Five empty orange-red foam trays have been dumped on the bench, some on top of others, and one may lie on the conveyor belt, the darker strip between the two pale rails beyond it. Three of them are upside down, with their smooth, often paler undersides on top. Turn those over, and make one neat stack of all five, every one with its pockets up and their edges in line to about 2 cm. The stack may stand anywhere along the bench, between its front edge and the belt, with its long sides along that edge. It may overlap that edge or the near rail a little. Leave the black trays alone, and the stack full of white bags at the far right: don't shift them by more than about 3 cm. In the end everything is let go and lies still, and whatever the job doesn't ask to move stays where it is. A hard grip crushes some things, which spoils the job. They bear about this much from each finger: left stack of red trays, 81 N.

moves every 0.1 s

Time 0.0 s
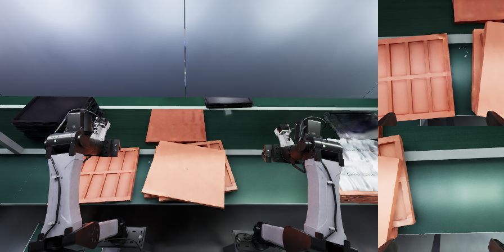C549 R590647343498589545600502500092 L413643345498587550600502500092

R496502502500497496493 L490502491500497498500
R492505504501493493493 L479504482500494496500
R478511504502485488489 L462507468500486497500
R466516502503478484492 L454505457500482499500
R453517498506472481489 L457503457501482501500
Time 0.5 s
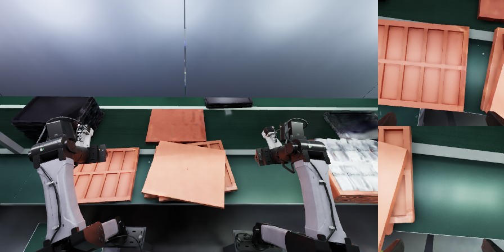C549 R581653343498591542598494517077 L397646335489588547598501521092

R449515496510469479493 L462502461501485502500
R446515494514467479495 L470505466502487500500
R445515493517467480500 L471505469504488499500
R443514491521467482500 L479504473505489499500
R442511491524468485500 L484501479506491500500
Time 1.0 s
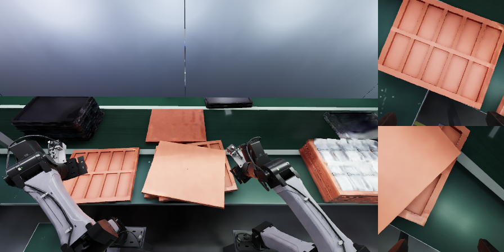C549 R554664336494586551573469561071 L382650320478588542589501545092

R441508489527470489500 L494497491506497501500
R439505489530471493500 L499495499505500501500
R437503486531473498500 L502494504505503501500
R435501483532475502500 L503495504504503501500
R435498481532478506500 L502495503504502501500
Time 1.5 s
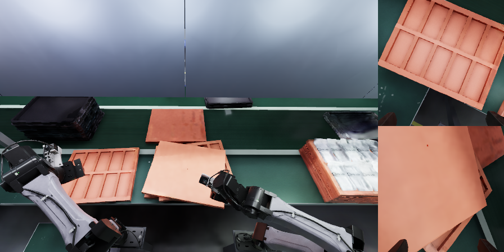C549 R527674324474571566535443575071 L381650318477587543588500547092

R436497478531480509500 L502495503504502501500
R442497478530484510500 L502495502504501501500
R447499478529487510500 L502496501
R455504479527491508500 L501498501
R463506480526494507500
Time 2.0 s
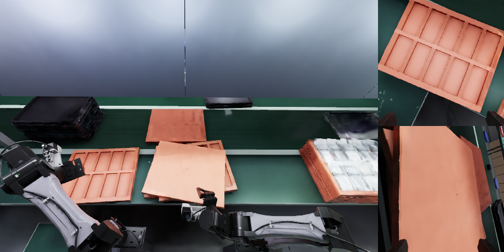C549 R506684310452549573515423562071 L382648319476585546589499546092

R473507483525497506500
R481509485525499504500
R491511489524501502500
R498512492523502500500
R505511495520504498500
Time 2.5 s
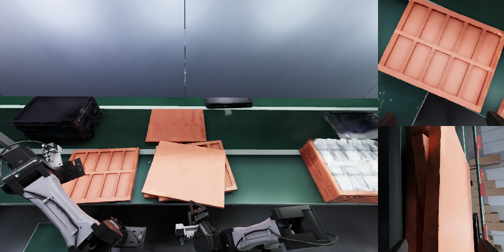C549 R500697303449533579502408539071 L382648319477585546589499546092

R509511497518504497500
R510507499514504498500
R511506500511503497500
R508498501507503500500
R505494500505502502500
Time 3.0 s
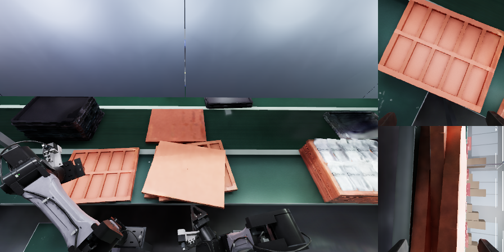C549 R503703302451526584495404527071 L382648319477585546589499546092

R504494500503502502500
R504497500503502501500
R504498500502502501500
R504498500
R504499500
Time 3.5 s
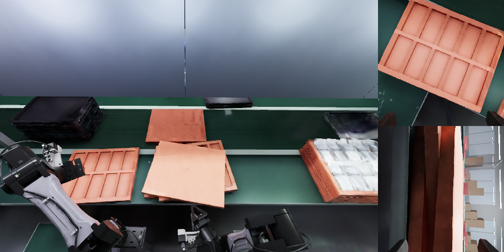C549 R503702302452523584498403525071 L382648319477585546589499546092

R503499501
hold
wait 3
R503501505500502499500
R506501510500504499500
R512501521500509499500
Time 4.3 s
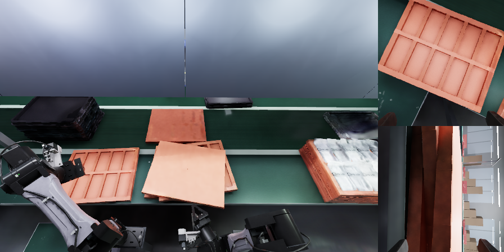C549 R504702302453522585498403525071 L382649319477586546589499546092

R517501530500512499500
R521501535500515499500
R521501534500514499500
R516500526500511500500
R512501518500508500500
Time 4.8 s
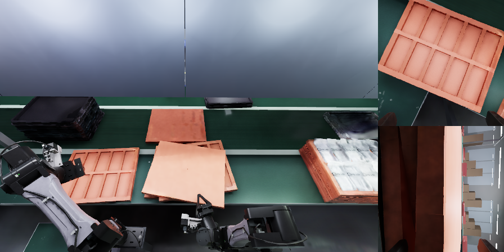C549 R511702314468522592501403524071 L382649319477586546589499546092

R508499510500504497500
R507499506500502495500
R506489506500501494487
R505478506499501495487
R502467508499501498477
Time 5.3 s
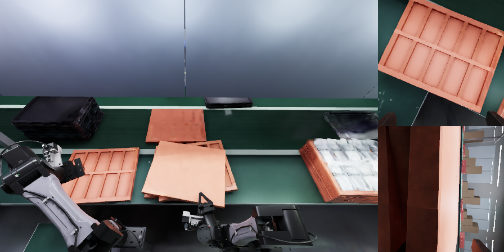C549 R513699316471523593499403524055 L382649319477586546589499546092

R499463509499500499483
R496465510499500501484
R494467510499500503492
R493477507499499502461
R492483505499498501465
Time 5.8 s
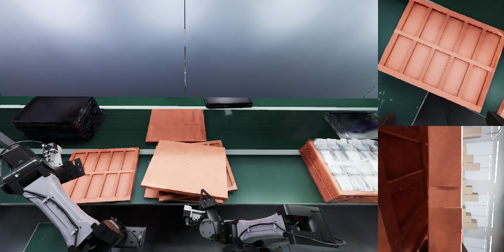C549 R514689319473522594500403523024 L382649319477586546589499546092

R491474504503499502477
R490462505507500504476
R490444505512500507476
R490426504516500512490
R491417503517500518490
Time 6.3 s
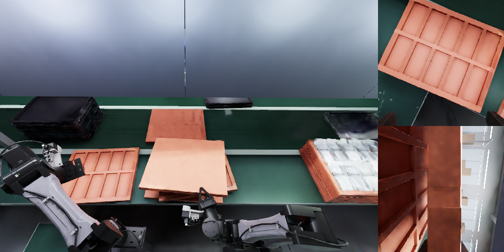C549 R512681319471514595493401513024 L381649319477586546589499546092

R494417503517500521490
R489425503511497529490
R484432503507492537490
R474433505501486549478
R469429508497483559479
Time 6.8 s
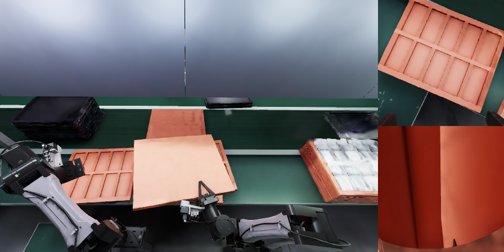C549 R510666319467498594514401503021 L381649319477586546589499546092

R461426509493477567479
R456424507492472572479
R455427505490468573490
R455429504488465572490
R457435504486463569490
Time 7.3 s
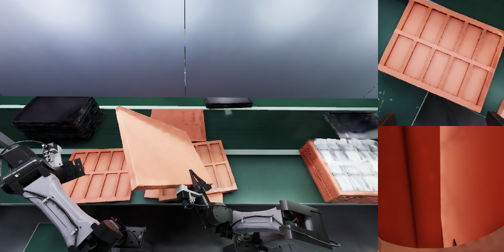C549 R496649326454483587574438527021 L381649319477586546589499546092

R458440503485462566490
R458451504482463561490
R458459503480463557490
R459467505476464553490
R460472506474465551490
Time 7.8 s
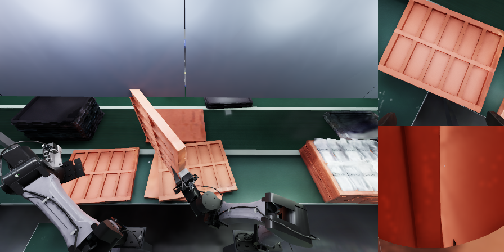C549 R483646330443476578581493558021 L381649319477586546589499546092

R461478508470466548490
R460485509468467545490
R459491510465467542490
R458496510462468539490
R458499510460469537490
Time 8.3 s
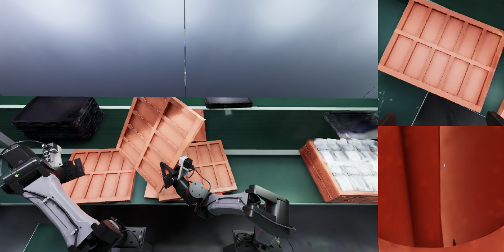C549 R469654337431481570549559564021 L381649319477586546589499546092

R459500510458470536490
R460501510458472534490
R461501510458474533490
R464502509460477529490 L504502505498502499490
R466503508463479526490 L508503510496504497490
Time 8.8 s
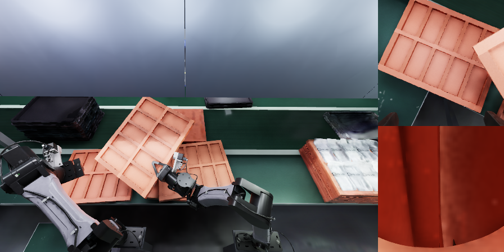C549 R456668342421495561515595527021 L381649320477586545589499546086

R472500506470483521490 L519502529495511497483
R476497506476486517490 L530498544496517497488
R482486504486489514490 L541491555500521500482
R486476503494492512490 L545488556503521501488
R490468503499494511490 L546491558505519502492
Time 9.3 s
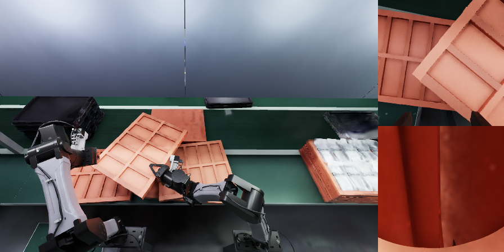C549 R451679343417506555507600499021 L396651338493589545598498519060

R491464503502495511490 L545494562505517503500
R491463503504495511490 L545505564502515503500
R492462503505495511490 L546513566499513503500
R492462503505495510490 L540516555497510502500
R492462504505495510490 L535515544497508502500
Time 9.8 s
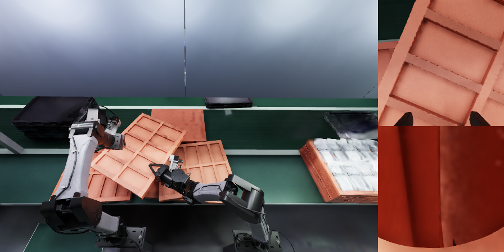C549 R451677344416505554505600498021 L415659361504592539600498495059

R493465503505496510490 L520504526500504502500
R496474501504497507490 L509494514503502502500
R498484498503498505490 L502488508504500501500
R499490498502499503490 L502488506504500501500
R500492500 L502489506504500501500
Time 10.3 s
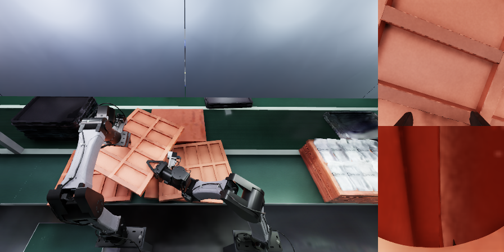C549 R449671344414498551499600501021 L418661365504593538600499492059

R501493500 L502492505503500501500
R501495500 L502493504
R501496500 L503495503
R501497500 L502498502
R501497500
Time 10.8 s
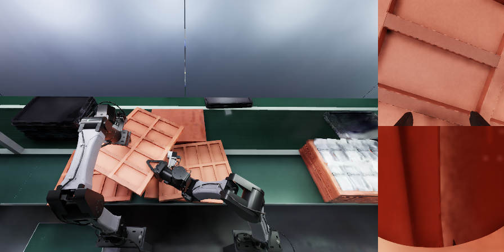C549 R449670344414497551498600502021 L419659366503592540600500492059

R501497500
R501498500
R501498500
R501498500
R501498501
R501498500
R501498500
R500498500
R500498500
R500498500
R500498500
R500498500
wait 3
L503499500500503501500
L507498499500506502500
L514495500501510503500
L519493500501514505500
L524492500501517506500
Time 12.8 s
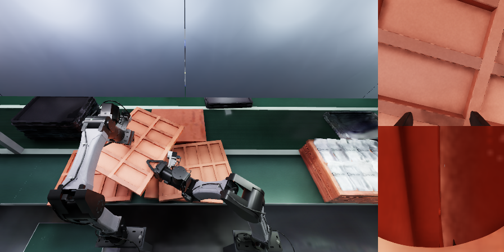C549 R449670344414497551497600502021 L424657367505591542599502483059

L526492499501519506500
L525493497500518506500
L523494496499517506500
L517496495498514505500
L512499493497510504500
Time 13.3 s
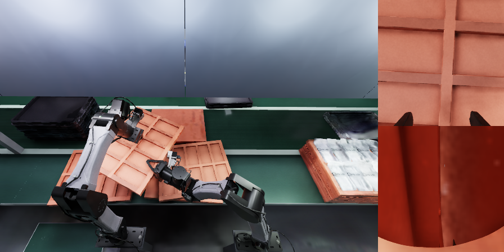C549 R449670344414497551497600502021 L434653370509589545593508465059

L504503491496506503500
L500504490496504503500
L498504491496502502500
L498504491496502502500
L498504491495502502500
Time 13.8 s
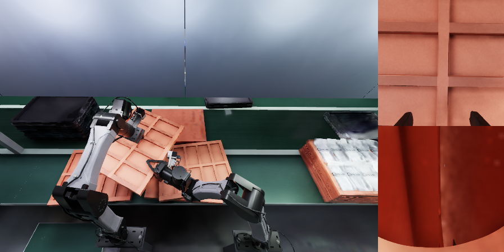C549 R449670344414497551497600502021 L436653370510589545592510461059

L498504491496502502500
L499504492496501502500
L499503494497501501500
L499502496
L500501498
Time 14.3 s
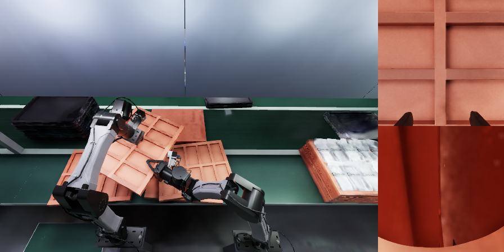C549 R449670344414497551497600502021 L436654368509591541591510459059

hold
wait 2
L498499502
L497499503502500499500
L496499506503500499500
L495500508504499499500
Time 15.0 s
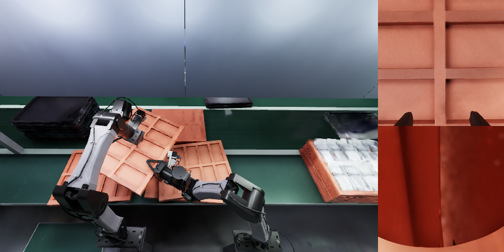C549 R449670344414497551497600502021 L436654368509591541590510458059

L496508509505499499500
L497516510506499499500
L497525508505499499500
L497523506507499499500
L497515504508499499500
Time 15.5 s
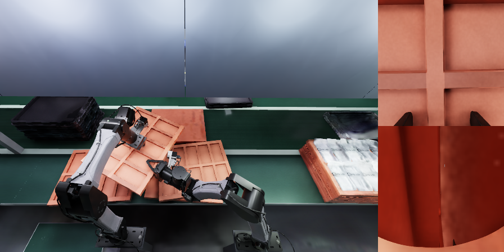C549 R449670344414498551498600502021 L435666368508592537590509458059

L497511503507499499500
R500496500 L497504503506499499500
R500494500 L497501502505499499500
R500492500501500503490 L497499502504499499500
R500492500501500504490 L497498502504499499500
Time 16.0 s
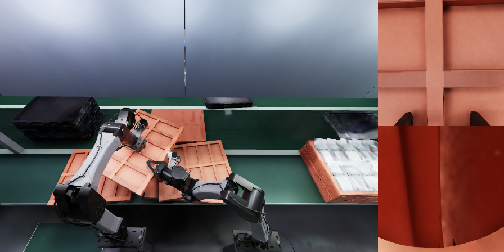C549 R449672344414500551501600500021 L435668368509591539590510458059

R500491500501500504490 L497498502504499499460
R500492500501500504490 L497498502504499499460
R500492500501500503490 L496499502503499500461
R500494500 L499501500501500500480
R500495500 L500502498499500499486
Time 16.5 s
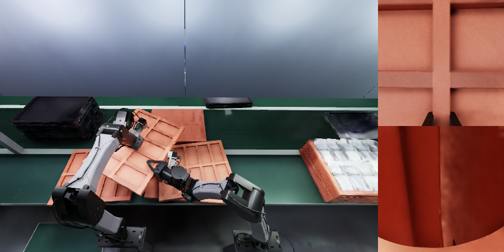C549 R449671344414499551499600501021 L434667369508590543591511459015

R500495500 L500502498499500499486
R500495500 L500502498499500499486
R500495500 L500502499
R500495500 L500502499
R500495500 L501502499
R500496500 L501502499
R500498500 L500501498
R500501500500500500490 L500499497498500500490
R501511500498500498490 L500492498499500500490
R501520500496500495490 L501484500501500500490
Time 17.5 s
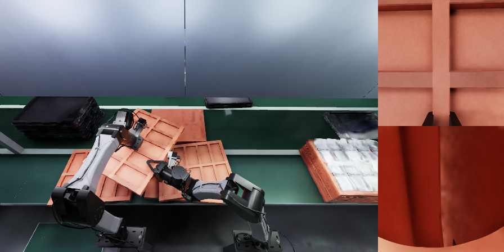C549 R449671344414499551499600501021 L434667369509590544591511459015

R501524499495500494540 L501480502502500499490
R502529499494500492540 L501477504503500499490
R508532495494500491540 L501482505503500499490
R515544491492500487527 L502483506503500499490
R527555484490500484521 L503486507504500499490
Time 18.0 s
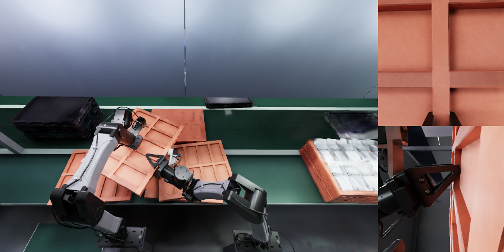C549 R451661343415486551488599507082 L434664368510590543591510459015

R537563477489500482508 L502486508504500500490
R542567475491502479500 L499485510505498500490
R544568477494504476500 L498485512506496501490
R541576478504508468500 L482491510507484500490
R536585478512512459500 L468497507507472499490
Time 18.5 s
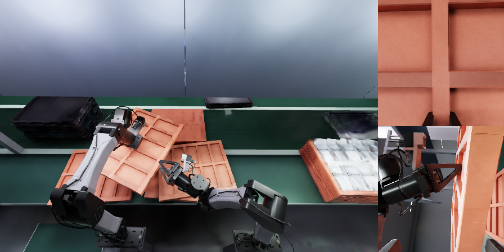C549 R467660335417484554491598515086 L433664368509590543593508464015

R528594475520514450500 L444506498507456498490
R524600475525516442500 L428509489509444498490
R526603476529516436500 L416507482511435499490
R529603477532516432500 L411506481513429500490
R532605478533514427500 L410509481513425500490
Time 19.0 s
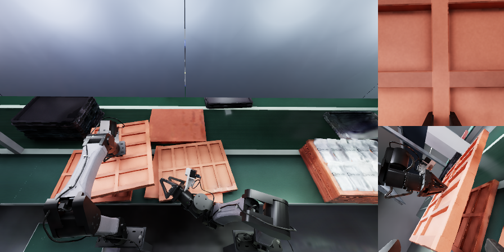C549 R473670324424491564532581550086 L406676358481591536594506533015

R534607478534513424500 L411514479513423501490
R535609478535510420500 L418519480512424501490
R537612477536509417500 L425524482510425502490
R538611477538506413489 L437533490507431502490
R540609476540505411489 L447538495506437502490
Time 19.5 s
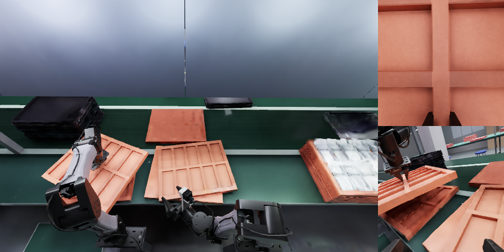C549 R478682313431502572571520568078 L379690348462592509532504595015

R542605476542503409489 L460533502505451504490
R545603476544501407494 L468524508505463506490
R549598477546500407500 L477512510505477508490
R552593479547500408500 L483506509504486508490
R552585481545499414500 L487500505503492507490
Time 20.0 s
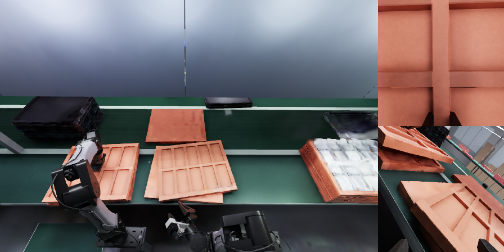C549 R483698301437512577554436555070 L372702349463593496497503600015

R553578484542499419500 L489500502501495507490
R550569490534500433500 L490499500499496506490
R546563495527500443500 L491500498498497506490
R543557502519501454500 L491500498498497506490
R540552507514502461500 L491499498498497506490
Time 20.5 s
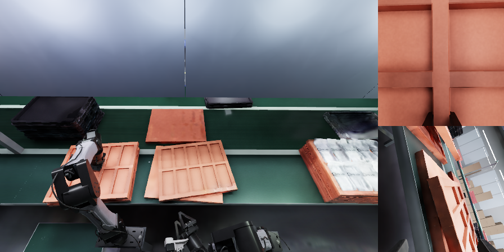C549 R486705294440513579524409533070 L372702350462592497495501600015

R538550508511503465500 L491499497498497506490
R537550508510502466500 L491499497498498506490
R537551507509502466500 L492499498498498505490
R536552507509502466500 L494499498498499504490
R532547506508502469500 L497500499
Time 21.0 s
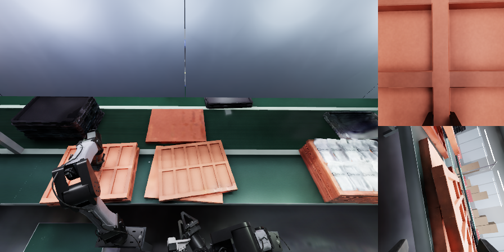C549 R491709295443515581516406529070 L370702349458591494493503600015

R525539504506501473500
R518528503505500478500
R513522502504500483500
R509518502503500486500
R508515502503500488500
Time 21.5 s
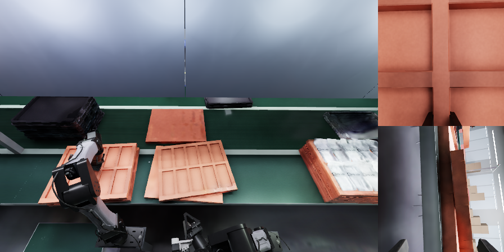C549 R494714296445519582504403526070 L369702348457590494492503600015

R506512501502500490500
R505510501502500492500
R504508501501500493500
R503505501501500496500
R501502500
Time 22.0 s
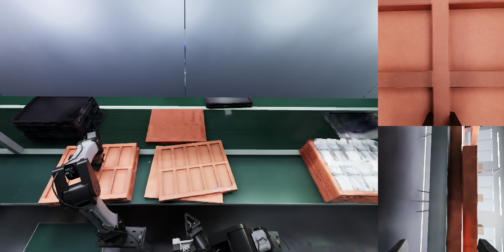C549 R496717296447522582496403524070 L369702348457590494492503600015

hold
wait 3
L502499501
L503499502499501499490
L503499504
L503499506
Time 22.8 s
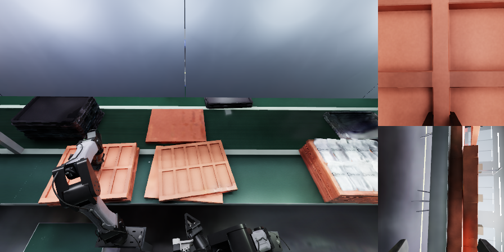C549 R496718296447522582495403524070 L369702349457590494492503600015

L503501507
L503504506501501500490
L504510504
L503515504
L504521501
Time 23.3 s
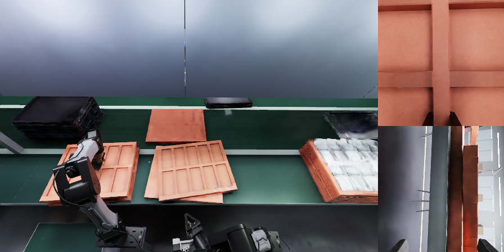C549 R496717296447522582495403524070 L368704351457590495492502600015

L506526497498501499490
L507522496497501498490
L506515497
L505509498
L506507498
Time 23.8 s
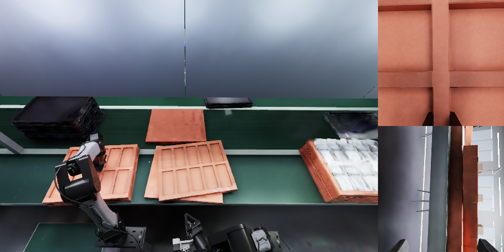C549 R496717296447522582495403524070 L369709351457590494492503600015

L506507497
L506507496
L506507496499501499540
L505505497499501499540
L504502499500501499533
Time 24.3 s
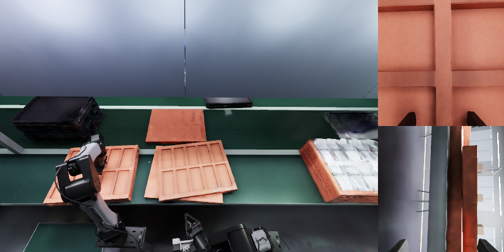C549 R496717296447522582496403524070 L369710350457590493493505600054

L503502501500501499505
L503502500
L503502500
L503502500
L503502500
L505499497499500498500
L507496494497500497500
L508483499499501499500
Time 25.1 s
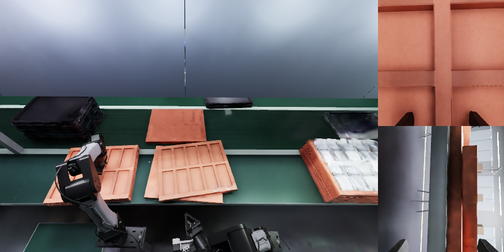C549 R496717296447522582496403524070 L369710350457590493493504600057

L509470505502503500500
L517457517508509504500
L521445527514513508500
L534449530516519509500
L543460528514523510500
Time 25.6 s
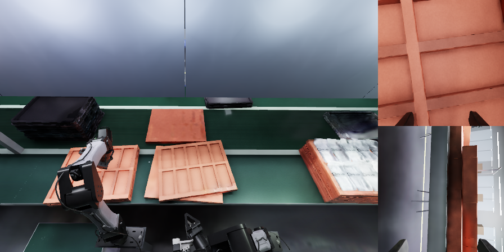C549 R496717296447522582496403524070 L381699358454588511510493599057

L555478517507526507500
L562488511502528505500
L570490504496530503500
L575490499492531501500
L581490491486531499500
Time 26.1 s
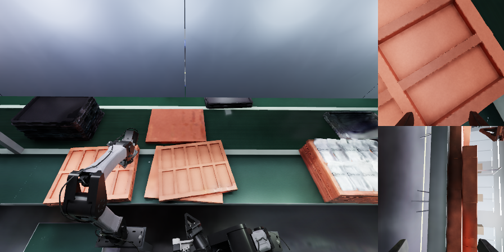C549 R496717296447522582496403524070 L413698363461588528550495587057

L584490483480531498500
L587487482478531498500
L589491480476531499500
L590497476477530500500
L590498474480529500500
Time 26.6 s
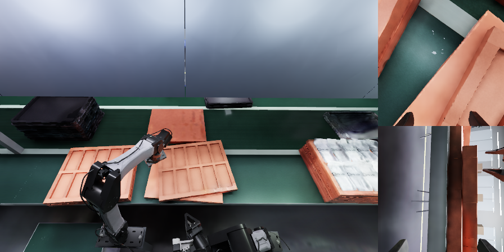C549 R496717296447522582496403524070 L451696361476594524580505559057

L589499475487527499500
L588499477492526497500
L580500479496523496500
L572501482499521496500
L551500486500515497500
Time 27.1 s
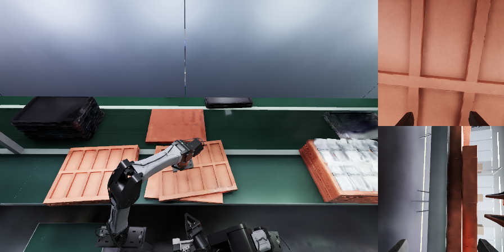C549 R496717296447522582496403524070 L491698351491597523597503523057

L536499492501511498500
L519497500501505498500
L510495506
L505495508
L504495508
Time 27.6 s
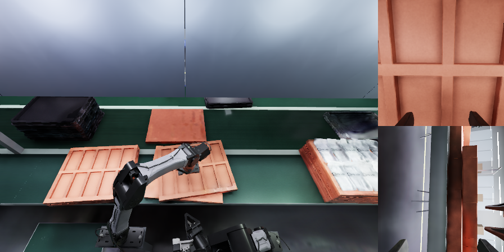C549 R496717296447522582496403524070 L498698348494597523598502517057

L503495507
L502496507
L501497506
L499498504
L499499502
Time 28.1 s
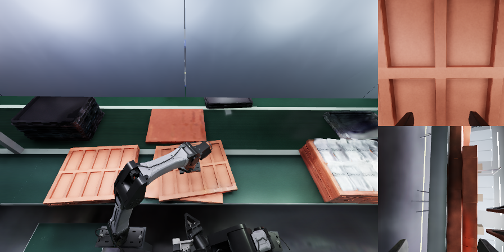C549 R496717296447522582496403524070 L499697349496597525599500516057

hold
L498500500
L497500500
L498500500
L498501500
L498500500
L498500500
L498500500
L498500500
L498500499
L498500499
L498500499
hold
L501503501501500500500
L503505502501500499500
L504515503502500498500
L505525503
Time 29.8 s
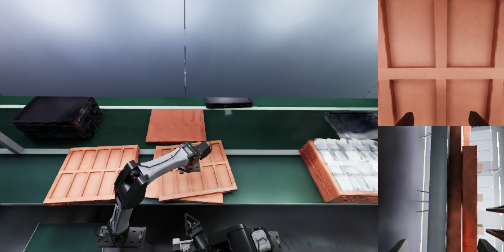C549 R496717296447522582496403524070 L499698349495597524599501516057

L503536502
L503540502501500499500
L503535501
L502528501501500499500
L503517502
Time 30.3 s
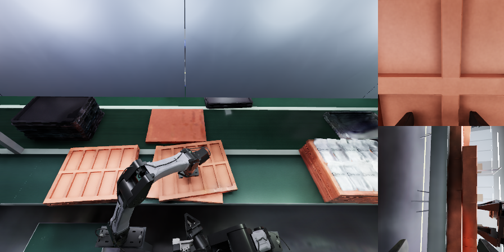C549 R496717296447522582496403524070 L497710348493597522599504516057

L504510503
L504510502
L504510502
L504510502502500498460
L504510502502500498460
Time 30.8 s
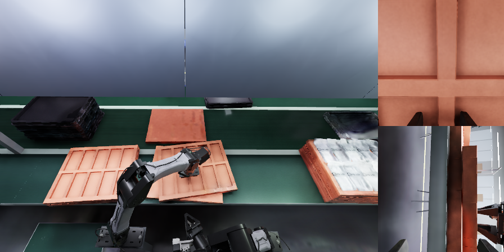C549 R496717296447522582496403524070 L499710349495597523599502516028

L502510501501500499462
L499509500501500501482
L497509499500500502486
L497509499500500502486
L497509499500500501486
L497509499
L497509499
L497509499
L497509499
L495505497500499502490
L493501496499499503490
L493487497500499503490
L494473498
L495459500502500501490
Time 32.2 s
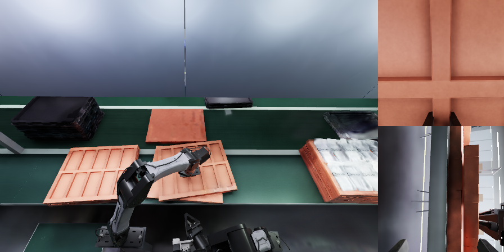C549 R496717296447522582496403524070 L499709349495597523599502516015

L496447503503501500490
L488445507505502497490
L479445509506503496490
L458450507506503496490
L443454503505504497490
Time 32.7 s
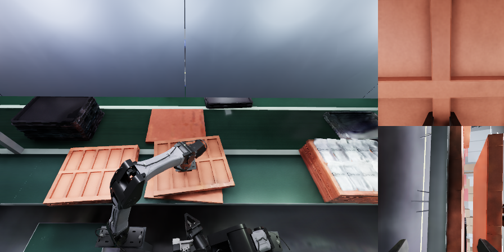C549 R496717296447522582496403524070 L491698351494597524599502515015

L427460498504506498490
L422464498504508497490
L416466498504509497490
L415467499504510496490
L415469498505511496490
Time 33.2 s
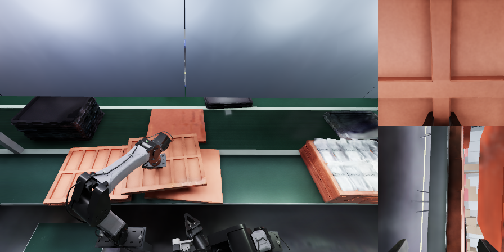C549 R496717296447522582496403524070 L453691350493597522599503514015

L415472496505513496490
L417476494505514497490
L420478494506514498490
L422482493506514498490
L424485492506514499490
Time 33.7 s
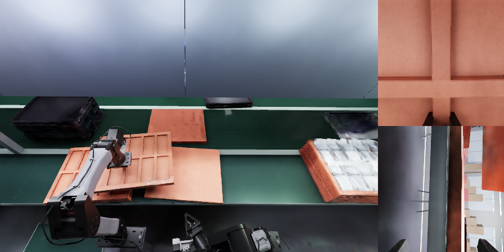C549 R496717296447522582496403524070 L413687348495597522599502514015

L426487492506514499490
L427489494506514499490
L430492498506513499490
L430493503507511500490
L437493505508510501490
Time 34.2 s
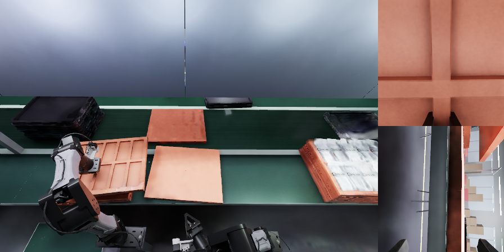C549 R496717296447522582496403524070 L382690341497598520599501513015

L441493507509509502490
L452496510510508502490
L460498513510506502490
L476499514510505502490
L486498515509504502490
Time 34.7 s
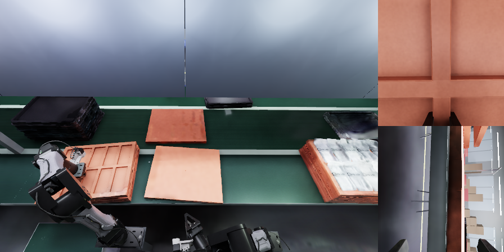C549 R496717296447522582496403524070 L363697337499598518599499511015

L494495515509504502490
L498495513508503501490
L500495511507502500490
L501495510507502500490
L501494510507502499490
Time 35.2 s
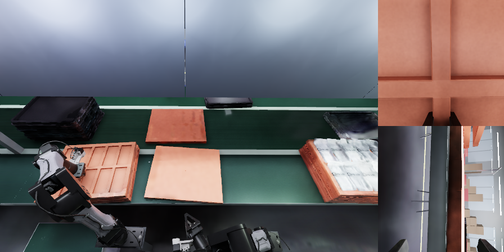C549 R496717296447522582496403524070 L361698338498598520600500509015

L501493510507501500490
L501492510507501500490
L501492510507501500490
L502492508506501500490
L501493506505501500490
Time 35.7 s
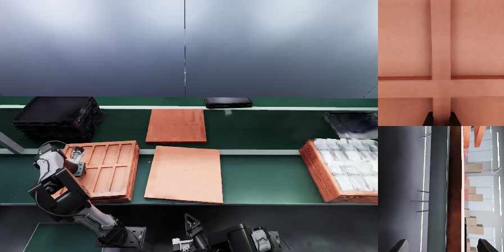C549 R496717296447522582496403524070 L362697340499597523600499508015

L501494503503501500490
L500494501
L500495500
L500495500
L499495500
L499495500
L499495500
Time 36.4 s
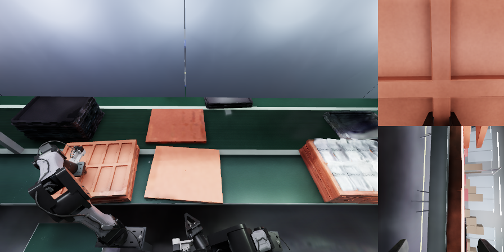C549 R496717296447522582496403524070 L362697341500597525600499507015

L500496500
L500497500
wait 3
L500500498499500500490
L500500496498500501490
L499500497
L498501498
L497506499499500502490
L496511500
L498518498
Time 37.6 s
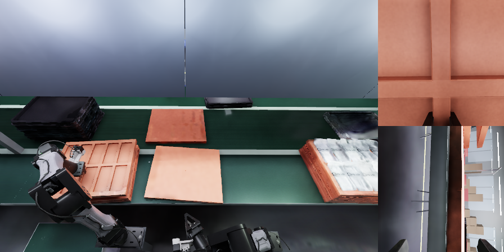C549 R496717296447522582496403524070 L362696341499597526600499507015

L498524498
L500525496497500501490
L500522497497500500490
L498517498
L498515498
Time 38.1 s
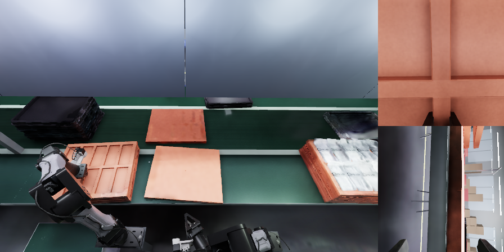C549 R496717296447522582496403524070 L362700340499597525600499507015

L499514498
L499515497
L500514497497500500540
L500515497497500500540
L500513497497500500534
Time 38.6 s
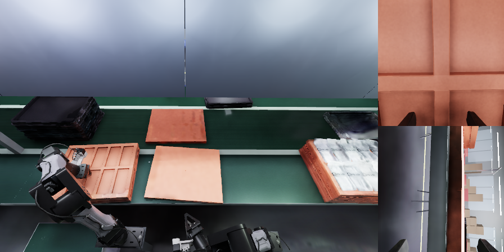C549 R496717296447522582496403524070 L362701341498597526600500507054

L500511497497500500506
L500509497497500499500
L500508498
L501506498
L501503499
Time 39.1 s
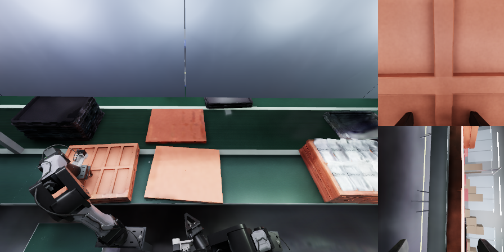C549 R496717296447522582496403524070 L362704340498597524600500507058

L503499497
L505498495498500498500
L506487495
L506476496498499498500
L508463508501499501500
L509451520505498504500
L521453536508499506495
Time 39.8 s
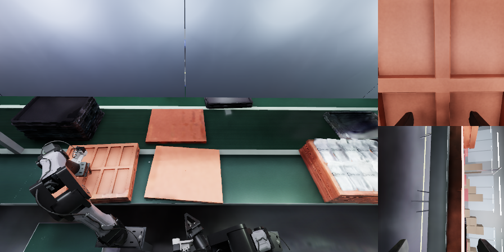C549 R496717296447522582496403524070 L362698343497597524600502507057

L533457546510499506495
L549465551510500504482
L557471554510499502485
L565474553509499501477
L570474553509498500484
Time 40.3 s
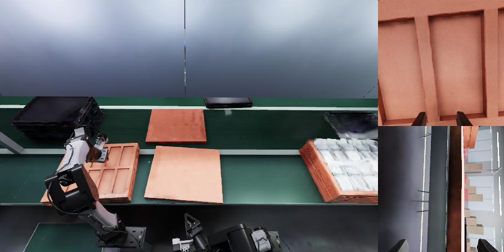C549 R496717296447522582496403524070 L387694362498596527600502498028

L575477550506498499482
L578480547503497498490
L581490542498496498495
L583501534493495498500
L584507527491494500500
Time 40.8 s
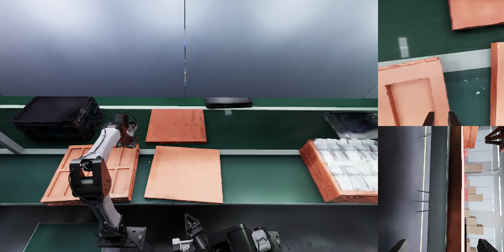C549 R496717296447522582496403524070 L422691382502596529599501490015

L584509524491493502500
L584511524495491503500
L584513524498490504500
L584515522502490503500
L583516523506489503500
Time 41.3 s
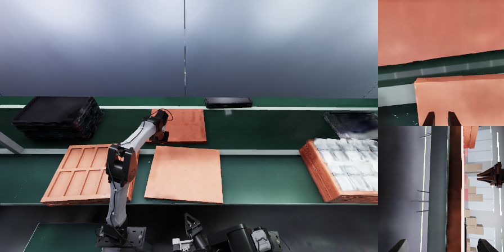C549 R496717296447522582496403524070 L461699395500596527599503490015

L580516520509489501500
L577515519512489499500
L567512515512490497500
L560508514513491496500
L544501515512493496500
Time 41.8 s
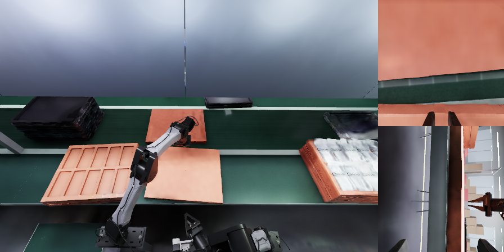C549 R496717296447522582496403524070 L489708398498594534600504494015

L531496514510494496500
L517497514509495496500
L509500514508495496500
L506509511506496497500
L504517507504497499500
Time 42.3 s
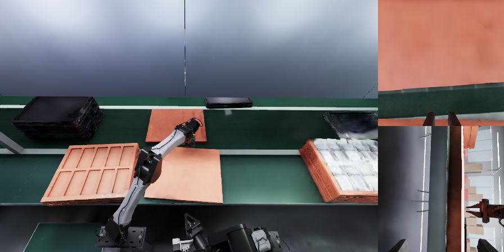C549 R496717296447522582496403524070 L496712401500592540600501497015

L502519504503497500500
L501519503502498500500
L502514503502498500500
L502508503503498500500
L503503504503498499500
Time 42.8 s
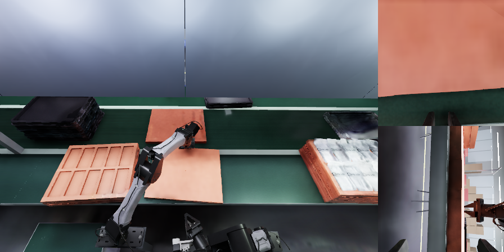C549 R496717296447522582496403524070 L496717400500592540600501497015

L502502503502498500500
L502501502
L502501502
L502501502
L502501502
L503500501502498499500
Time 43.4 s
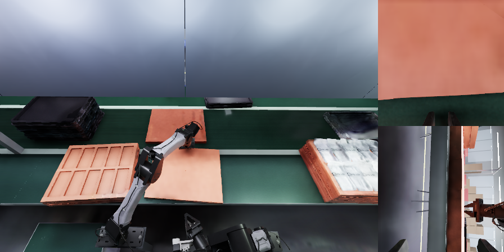C549 R496717296447522582496403524070 L495718401499591541600501499015

L504499500502499499500
L504498494
L502499489502500499500
L500499482
L498498473
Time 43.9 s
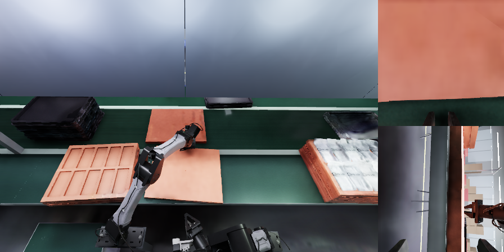C549 R496717296447522582496403524070 L497718402499588547600500500015

L498499465496501500500
L497500459494501501500
L497501458493502501500
L496502457492502501500
L496504460490502502500
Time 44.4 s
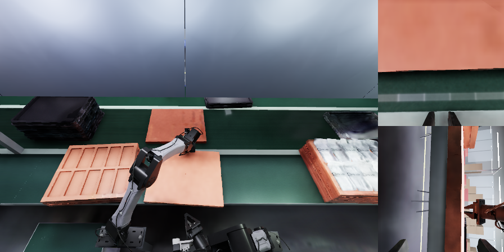C549 R496717296447522582496403524070 L496716395499586551600500502015

L496505464490502502500
L496506469490502502500
L496507470490503502500
L496507470489503502500
L496507471489503502500
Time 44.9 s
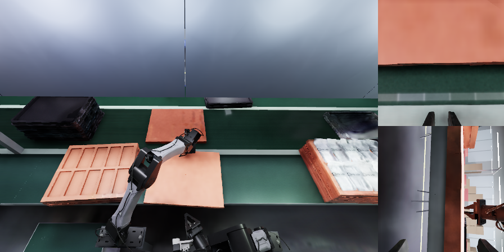C549 R496717296447522582496403524070 L496716394499586551600500502015

L496507471489503502500
L496507471489503502500
L496507471489503502500
L496507471489503502500
L495505468489503502500
L495504466489503502500
L495501461489503502500
L495498458489503502500
L495498459489503502500
L495497462490503502500
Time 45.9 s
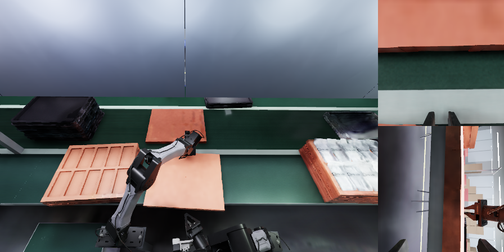C549 R496717296447522582496403524070 L497715390499587550600501502015

L494497467490503502500
L493498470490503502500
L491492474489503503500
L489487475487503504500
L490473483488503504500
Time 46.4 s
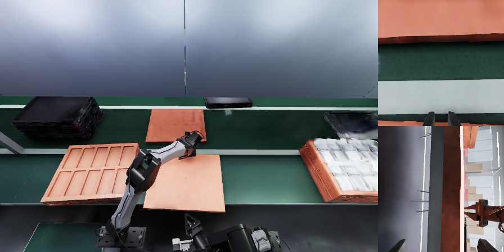C549 R496717296447522582496403524070 L496715387497589546600503501015

L492461494490503502500
L497457506495502499500
L499462513498502498500
L493484505496501501500
L488500498494501503500
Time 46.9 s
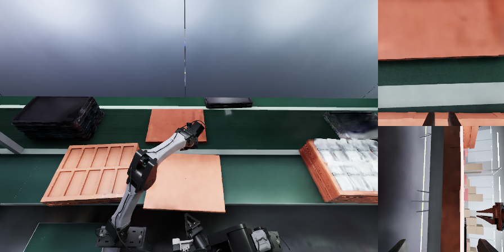C549 R496717296447522582496403524070 L500699391501588548600498500015

L487507493493502503500
L489504494494502502500
L491501496495502501500
L491501497496502501500
L493500498497501501500
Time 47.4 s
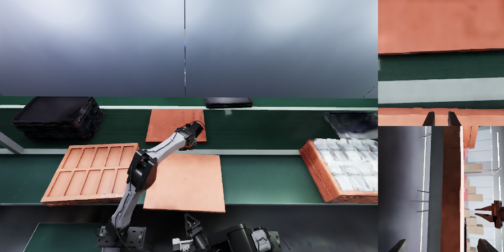C549 R496717296447522582496403524070 L497701389499590543600501500015

L496499498
L499498498
L501497499
L501497500
L501497501
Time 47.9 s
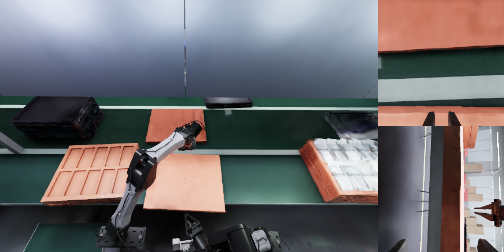C549 R496717296447522582496403524070 L496702389499591541600502499015

L501496501
L501496501
L501497501
L501497501
L501497501
L501497501
L501497501
L501497501
L501497501
L501497501
L501497501
L500498500
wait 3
R502500505499502500500 L494497496498502500500
R504499510499503501500 L487496492495504501500
R510499520499506501500 L471490485491505501500
R514499529499509501500 L456483479487506501500
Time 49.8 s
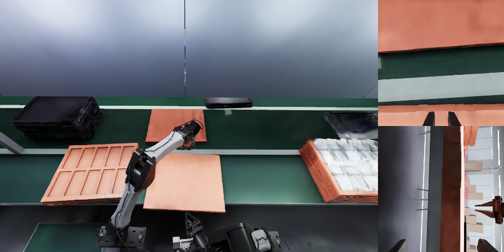C549 R497717299450522584496403524070 L493701388500592538600502496015

R518499535499510501500 L440474470484506500500
R518499534499510501500 L433470464483507499500
R514499525499507501500 L429470454482508498514
R509500516499504500500 L428472448481508497514
R506499508499500498500 L428473443482507495523
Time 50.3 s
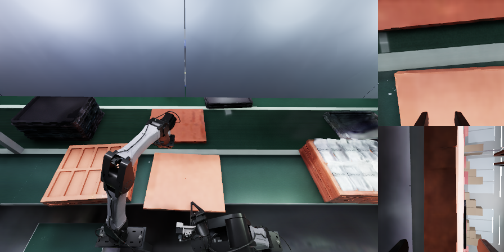C549 R503717309461522589499403524070 L465687378503597524600499494032

R505498504499499495500 L429474442483506494516
R504487504499498495488 L431474441486504493523
R502476504499498495488 L434474442488503492515
R501464507499498497478 L436474443493501491508
R501462508499498497483 L437474445496499491500
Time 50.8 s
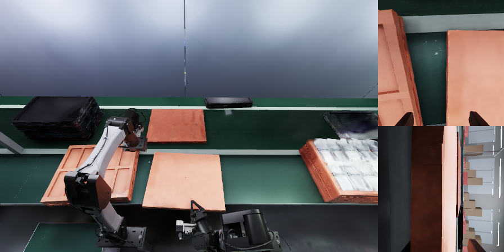C549 R503708310461523589499403524047 L433673361509598518600491499057

R502466510499499498483 L438475447501497492500
R503470510500500499491 L440475450505495493500
R503483507500500498462 L445477450508493496500
R502490505500500498465 L448477452511492497500
R500483504504500499477 L455479454512491500500
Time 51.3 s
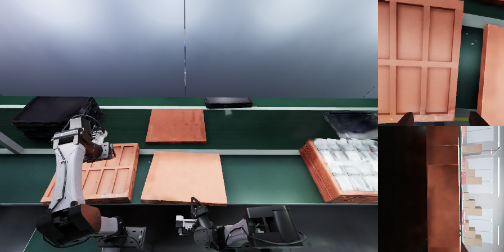C549 R503699312461522589500403524024 L404659343505594534598489516057

R499472505508501500477 L459480456513491502500
R499454505513501502477 L470485462511492503500
R499436504517502507490 L477488466510493503500
R499427504518501513490 L489495478506496501500
R501426503518501516490 L495499486504498499500
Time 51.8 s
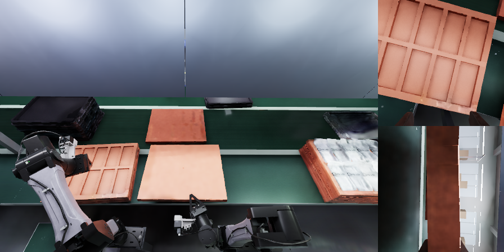C549 R501687313458510590496400509024 L389651327489588546594495533057

R498431505511498525490 L502504496502501497500
R494434508505495533490 L504506499501502496500
R489431512497491545490 L506507501501503496500
R484423516493486555490 L506506501501503496500
R481413517490481567490 L506506501501502496500
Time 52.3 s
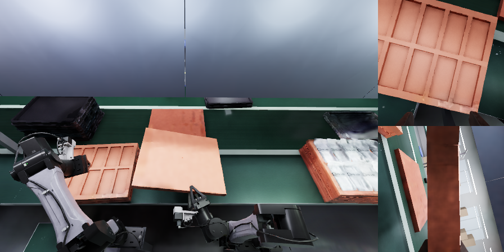C549 R500671318456494590530405509024 L389651327489588547594494532057

R479408517489476573490 L506506501501502496500
R482409517488472574490 L505504501501502497500
R485409516488469575490 L503502501
R489413515487466574490
R490419514487463572490
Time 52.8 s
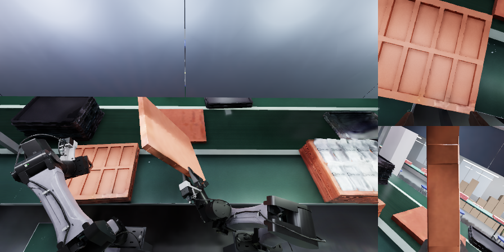C549 R495650330451475583582455535024 L390652327493588548595491530057

R492429514486461567490
R492435514486460564490
R490448514484458558490
R487459514482457553490
R484472514479455546490
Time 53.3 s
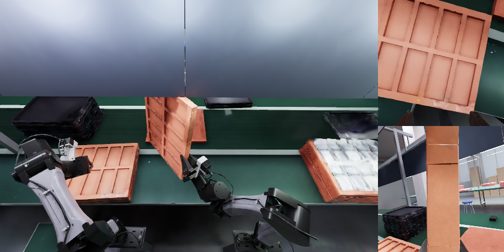C549 R493641342444463574572523566024 L390652327493588548595491530057

R482477514477455542490
R479486514473455536490
R477494515470455531490
R476504515466456525490
R476511516463457521490
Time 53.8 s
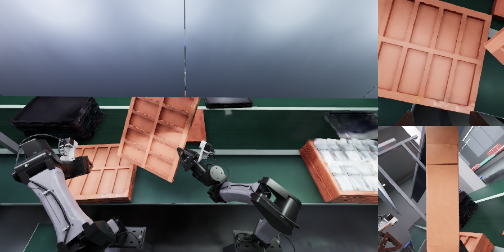C549 R486649353428471563527571565024 L390652327493588548595491530057

R477516514460460517490 L499500500499498500500
R478519513459462514490 L500501499498497499500
R482521511460467511490 L509502508495499498500
R485522511462471509490 L517502516492501498500
R489517509469478507490 L531501529490505498500
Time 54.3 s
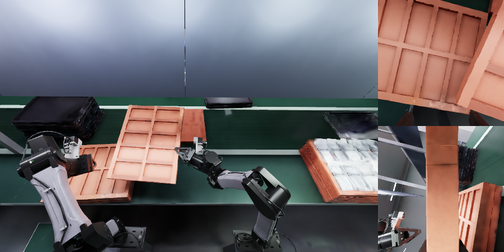C549 R481669362411496546505598519024 L394653330496589545596491527057

R492511508475483507490 L538499536489507498500
R495496505487488507490 L546499540491506499500
R496483503496491507490 L550499541493505500500
R497473502503494508490 L551500541495502501500
R497467502506495508490 L550499544498500502500
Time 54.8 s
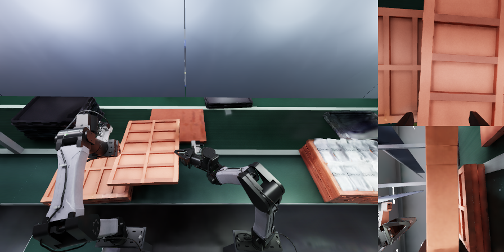C549 R480678363408506539505600495024 L417653347506593537599490509057

R498467503508496508490 L548500547500497504500
R498467503508496508490 L549500551503495506500
R498467503509496507490 L549501552505494508500
R498470503508497507490 L550502550507493508500
R499477501507498506490 L541502540507494507500
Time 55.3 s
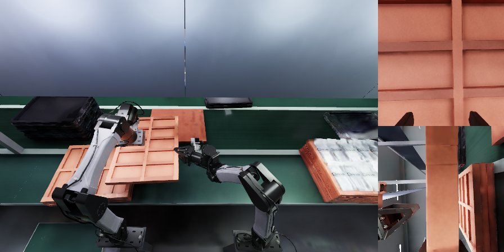C549 R479673364407502536501600498024 L440656363502593536600496504057

R500484499505499504490 L534501531506496506500
R500490499504499503490 L517498521505496505500
R501493500 L507495516505496503500
R501496500 L501496512504496503500
R501498501 L501496511504497502500
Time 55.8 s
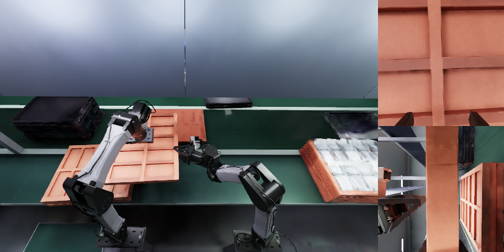C549 R479670363406497534498600502024 L446657367499593537600499505057

L501496511504497502500
L502496511504497502500
L502498509503498502500
L502500506
L501501503
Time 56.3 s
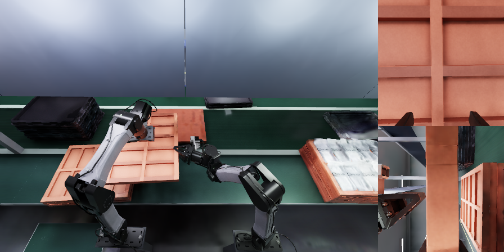C549 R479670363406497534497600502024 L446656369496592540600500508057

hold
hold
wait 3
L498499502502500501500
L496498504504500502500
L495499502504500503500
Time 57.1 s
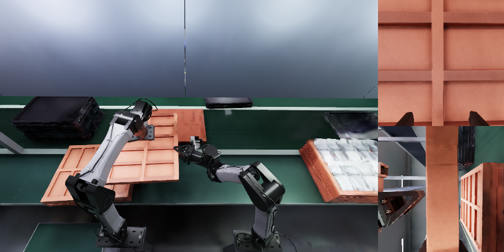C549 R479670363406497534497600502024 L446656371495590542600501509057

L495501499502500503500
L496505498502500502500
L498506500503500501500
L498515499503501500500
L499519498504501500500
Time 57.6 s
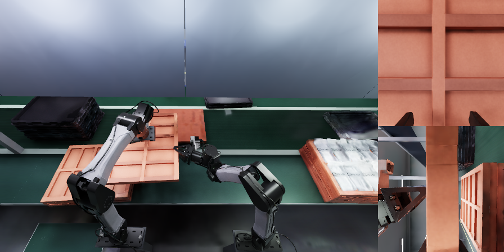C549 R479670363406497534497600502024 L445660373493590543600503509057

L498523495503501500500
L498522495503501500500
L497514495503501500500
L497508493502500500500
R500495500 L497503493
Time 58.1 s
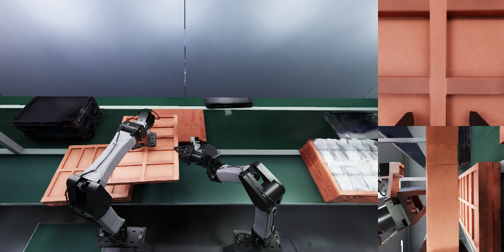C549 R479672363406499535499600500024 L445669372493590543600503509057

R500494500 L496501492
R499494499 L496501492
R499494499 L495501491
R499494499 L495501491500500500460
R499494499 L496501491499500500460
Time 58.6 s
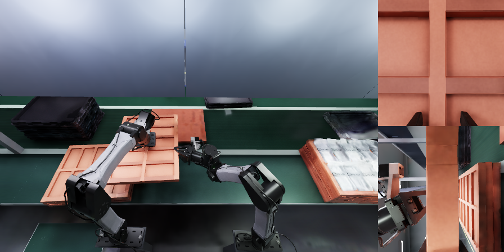C549 R479671364406499535499600500024 L446669372494589545600502509039

R499495499 L495501492499500501461
R499496499 L497503493498500501481
R500497500 L499505494497501500486
R500497501 L499505495497501500486
R501497501 L499505496497501500486
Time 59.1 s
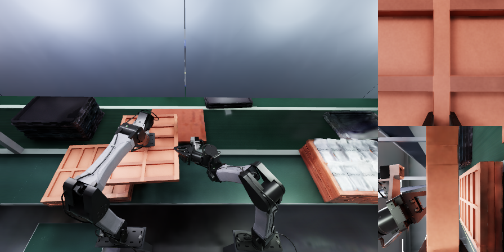C549 R479671363406498534498600500024 L444668371493588546600503509015

R500497501 L499505496497501500490
R501497501 L500504496497501500490
R501497501 L500504495497501500490
R501498501 L499504495497501500490
R500503501500501499490 L499499496
R500508501498501498490 L500494496
R501515501496501496540 L501487498499501500490
R502521501494501495540 L501480501501501500490
R504523499494500494537 L501480502
R505532496490498492508 L503477512507500499490
R516539492488498490500 L504478516508499498490
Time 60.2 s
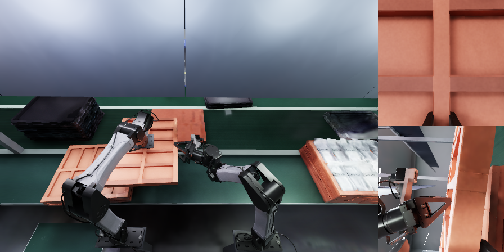C549 R479666364407491535493600507069 L444668367493591541600504508015

R528545489487497488500 L503481516508499498490
R541558498487500482500 L496482516509494498490
R545569507488501476500 L490483515509488498490
R541577525490503469500 L472487510508476498490
R537586536489504463500 L454491505508465499490
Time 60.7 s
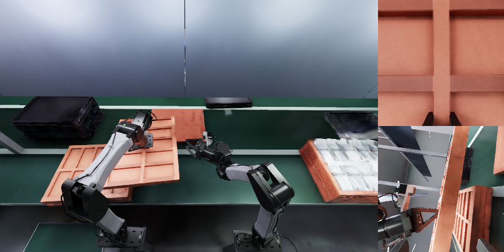C549 R496669373411498545506599515069 L441668367491591540598503518015

R536586546491503459500 L434494496507453500490
R537586553493503457500 L423495487507447501490
R543599554491503455491 L415491481508441501490
R548609550488503453491 L411487479510439502490
R550611547487502452479 L407492479510439503490
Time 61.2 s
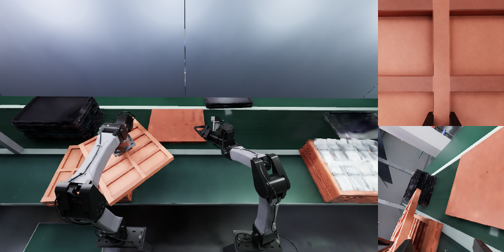C549 R511675403422520560545584531057 L412673360470592524567503574015

R551607545487501452483 L406499478509440504490
R550603540487499453475 L408508480508445505490
R549603535485497454483 L410516484506450506490
R546601526483496457475 L422528491503459505490
R543598519481495460483 L432534496502467505490
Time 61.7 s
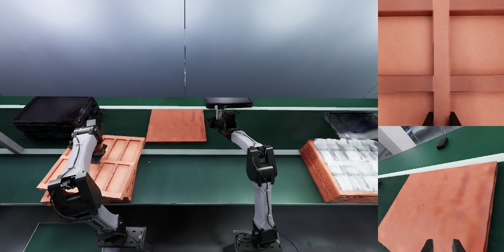C549 R528684433442539572579548538016 L379681349462593499508504600015

R534591507479495468486 L453528502503479506490
R527583499478495475494 L468519507504487507490
R518580484476496483500 L480509510504493507490
R511578476474497489500 L484504510504495507490
R507578471473497492500 L486501510503496507490
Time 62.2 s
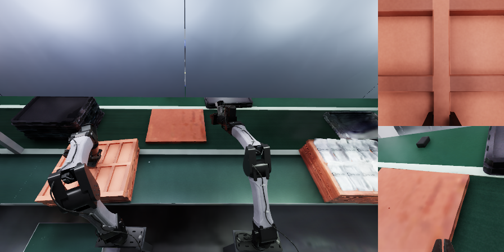C549 R534687442451546574587528540003 L373690346464593493496506600015

R506575471473498494500 L487499509503497507490
R505574472473498495500 L487497510503497507490
R505573472474498495500 L487496509503497507490
R505568473475498496500 L487496509503497507490
R505554474478499497500 L487496509503497507490
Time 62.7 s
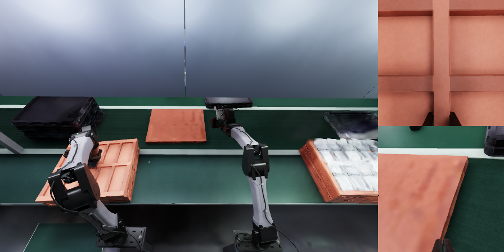C549 R535698440452554569588529538003 L372690347463592493495505600015

R504537477482499498500 L488496509502497506490
R502525480486499499500 L491496507502498505490
R501520482488499499500 L493494506502499504490
R500517484490499499500 L495492505503500503490
R500514487491499500500 L498493504
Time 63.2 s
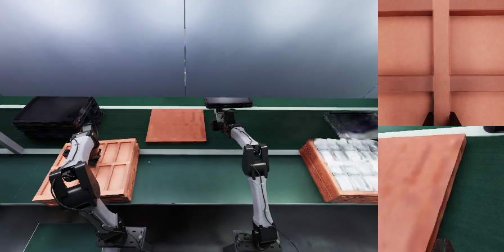C549 R536703437453561564588531535003 L370691348458591493492504600015

R499510490493499500500 L499495503
R499505493496499500500 L500496501
R498501497 L501497500
R498499499 L501498500
R498498500 L501498500
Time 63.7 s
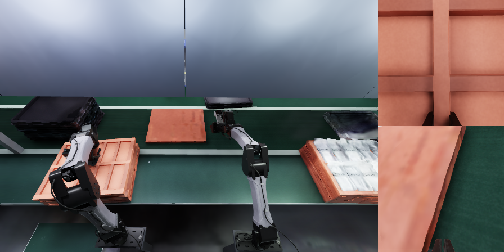C549 R536706434454565560589532534003 L369690349458590494492503600015

R498497501 L501498499
R498497501 L501498499
R499498501 L501498499
R499498501 L501498499
R499498501
R499498501
R500498501
R499498501
R499498501
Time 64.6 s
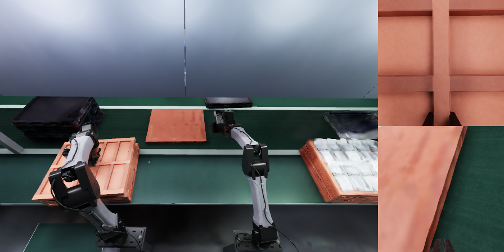C549 R536706434453565560588532534003 L369690349458590494492503600015

R500498501
R500498501
R499498501
R500498501
R500498501 L499501502500500501490
R500498501 L498500504500500503490
R500498501 L498501504500501503490
R500498501 L498501503500501503490
R500498501 L497503505501501503490
R500498501 L497506505501500503490
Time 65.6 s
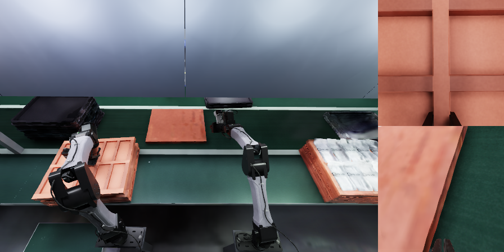C549 R536706434453565560588532534003 L369689350457590496492501600015

R500498501 L498512505501500503490
L498519503
L500525500
L501526499
L501522499498500502490
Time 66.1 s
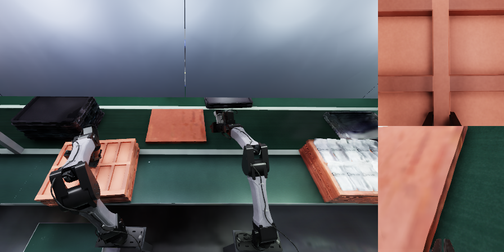C549 R536706434453565560588532534003 L369694350456590497492500600015

L501517499497500501490
L500513500
L500512500
L500512499497500501490
L501512499497500501490
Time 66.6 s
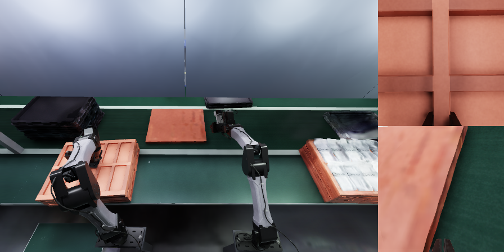C549 R536706434453565560588532534003 L369695350456590497492500600015

L501512499497500501540
L501512498497500501540
L501512498497500500533
L502511497497500499505
L502509498497500499500
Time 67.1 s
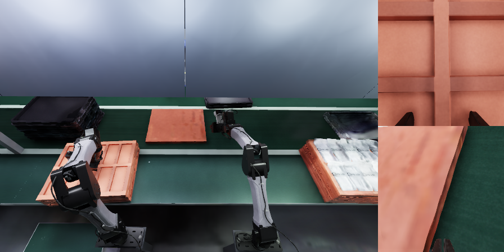C549 R536706434453565560588532534003 L368696350454589497493500600057

L502508499
L502506499
L501503499
L502500496498499499500
L503499493497499498500
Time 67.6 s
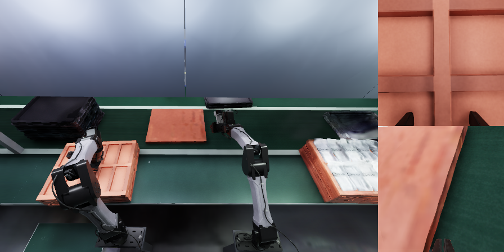C549 R536706434453565560588532534003 L369697350454589495493502600057

L503488499498503499500
L503476504499506500500
L506463524503517503500
L508452543507527506500
L517455560508539507496
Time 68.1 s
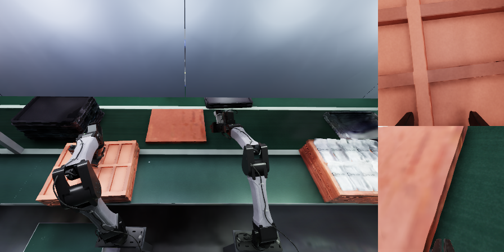C549 R536706434453565560588532534003 L371692357452588503508501600057

L523459570509546508500
L533468578508553504483
L541474583507557500486
L551485589505559494479
L559497591503561489486
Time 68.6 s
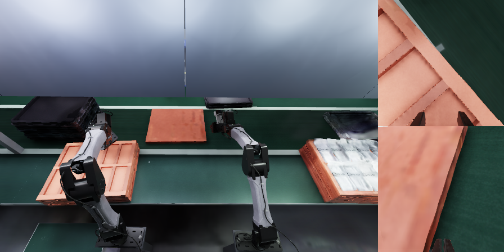C549 R536706434453565560588532534003 L384686384463587533564498577030

L566507591504561485479
L570512588507562481485
L570516582512560481486
L569519577516558481493
R499503501 L563523566519552484500
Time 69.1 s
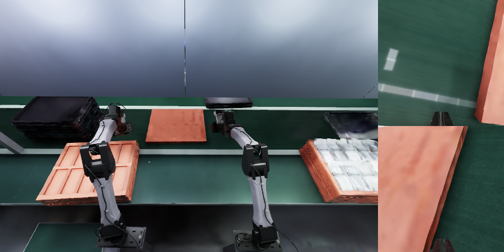C549 R536706434453565560588532534003 L402698413504589546594481527003

R498507502 L557523563524546486500
R496516502 L545521546521535489500
R495524502499501500500 L534517536519525491500
R495534500 L524507525516516494500
R496545498495501500500 L518500520514511495500
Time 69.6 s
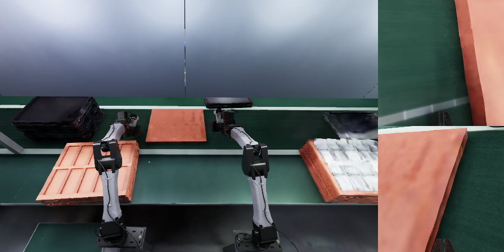C549 R536705436453562563588531536003 L415716426532581550595469490003

R496550495493501500500 L515497513511509496500
R495550493491501499500 L514501508507508496500
R496541492492501499500 L512501506506507496500
R495531493494501500500 L511498506505506495500
R495526494495501500500 L510497505505506495500
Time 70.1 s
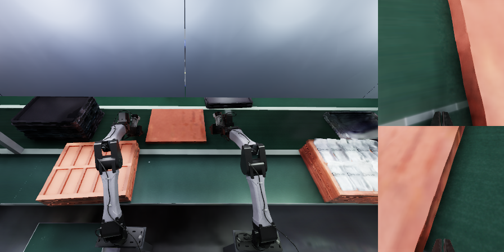C549 R536712436453563561588532535003 L417718428533579551594469487003

R495525493495501500500 L510496505505506495500
R496526493494501500500 L510495505505506496500
R496527492494501500500 L509496505505506496500
R496525493494501500500 L508497504504505496500
R497520494495501500500 L506498503503503497500
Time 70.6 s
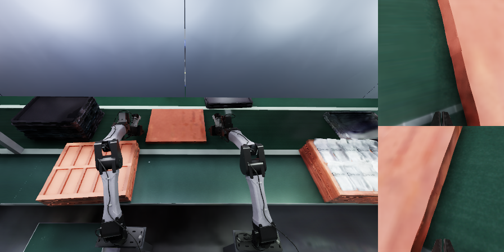C549 R535715435453565560588533534003 L418717429536577553593468483003

R499511497 L504498502502502498500
R501502499 L502498501
R502498501
R502497501
R502497501
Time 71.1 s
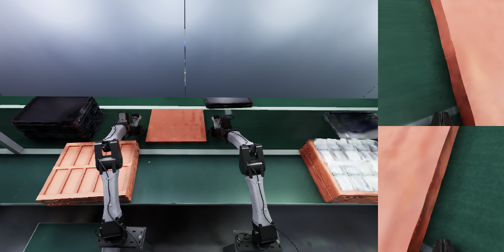C549 R534719434453566558588534533003 L419717429539575553592466480003

R502497501
R502497501
R502498501
R502497501
R501497501
R501497501
R501497501
R501497501
R501497501
R501497501
R501498501
R501498501
R497497501 L502499501
R494496502502499501500 L505500502500498501500
R487496502503499502500 L512501502
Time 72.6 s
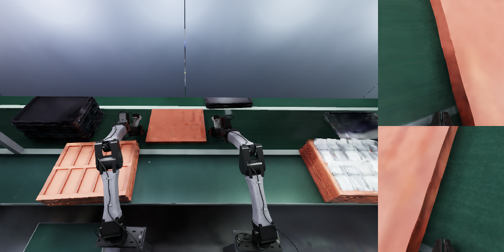C549 R534719434453566558588534533003 L420718429539575553592466480003

R479496502503498502500 L519501502
R473496501504497503500 L522498503500499500500
R469498500504496503500 L523496503
R469497498504494505500 L525496498499502497500
R471498496503492506500 L528495495499505495500
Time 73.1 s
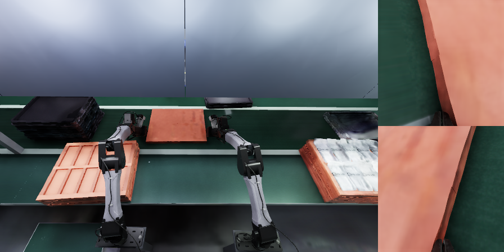C549 R529718434452564559587534535003 L425719430538576553593467481002

R465496491502488508500 L533494492499508493500
R459494486502485509500 L539492490498511491500
R458493486502485510500 L540492490498511490500
R458493485502485510500 L540492491498511490500
R458493485502485510500 L540492491499511490500
R458493485502485510500 L540492491498511490500
R458493485502485509500 L540492490498511490500
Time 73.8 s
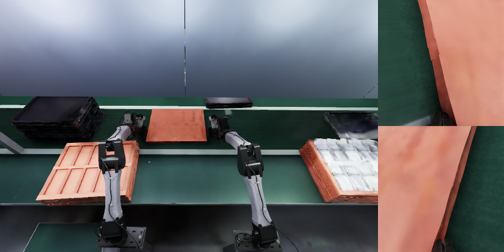C549 R529718434451564559587534535003 L425719430538576553593467481002

R458494484501485509500 L540493489498511490500
R458488484501485509500 L540487488497511490500
R458483483500485509500 L540481487496511490500
R458471483500485509500 L540470487496511490500
R458460483500485509500 L540458487497511490500
R458448484501485509500 L541448490499511490500
R457436485503485510500 L540438494502511490500
R457431488506485510500 L540434499505511490500
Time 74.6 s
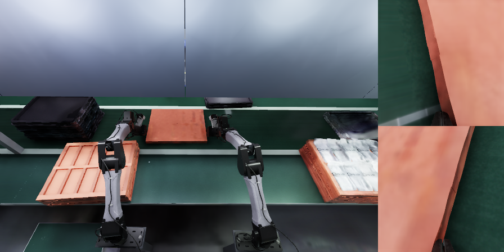C549 R530716433451566557587535534003 L426715428538579548592465483002

R456428491508485511500 L539434501507511490500
R456435491508485511500 L539443499507511490500
R457444490507485510500 L539450497506511490500
R456452488506485510500 L539454496505511491500
R456454488506485510500 L539454496505511491505
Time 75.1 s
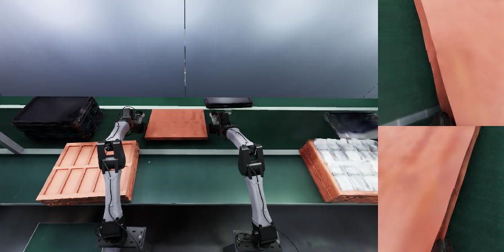C549 R530710434451566557587535534003 L426711429539578549592465483002

R456454489507485510500 L539455496506511491505
R456453489507485510500 L539457496506511491500
R456454489507485510500 L539457497506511491500
R456454489507485510500 L539457497506511491500
R458454488507485510500 L541457496505511491500
R461454487506484510500 L544457496505511491500
R468455485505484510500 L550457494504510491500
R474456483504484510500 L557457493503510491500
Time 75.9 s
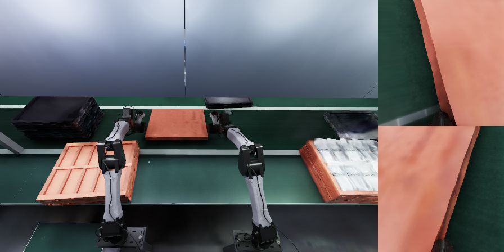C549 R531710434451566557587535534003 L427711429539578549592465483002

R484456480502484510500 L566456491502510491500
R489458477500484510500 L572456488501510491500
R494461471498484511500 L576453485501509491500
R496465467496483511500 L578451483501509491500
R497467460495483511500 L578452475500508491500
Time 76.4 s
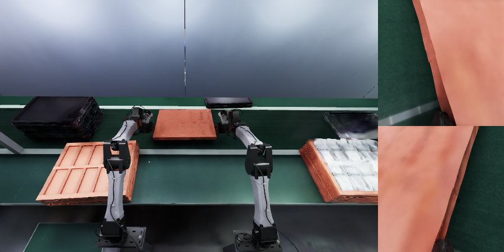C549 R545707431452569554588537531003 L442709427540580545591464482002

R498467456495483511500 L578455468499508491500
R496467446494484512500 L574458456497508491500
R494466441494485512500 L570457452498508490500
R488468432493486513500 L562458446498508490500
R483470429493486514500 L555459445498508490500
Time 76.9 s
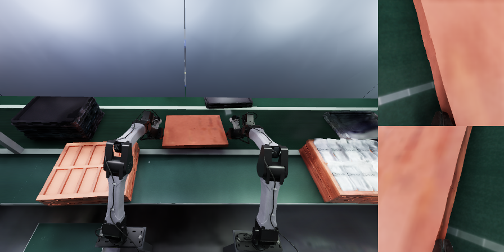C549 R560706417453575547588539525003 L456708410541585534591462485002

R478474424492487514500 L547461443498507490500
R475477422491487514500 L543463441498507489500
R473480419490488515500 L538465440499507489500
R472481419490489515500 L536465442501506488500
R471482418489490515500 L533465443503506488500
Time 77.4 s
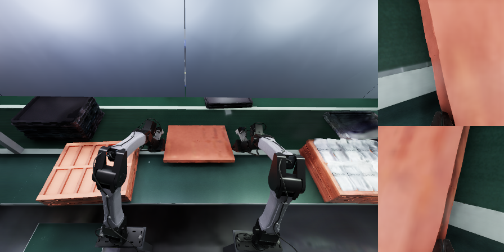C549 R566705389453581536588543519003 L462707385541588523591460490002

R471482419489491516500 L531467442505506488500
R471483422490491516500 L530468443507506488500
R472484424491492516500 L529470444507506488500
R471486425493492516500 L527473448508506488500
R471488426494493516500 L525475451508506487500
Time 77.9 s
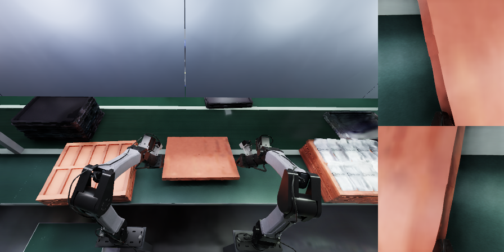C549 R567705363453584527588545514003 L463706358541589520591460490002

R470490428495493516500 L524477454508506487500
R471490431496494517500 L524476458508505487500
R471491435496494517500 L524476463508505487500
R472491438497494517500 L524476466507505487500
R471491445497494517500 L523476473508505487500
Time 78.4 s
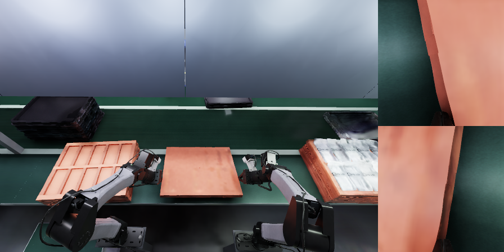C549 R567706342454585527589545512003 L463707337542589520591460488002

R471491450497494517500 L524476478508505487500
R471497459498494517500 L524480486509505486500
R472503465499494517500 L525485492510505486500
R471511471498494517500 L525493499510505486500
R472514478498494517500 L525497504510505486500
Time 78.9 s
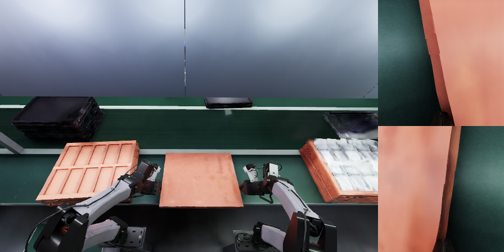C549 R567710330454585526589544512003 L463711326542589520591460487002

R472511482498494517500 L524495507508505487500
R473509482496495518500 L524494508507505487500
R473502484496495518500 L524488509506505488500
R473497485496495517500 L525484509507505488500
R473493486497495517500 L525480510507505487500
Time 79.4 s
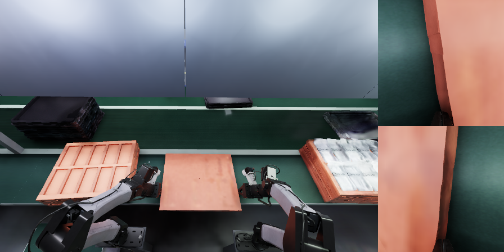C549 R567716328453585525588545512003 L463717325542589520591460487002

R474493487497496517500 L525479510507505487500
R473493487497495517500 L525479510507505487500
R474493487497495517500 L525479510507505487500
R474492487498496517500 L525478510507505487500
R473492487498496517500 L525478510507505487500
R481495488498496513500 L518483507505505490500
R489497490498496509500 L511487504504504493500
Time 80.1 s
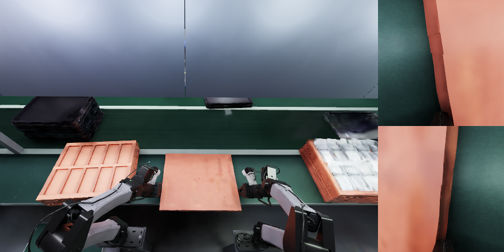C549 R567716328453585525588545512003 L463717325542589520591460488002

R498498494499497505500 L502492502502503496500
R506499497499499501500 L493497501501501499500
R506498495498500501500 L488498495498500501500
R504496493496500502500 L485499488494499503500
R502486491495499502500 L486481483492500503500
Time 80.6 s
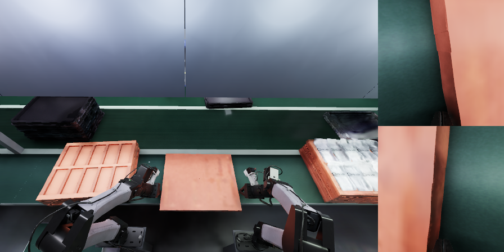C549 R569716328454585526589545511003 L461718324541589518591461488002

R500476490495498502500 L487462482492501503500
R496466496499494499500 L485437491495500501500
R492461500504490496500 L481422497
R479464503511482492500 L464426499498495502500
R465470504516474490500 L451434497498492504500
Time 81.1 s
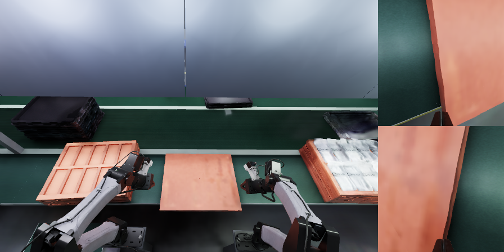C549 R569706331456585528590539520003 L456696327540589521592461490002

R451481499520467489518 L440449491497489506500
R446487499524465488518 L436458486497488508500
R440491497529464490529 L435460481499487510500
R437495493531464491520 L434457481502487511500
R436494489533465494529 L433452481505486514500
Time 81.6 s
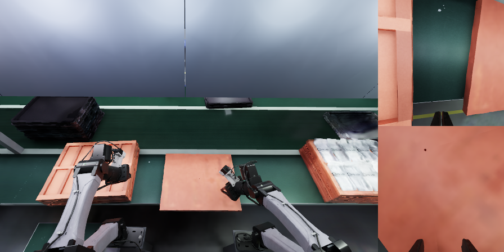C549 R541701326452582530566512574044 L426678330524591533594470514002

R435490490535467496520 L433450480507486517500
R435486488537471500521 L434449478507487519500
R435484486539473503512 L433448477507487520500
R438482484540477506506 L434450475505487519500
R440479483540481508500 L436453476504488518500
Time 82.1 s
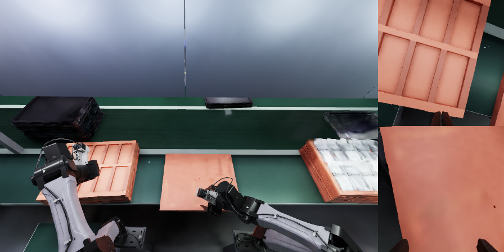C549 R514700313437569534526477594069 L397658326493588547593488535002

R445481485540486508500 L446464476501490515500
R450484486539490508500 L454471477500491512500
R460489489538496506500 L473480481499494508500
R466489492538499506500 L486485486499496505500
R475491496537503505500 L498490490499499503500
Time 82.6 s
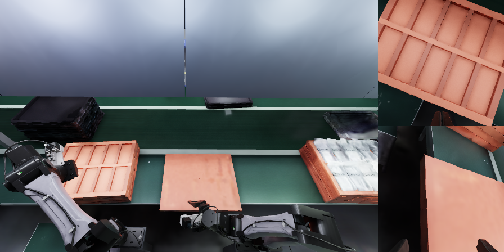C549 R497704301429553546506440579069 L381651321478586547589498545002

R482493499537506504500 L501492491
R490496501536508502500 L501492491
R496498502534510501500 L502492491
R504500503532511499500 L502492491
R509501502530511498500 L502492491
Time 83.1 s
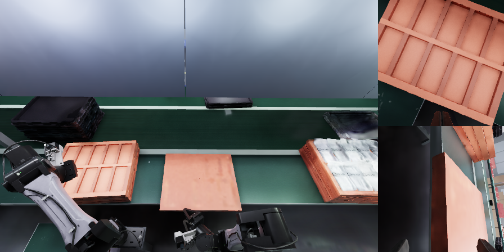C549 R494713297434537565499413549069 L381650321478586546589499545002

R512503502527510497500 L502493493
R514505502524509496500 L502496495
R511503502518507497500 L502498497
R508500501512505499500 L501498498
R502494500507504502500 L501497498
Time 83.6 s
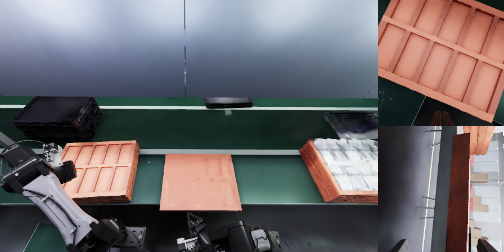C549 R499719297441527576491404527069 L381649319477586545589499546002

R500493500504503503500 L501497499
R499494500503503503500 L501498500
R500496501502502502500
R500498500
hold
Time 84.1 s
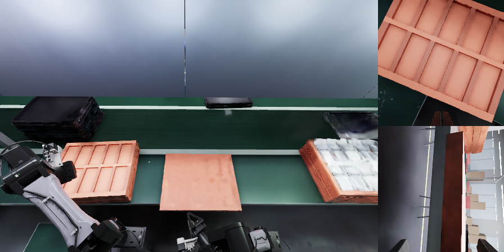C549 R499717297441524577493403525069 L381649319476586546589500546002

hold
hold
hold
hold
hold
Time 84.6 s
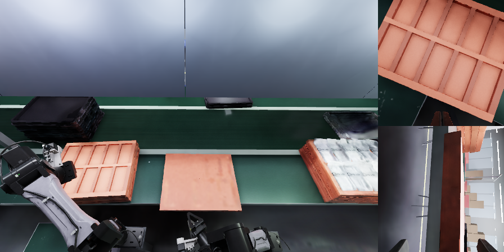C549 R499717297442523578494403524069 L381649319476586546589500546002

hold
R502500505500502500500
R504500510500504500500
R507500520500508500500
R511501529500511499500
R513501535500514499500
R514501535500513499500
R511501526500510499500
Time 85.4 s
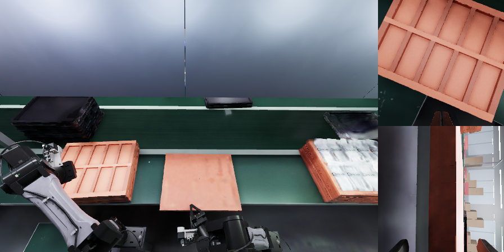C549 R502717307453522585498403524069 L381649319476586546589500546002

R509502519500507499500
R507501510500504496500
R506500507500502494500
R506490506500501492488
R505477507500501493488
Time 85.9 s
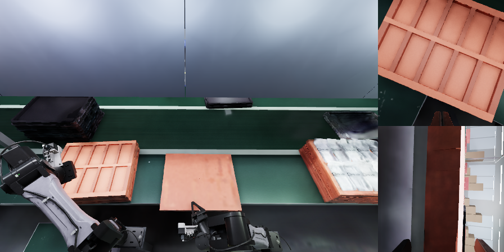C549 R503715310457523587496403524061 L381649319476586546589500546002

R504464509500501496477
R507463510499501495483
R508469511499500496484
R508474511499500497492
R507488508499500496462
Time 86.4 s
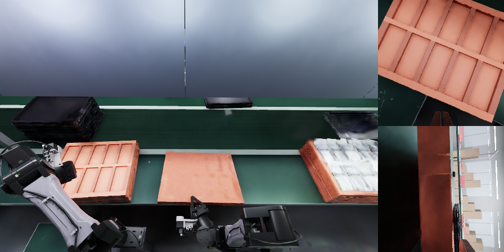C549 R503698313457520588502403523029 L381649319476586546589500546002

R506497505499499495465
R504489504504500495478
R503478504508500496477
R503460504513500497477
R503442504518501501490
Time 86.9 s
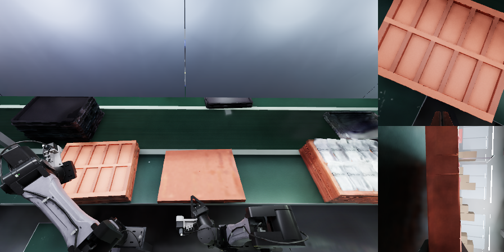C549 R502694313457517589495401517024 L381649319476586546589500546002

R502433504518500507490
R502433503518499509490
R498435505511497518490
R494434509506495527490
R489425514500491541490
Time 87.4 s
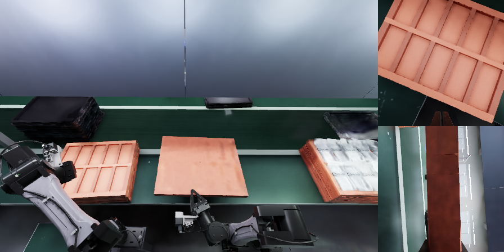C549 R502675315456499590509400503024 L381649319476586546589500546002

R483415519497488552490
R481403520495482564490
R482396520494477571490
R487394519494472575490
R491393518494468578490
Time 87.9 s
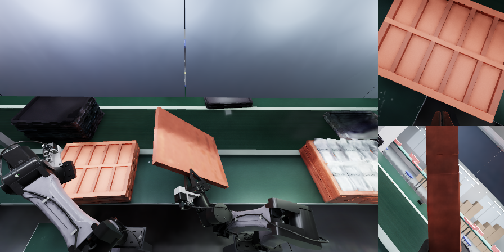C549 R497648327458476588572432515024 L381649319476586546589500546002

R494401516494463578490
R496407514494459577490
R495421512492454573490
R491434511492451569490
R484454511489448562490
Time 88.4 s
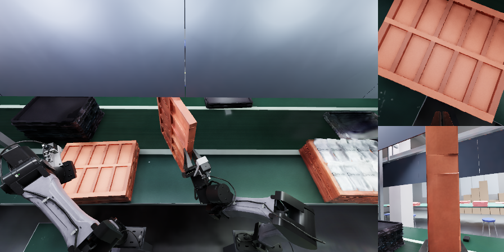C549 R497626338462454580589505545024 L381649319476586546589500546002

R480467511487446556490
R478479511483445549490
R476486512480444545490
R471499513476446537490
R466512515472447530490
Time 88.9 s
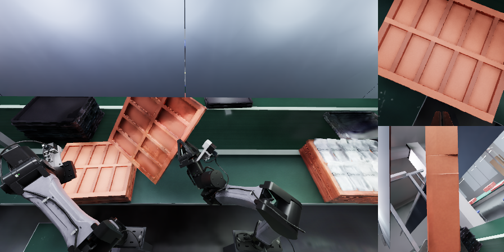C549 R488628349449450570533564569024 L381649319476586546589500546002

R463526516468451522490
R463534517464454517490
R465540517463459512490
R468543516462463509490
R472545515464470505490 L502501500499500499511
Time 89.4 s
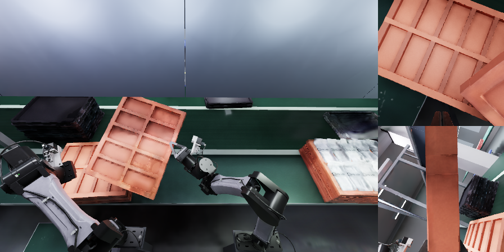C549 R477649359428473564502591541024 L381649319476586546589500546002

R475545514465474503490 L504503501498499498511
R481536511471480502490 L517504513495505497524
R486528509477485502490 L531504524494510496519
R491508505486489504490 L547503534494517496529
R494492503493492506490 L555499536495518496520
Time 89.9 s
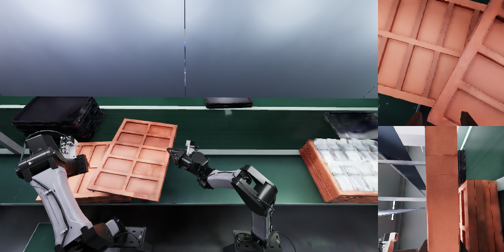C549 R471674364417503555504600502024 L392651329487589544595499532045

R496479501499494507490 L559496536498518497518
R497472501502495508490 L560495536499516497508
R498471502503495508490 L559498536499514498500
R498471501503495508490 L557498540500512500500
R498471501503495509490 L556500541501510502500
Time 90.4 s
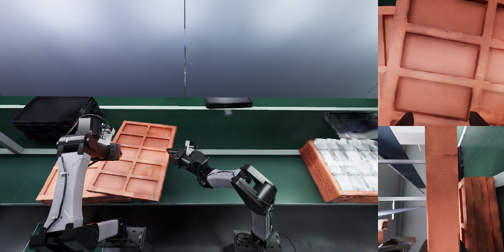C549 R470674364416503554503600499024 L419654345503591540600495503057

R499474501503496508490 L556501541502509504500
R499479499503497506490 L548500533502508504500
R499483498503498505490 L540498525502507504500
R500486498503499503490 L520494515503503503500
R501488499503500503490 L508491508504500502500
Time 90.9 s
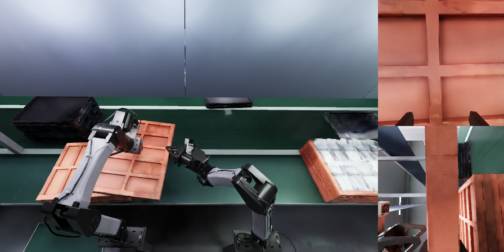C549 R469670364414499551499600500024 L436658355505593537599499489057

R501491500 L500490504504499501500
R501493500 L500490503504499501500
R501495500 L500490503504500501500
R501497500 L500490502503500501500
R501497500 L501490502503500500500
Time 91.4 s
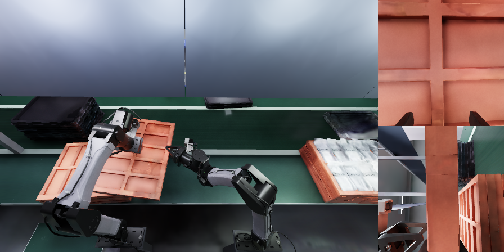C549 R469669364414497551497600501024 L436657356504592538600500491057

R501498500 L501493501
R501498500 L500498499
R501498500
R501498500
R501498500
hold
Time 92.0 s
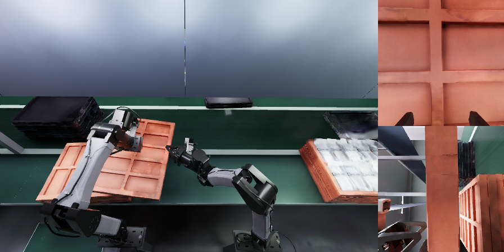C549 R469668364414496551497600502024 L436656356504591540600500491057

hold
hold
R500502500
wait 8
R501502501
L497499500502500503500
L495498502504499505500
L494499500505499506500
L495502499505500506500
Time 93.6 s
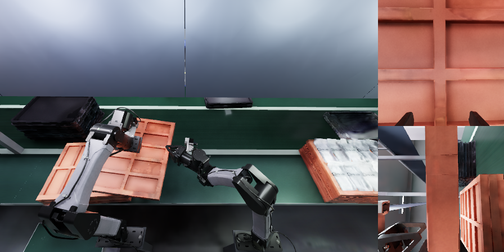C549 R469668364414496551497600502024 L435655356501591542600503491057

L497504503505500505500
L499504509505500503500
L500511512505500502500
L500518512505500501500
L500525508503500501500
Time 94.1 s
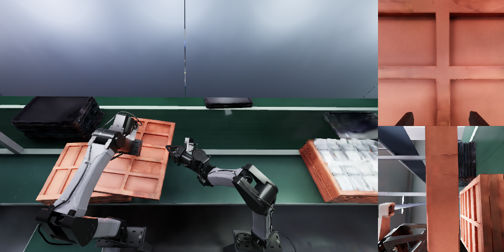C549 R469668364414496551497600502024 L434659355498590544599506491057

L501526508503500501500
L501521507503500501500
L501518506
L501509506503500500500
L501506505
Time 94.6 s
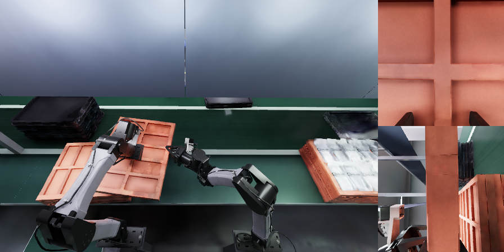C549 R469669364414498551498600501024 L434666354498590544599506491057

R500497499 L501505505
R500498500 L501505505
R500497500 L501505505501500501460
R500498499 L501505505501500501460
R500498499 L500504504501500501461
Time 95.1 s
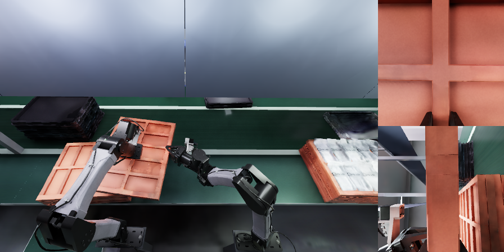C549 R469669364414498551498600501024 L434666355498589545599506491019

R500498499 L499503503500500501482
R499498499 L500503501500500500485
R499498498 L500503501500500500485
R499498498 L499503501499500500485
R499498499 L499502500
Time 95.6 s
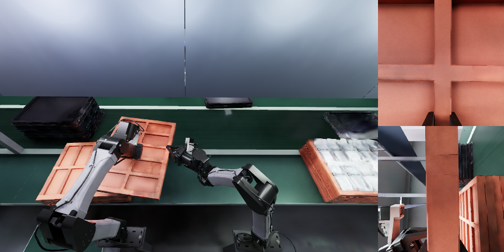C549 R470669365414498551498600502024 L434667355498589546599506491016

R499497499 L499502500
R499497499 L499502500
R499497499 L499502500
R500500500499500500490 L499500499
R500503500499500499490 L498498498
R500511499497500497490 L499491500500500501490
R500518499496500495490 L499483502501500500490
R500520499496499494540 L499480503502500500490
R500522498496499493540 L499477505504499500490
R509524493496498493537 L500481504504499500490
R518529489495498492509 L499484502503499500490
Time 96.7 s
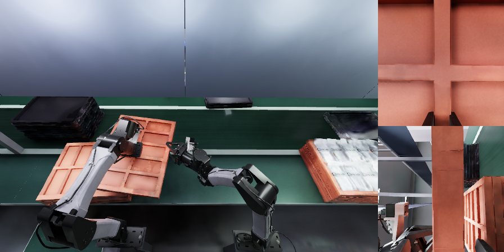C549 R471666364415493551494600503068 L434665356498589546599507491015

R531535484494498491500 L499485502503498499490
R539539483493498490500 L499485502503498499490
R538541485493498489500 L485486502503488498490
R532542486492498489500 L470488502503478498490
R518539489492497489500 L445492498503463497490
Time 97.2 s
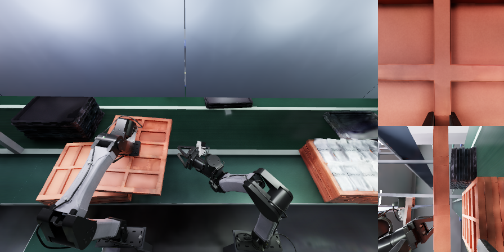C549 R485668360416493553493600503069 L430664357493589546600506502015

R508538491492497489500 L425496494502450497490
R502537493492497489500 L410497488502439497490
R501538494492497488500 L405498483502433496490
R501539494491497488500 L407501482502430496490
R501539495491497488500 L410503481504428497490
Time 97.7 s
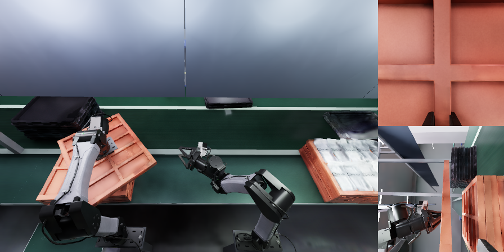C549 R486668358415493552493600503069 L394666353466589529568503573015

R501537496492498489500 L423511485504431497490
R500533498493499489500 L432518487504434498490
R500529499493499491500 L450527492502445498490
R500524500494500492500 L462533495501455499490
R500519501495500494500 L478527494500471500490
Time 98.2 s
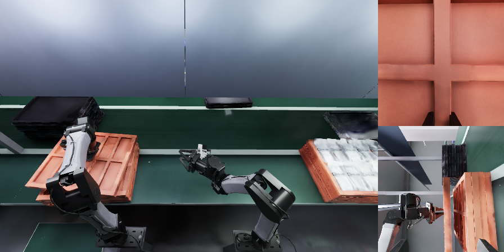C549 R487674357414500551500600500069 L372679351459591500504502600015

R500515501496500496500 L487518495500483501490
R500510501497500498500 L493508494500491502490
R500506501 L495508493499494502490
R500504500 L495507491497496501490
R500503500 L495504492497497502490
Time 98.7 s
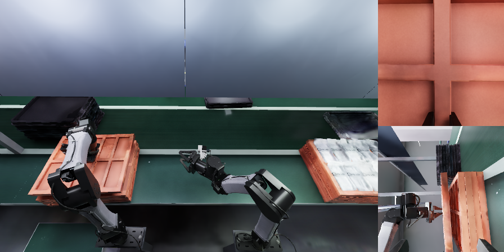C549 R487676357414504551503600497069 L371682351460592497495501600015

R499503500 L495502493497497502490
R499502501 L495502493497497502490
R499502501 L495502493497498502490
L495502493497498502490
L496502494497498501490
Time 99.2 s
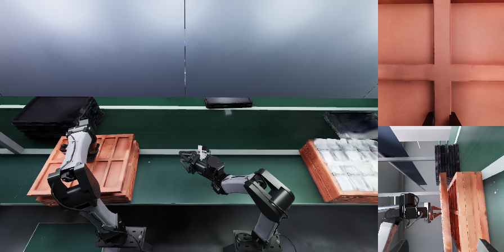C549 R487677357414505551504600497069 L370682351459591497494501600015

L497503494
L499502496
R500498500 L500501497
R500498500
R500498500
R500498500
R500498500
R500498500
R500498500
R500498500
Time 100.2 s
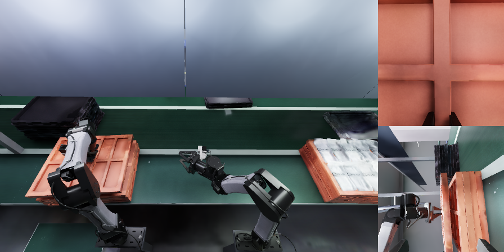C549 R487678358414505551503600496070 L369683350458591495492502600015

R500498500
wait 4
L503500499
L505500500
L507499501500501501490
L509499503
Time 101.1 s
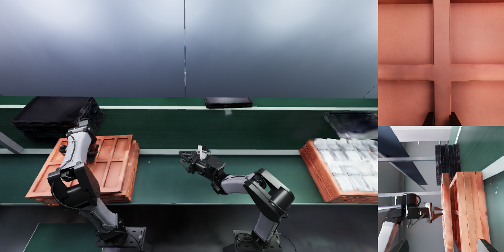C549 R487677358414504551503600497070 L370684350459591494491503600015

L507500504
L505500506502501502490
L504506506502501502490
L503511506502501502490
L502514508503502502490
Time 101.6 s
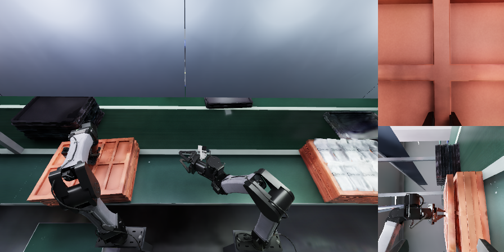C549 R487677358414504551503600497070 L371688347460591490491507599015

L501513511505502502490
L501510511505502502490
L503508509504502501490
L504505508503502501490
L504505507
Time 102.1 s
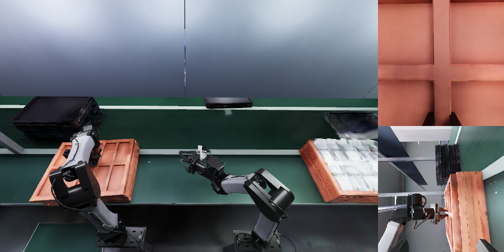C549 R487677358414504551503600497070 L371690348458591492491505599015

L504504508
L504504507
L504504507502502500504
L504504507
L504503507
L504503507501502500490
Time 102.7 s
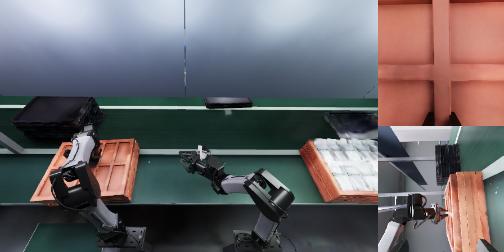C549 R487677358414504551503600497070 L371691348458590492491504599015

L504503507
L504502504500501499540
L505502501499501499540
L507489499499500500531
L510478505502500500506
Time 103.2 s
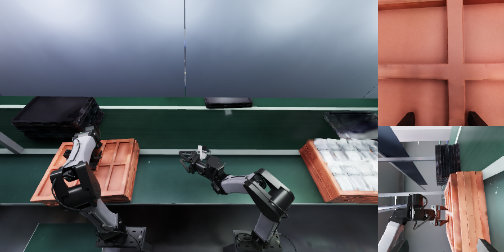C549 R487677358414504551503600497070 L371690345456589487491510599056

L514461508503500501500
L514444508503500503500
L511445505503499503500
L508453500502499503500
L505472492
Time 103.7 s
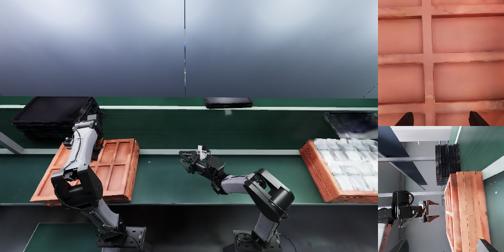C549 R487677358414504551503600497070 L376675353452588497494500600058

L502483489497499501500
L501489489497499500500
L500489490
L500489491
L500489492
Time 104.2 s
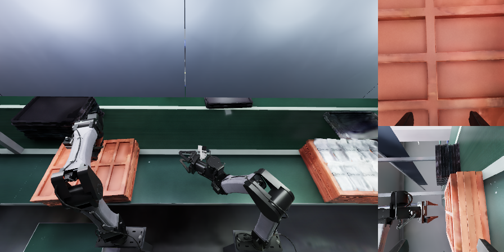C549 R487677358414504551503600497070 L376674352452588495494502600058

L499489493
L499491495
L499495496
L499497497
L499497498
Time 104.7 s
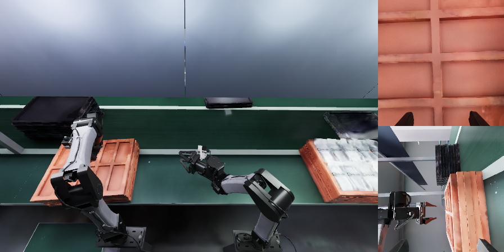C549 R487677358414504551503600497070 L376672351452588494493504600058

L499497500
L499497500
L499498501
L500498501
L500498501
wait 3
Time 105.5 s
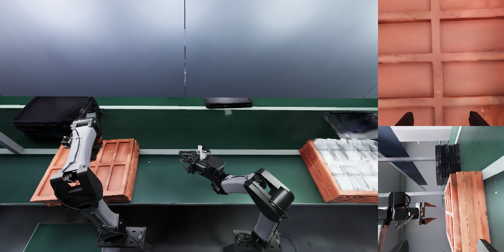C549 R487677358414504551503600497070 L376671351452587494493503600058

hold
hold
hold
hold
hold
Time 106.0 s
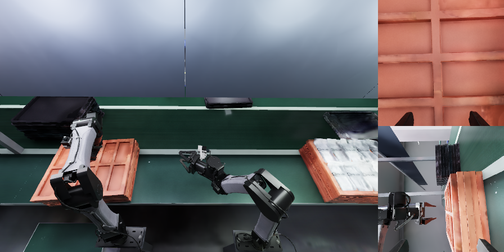C549 R487677358414504551503600497070 L376671351452587494493503600058

hold
hold
hold
hold
hold
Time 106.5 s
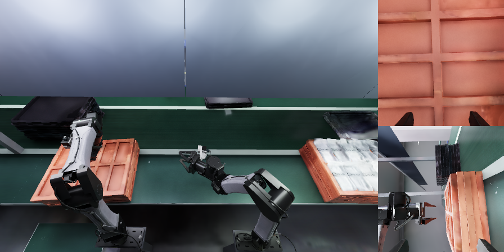C549 R487677358414504551503600497070 L376671351452587494493503600058

done
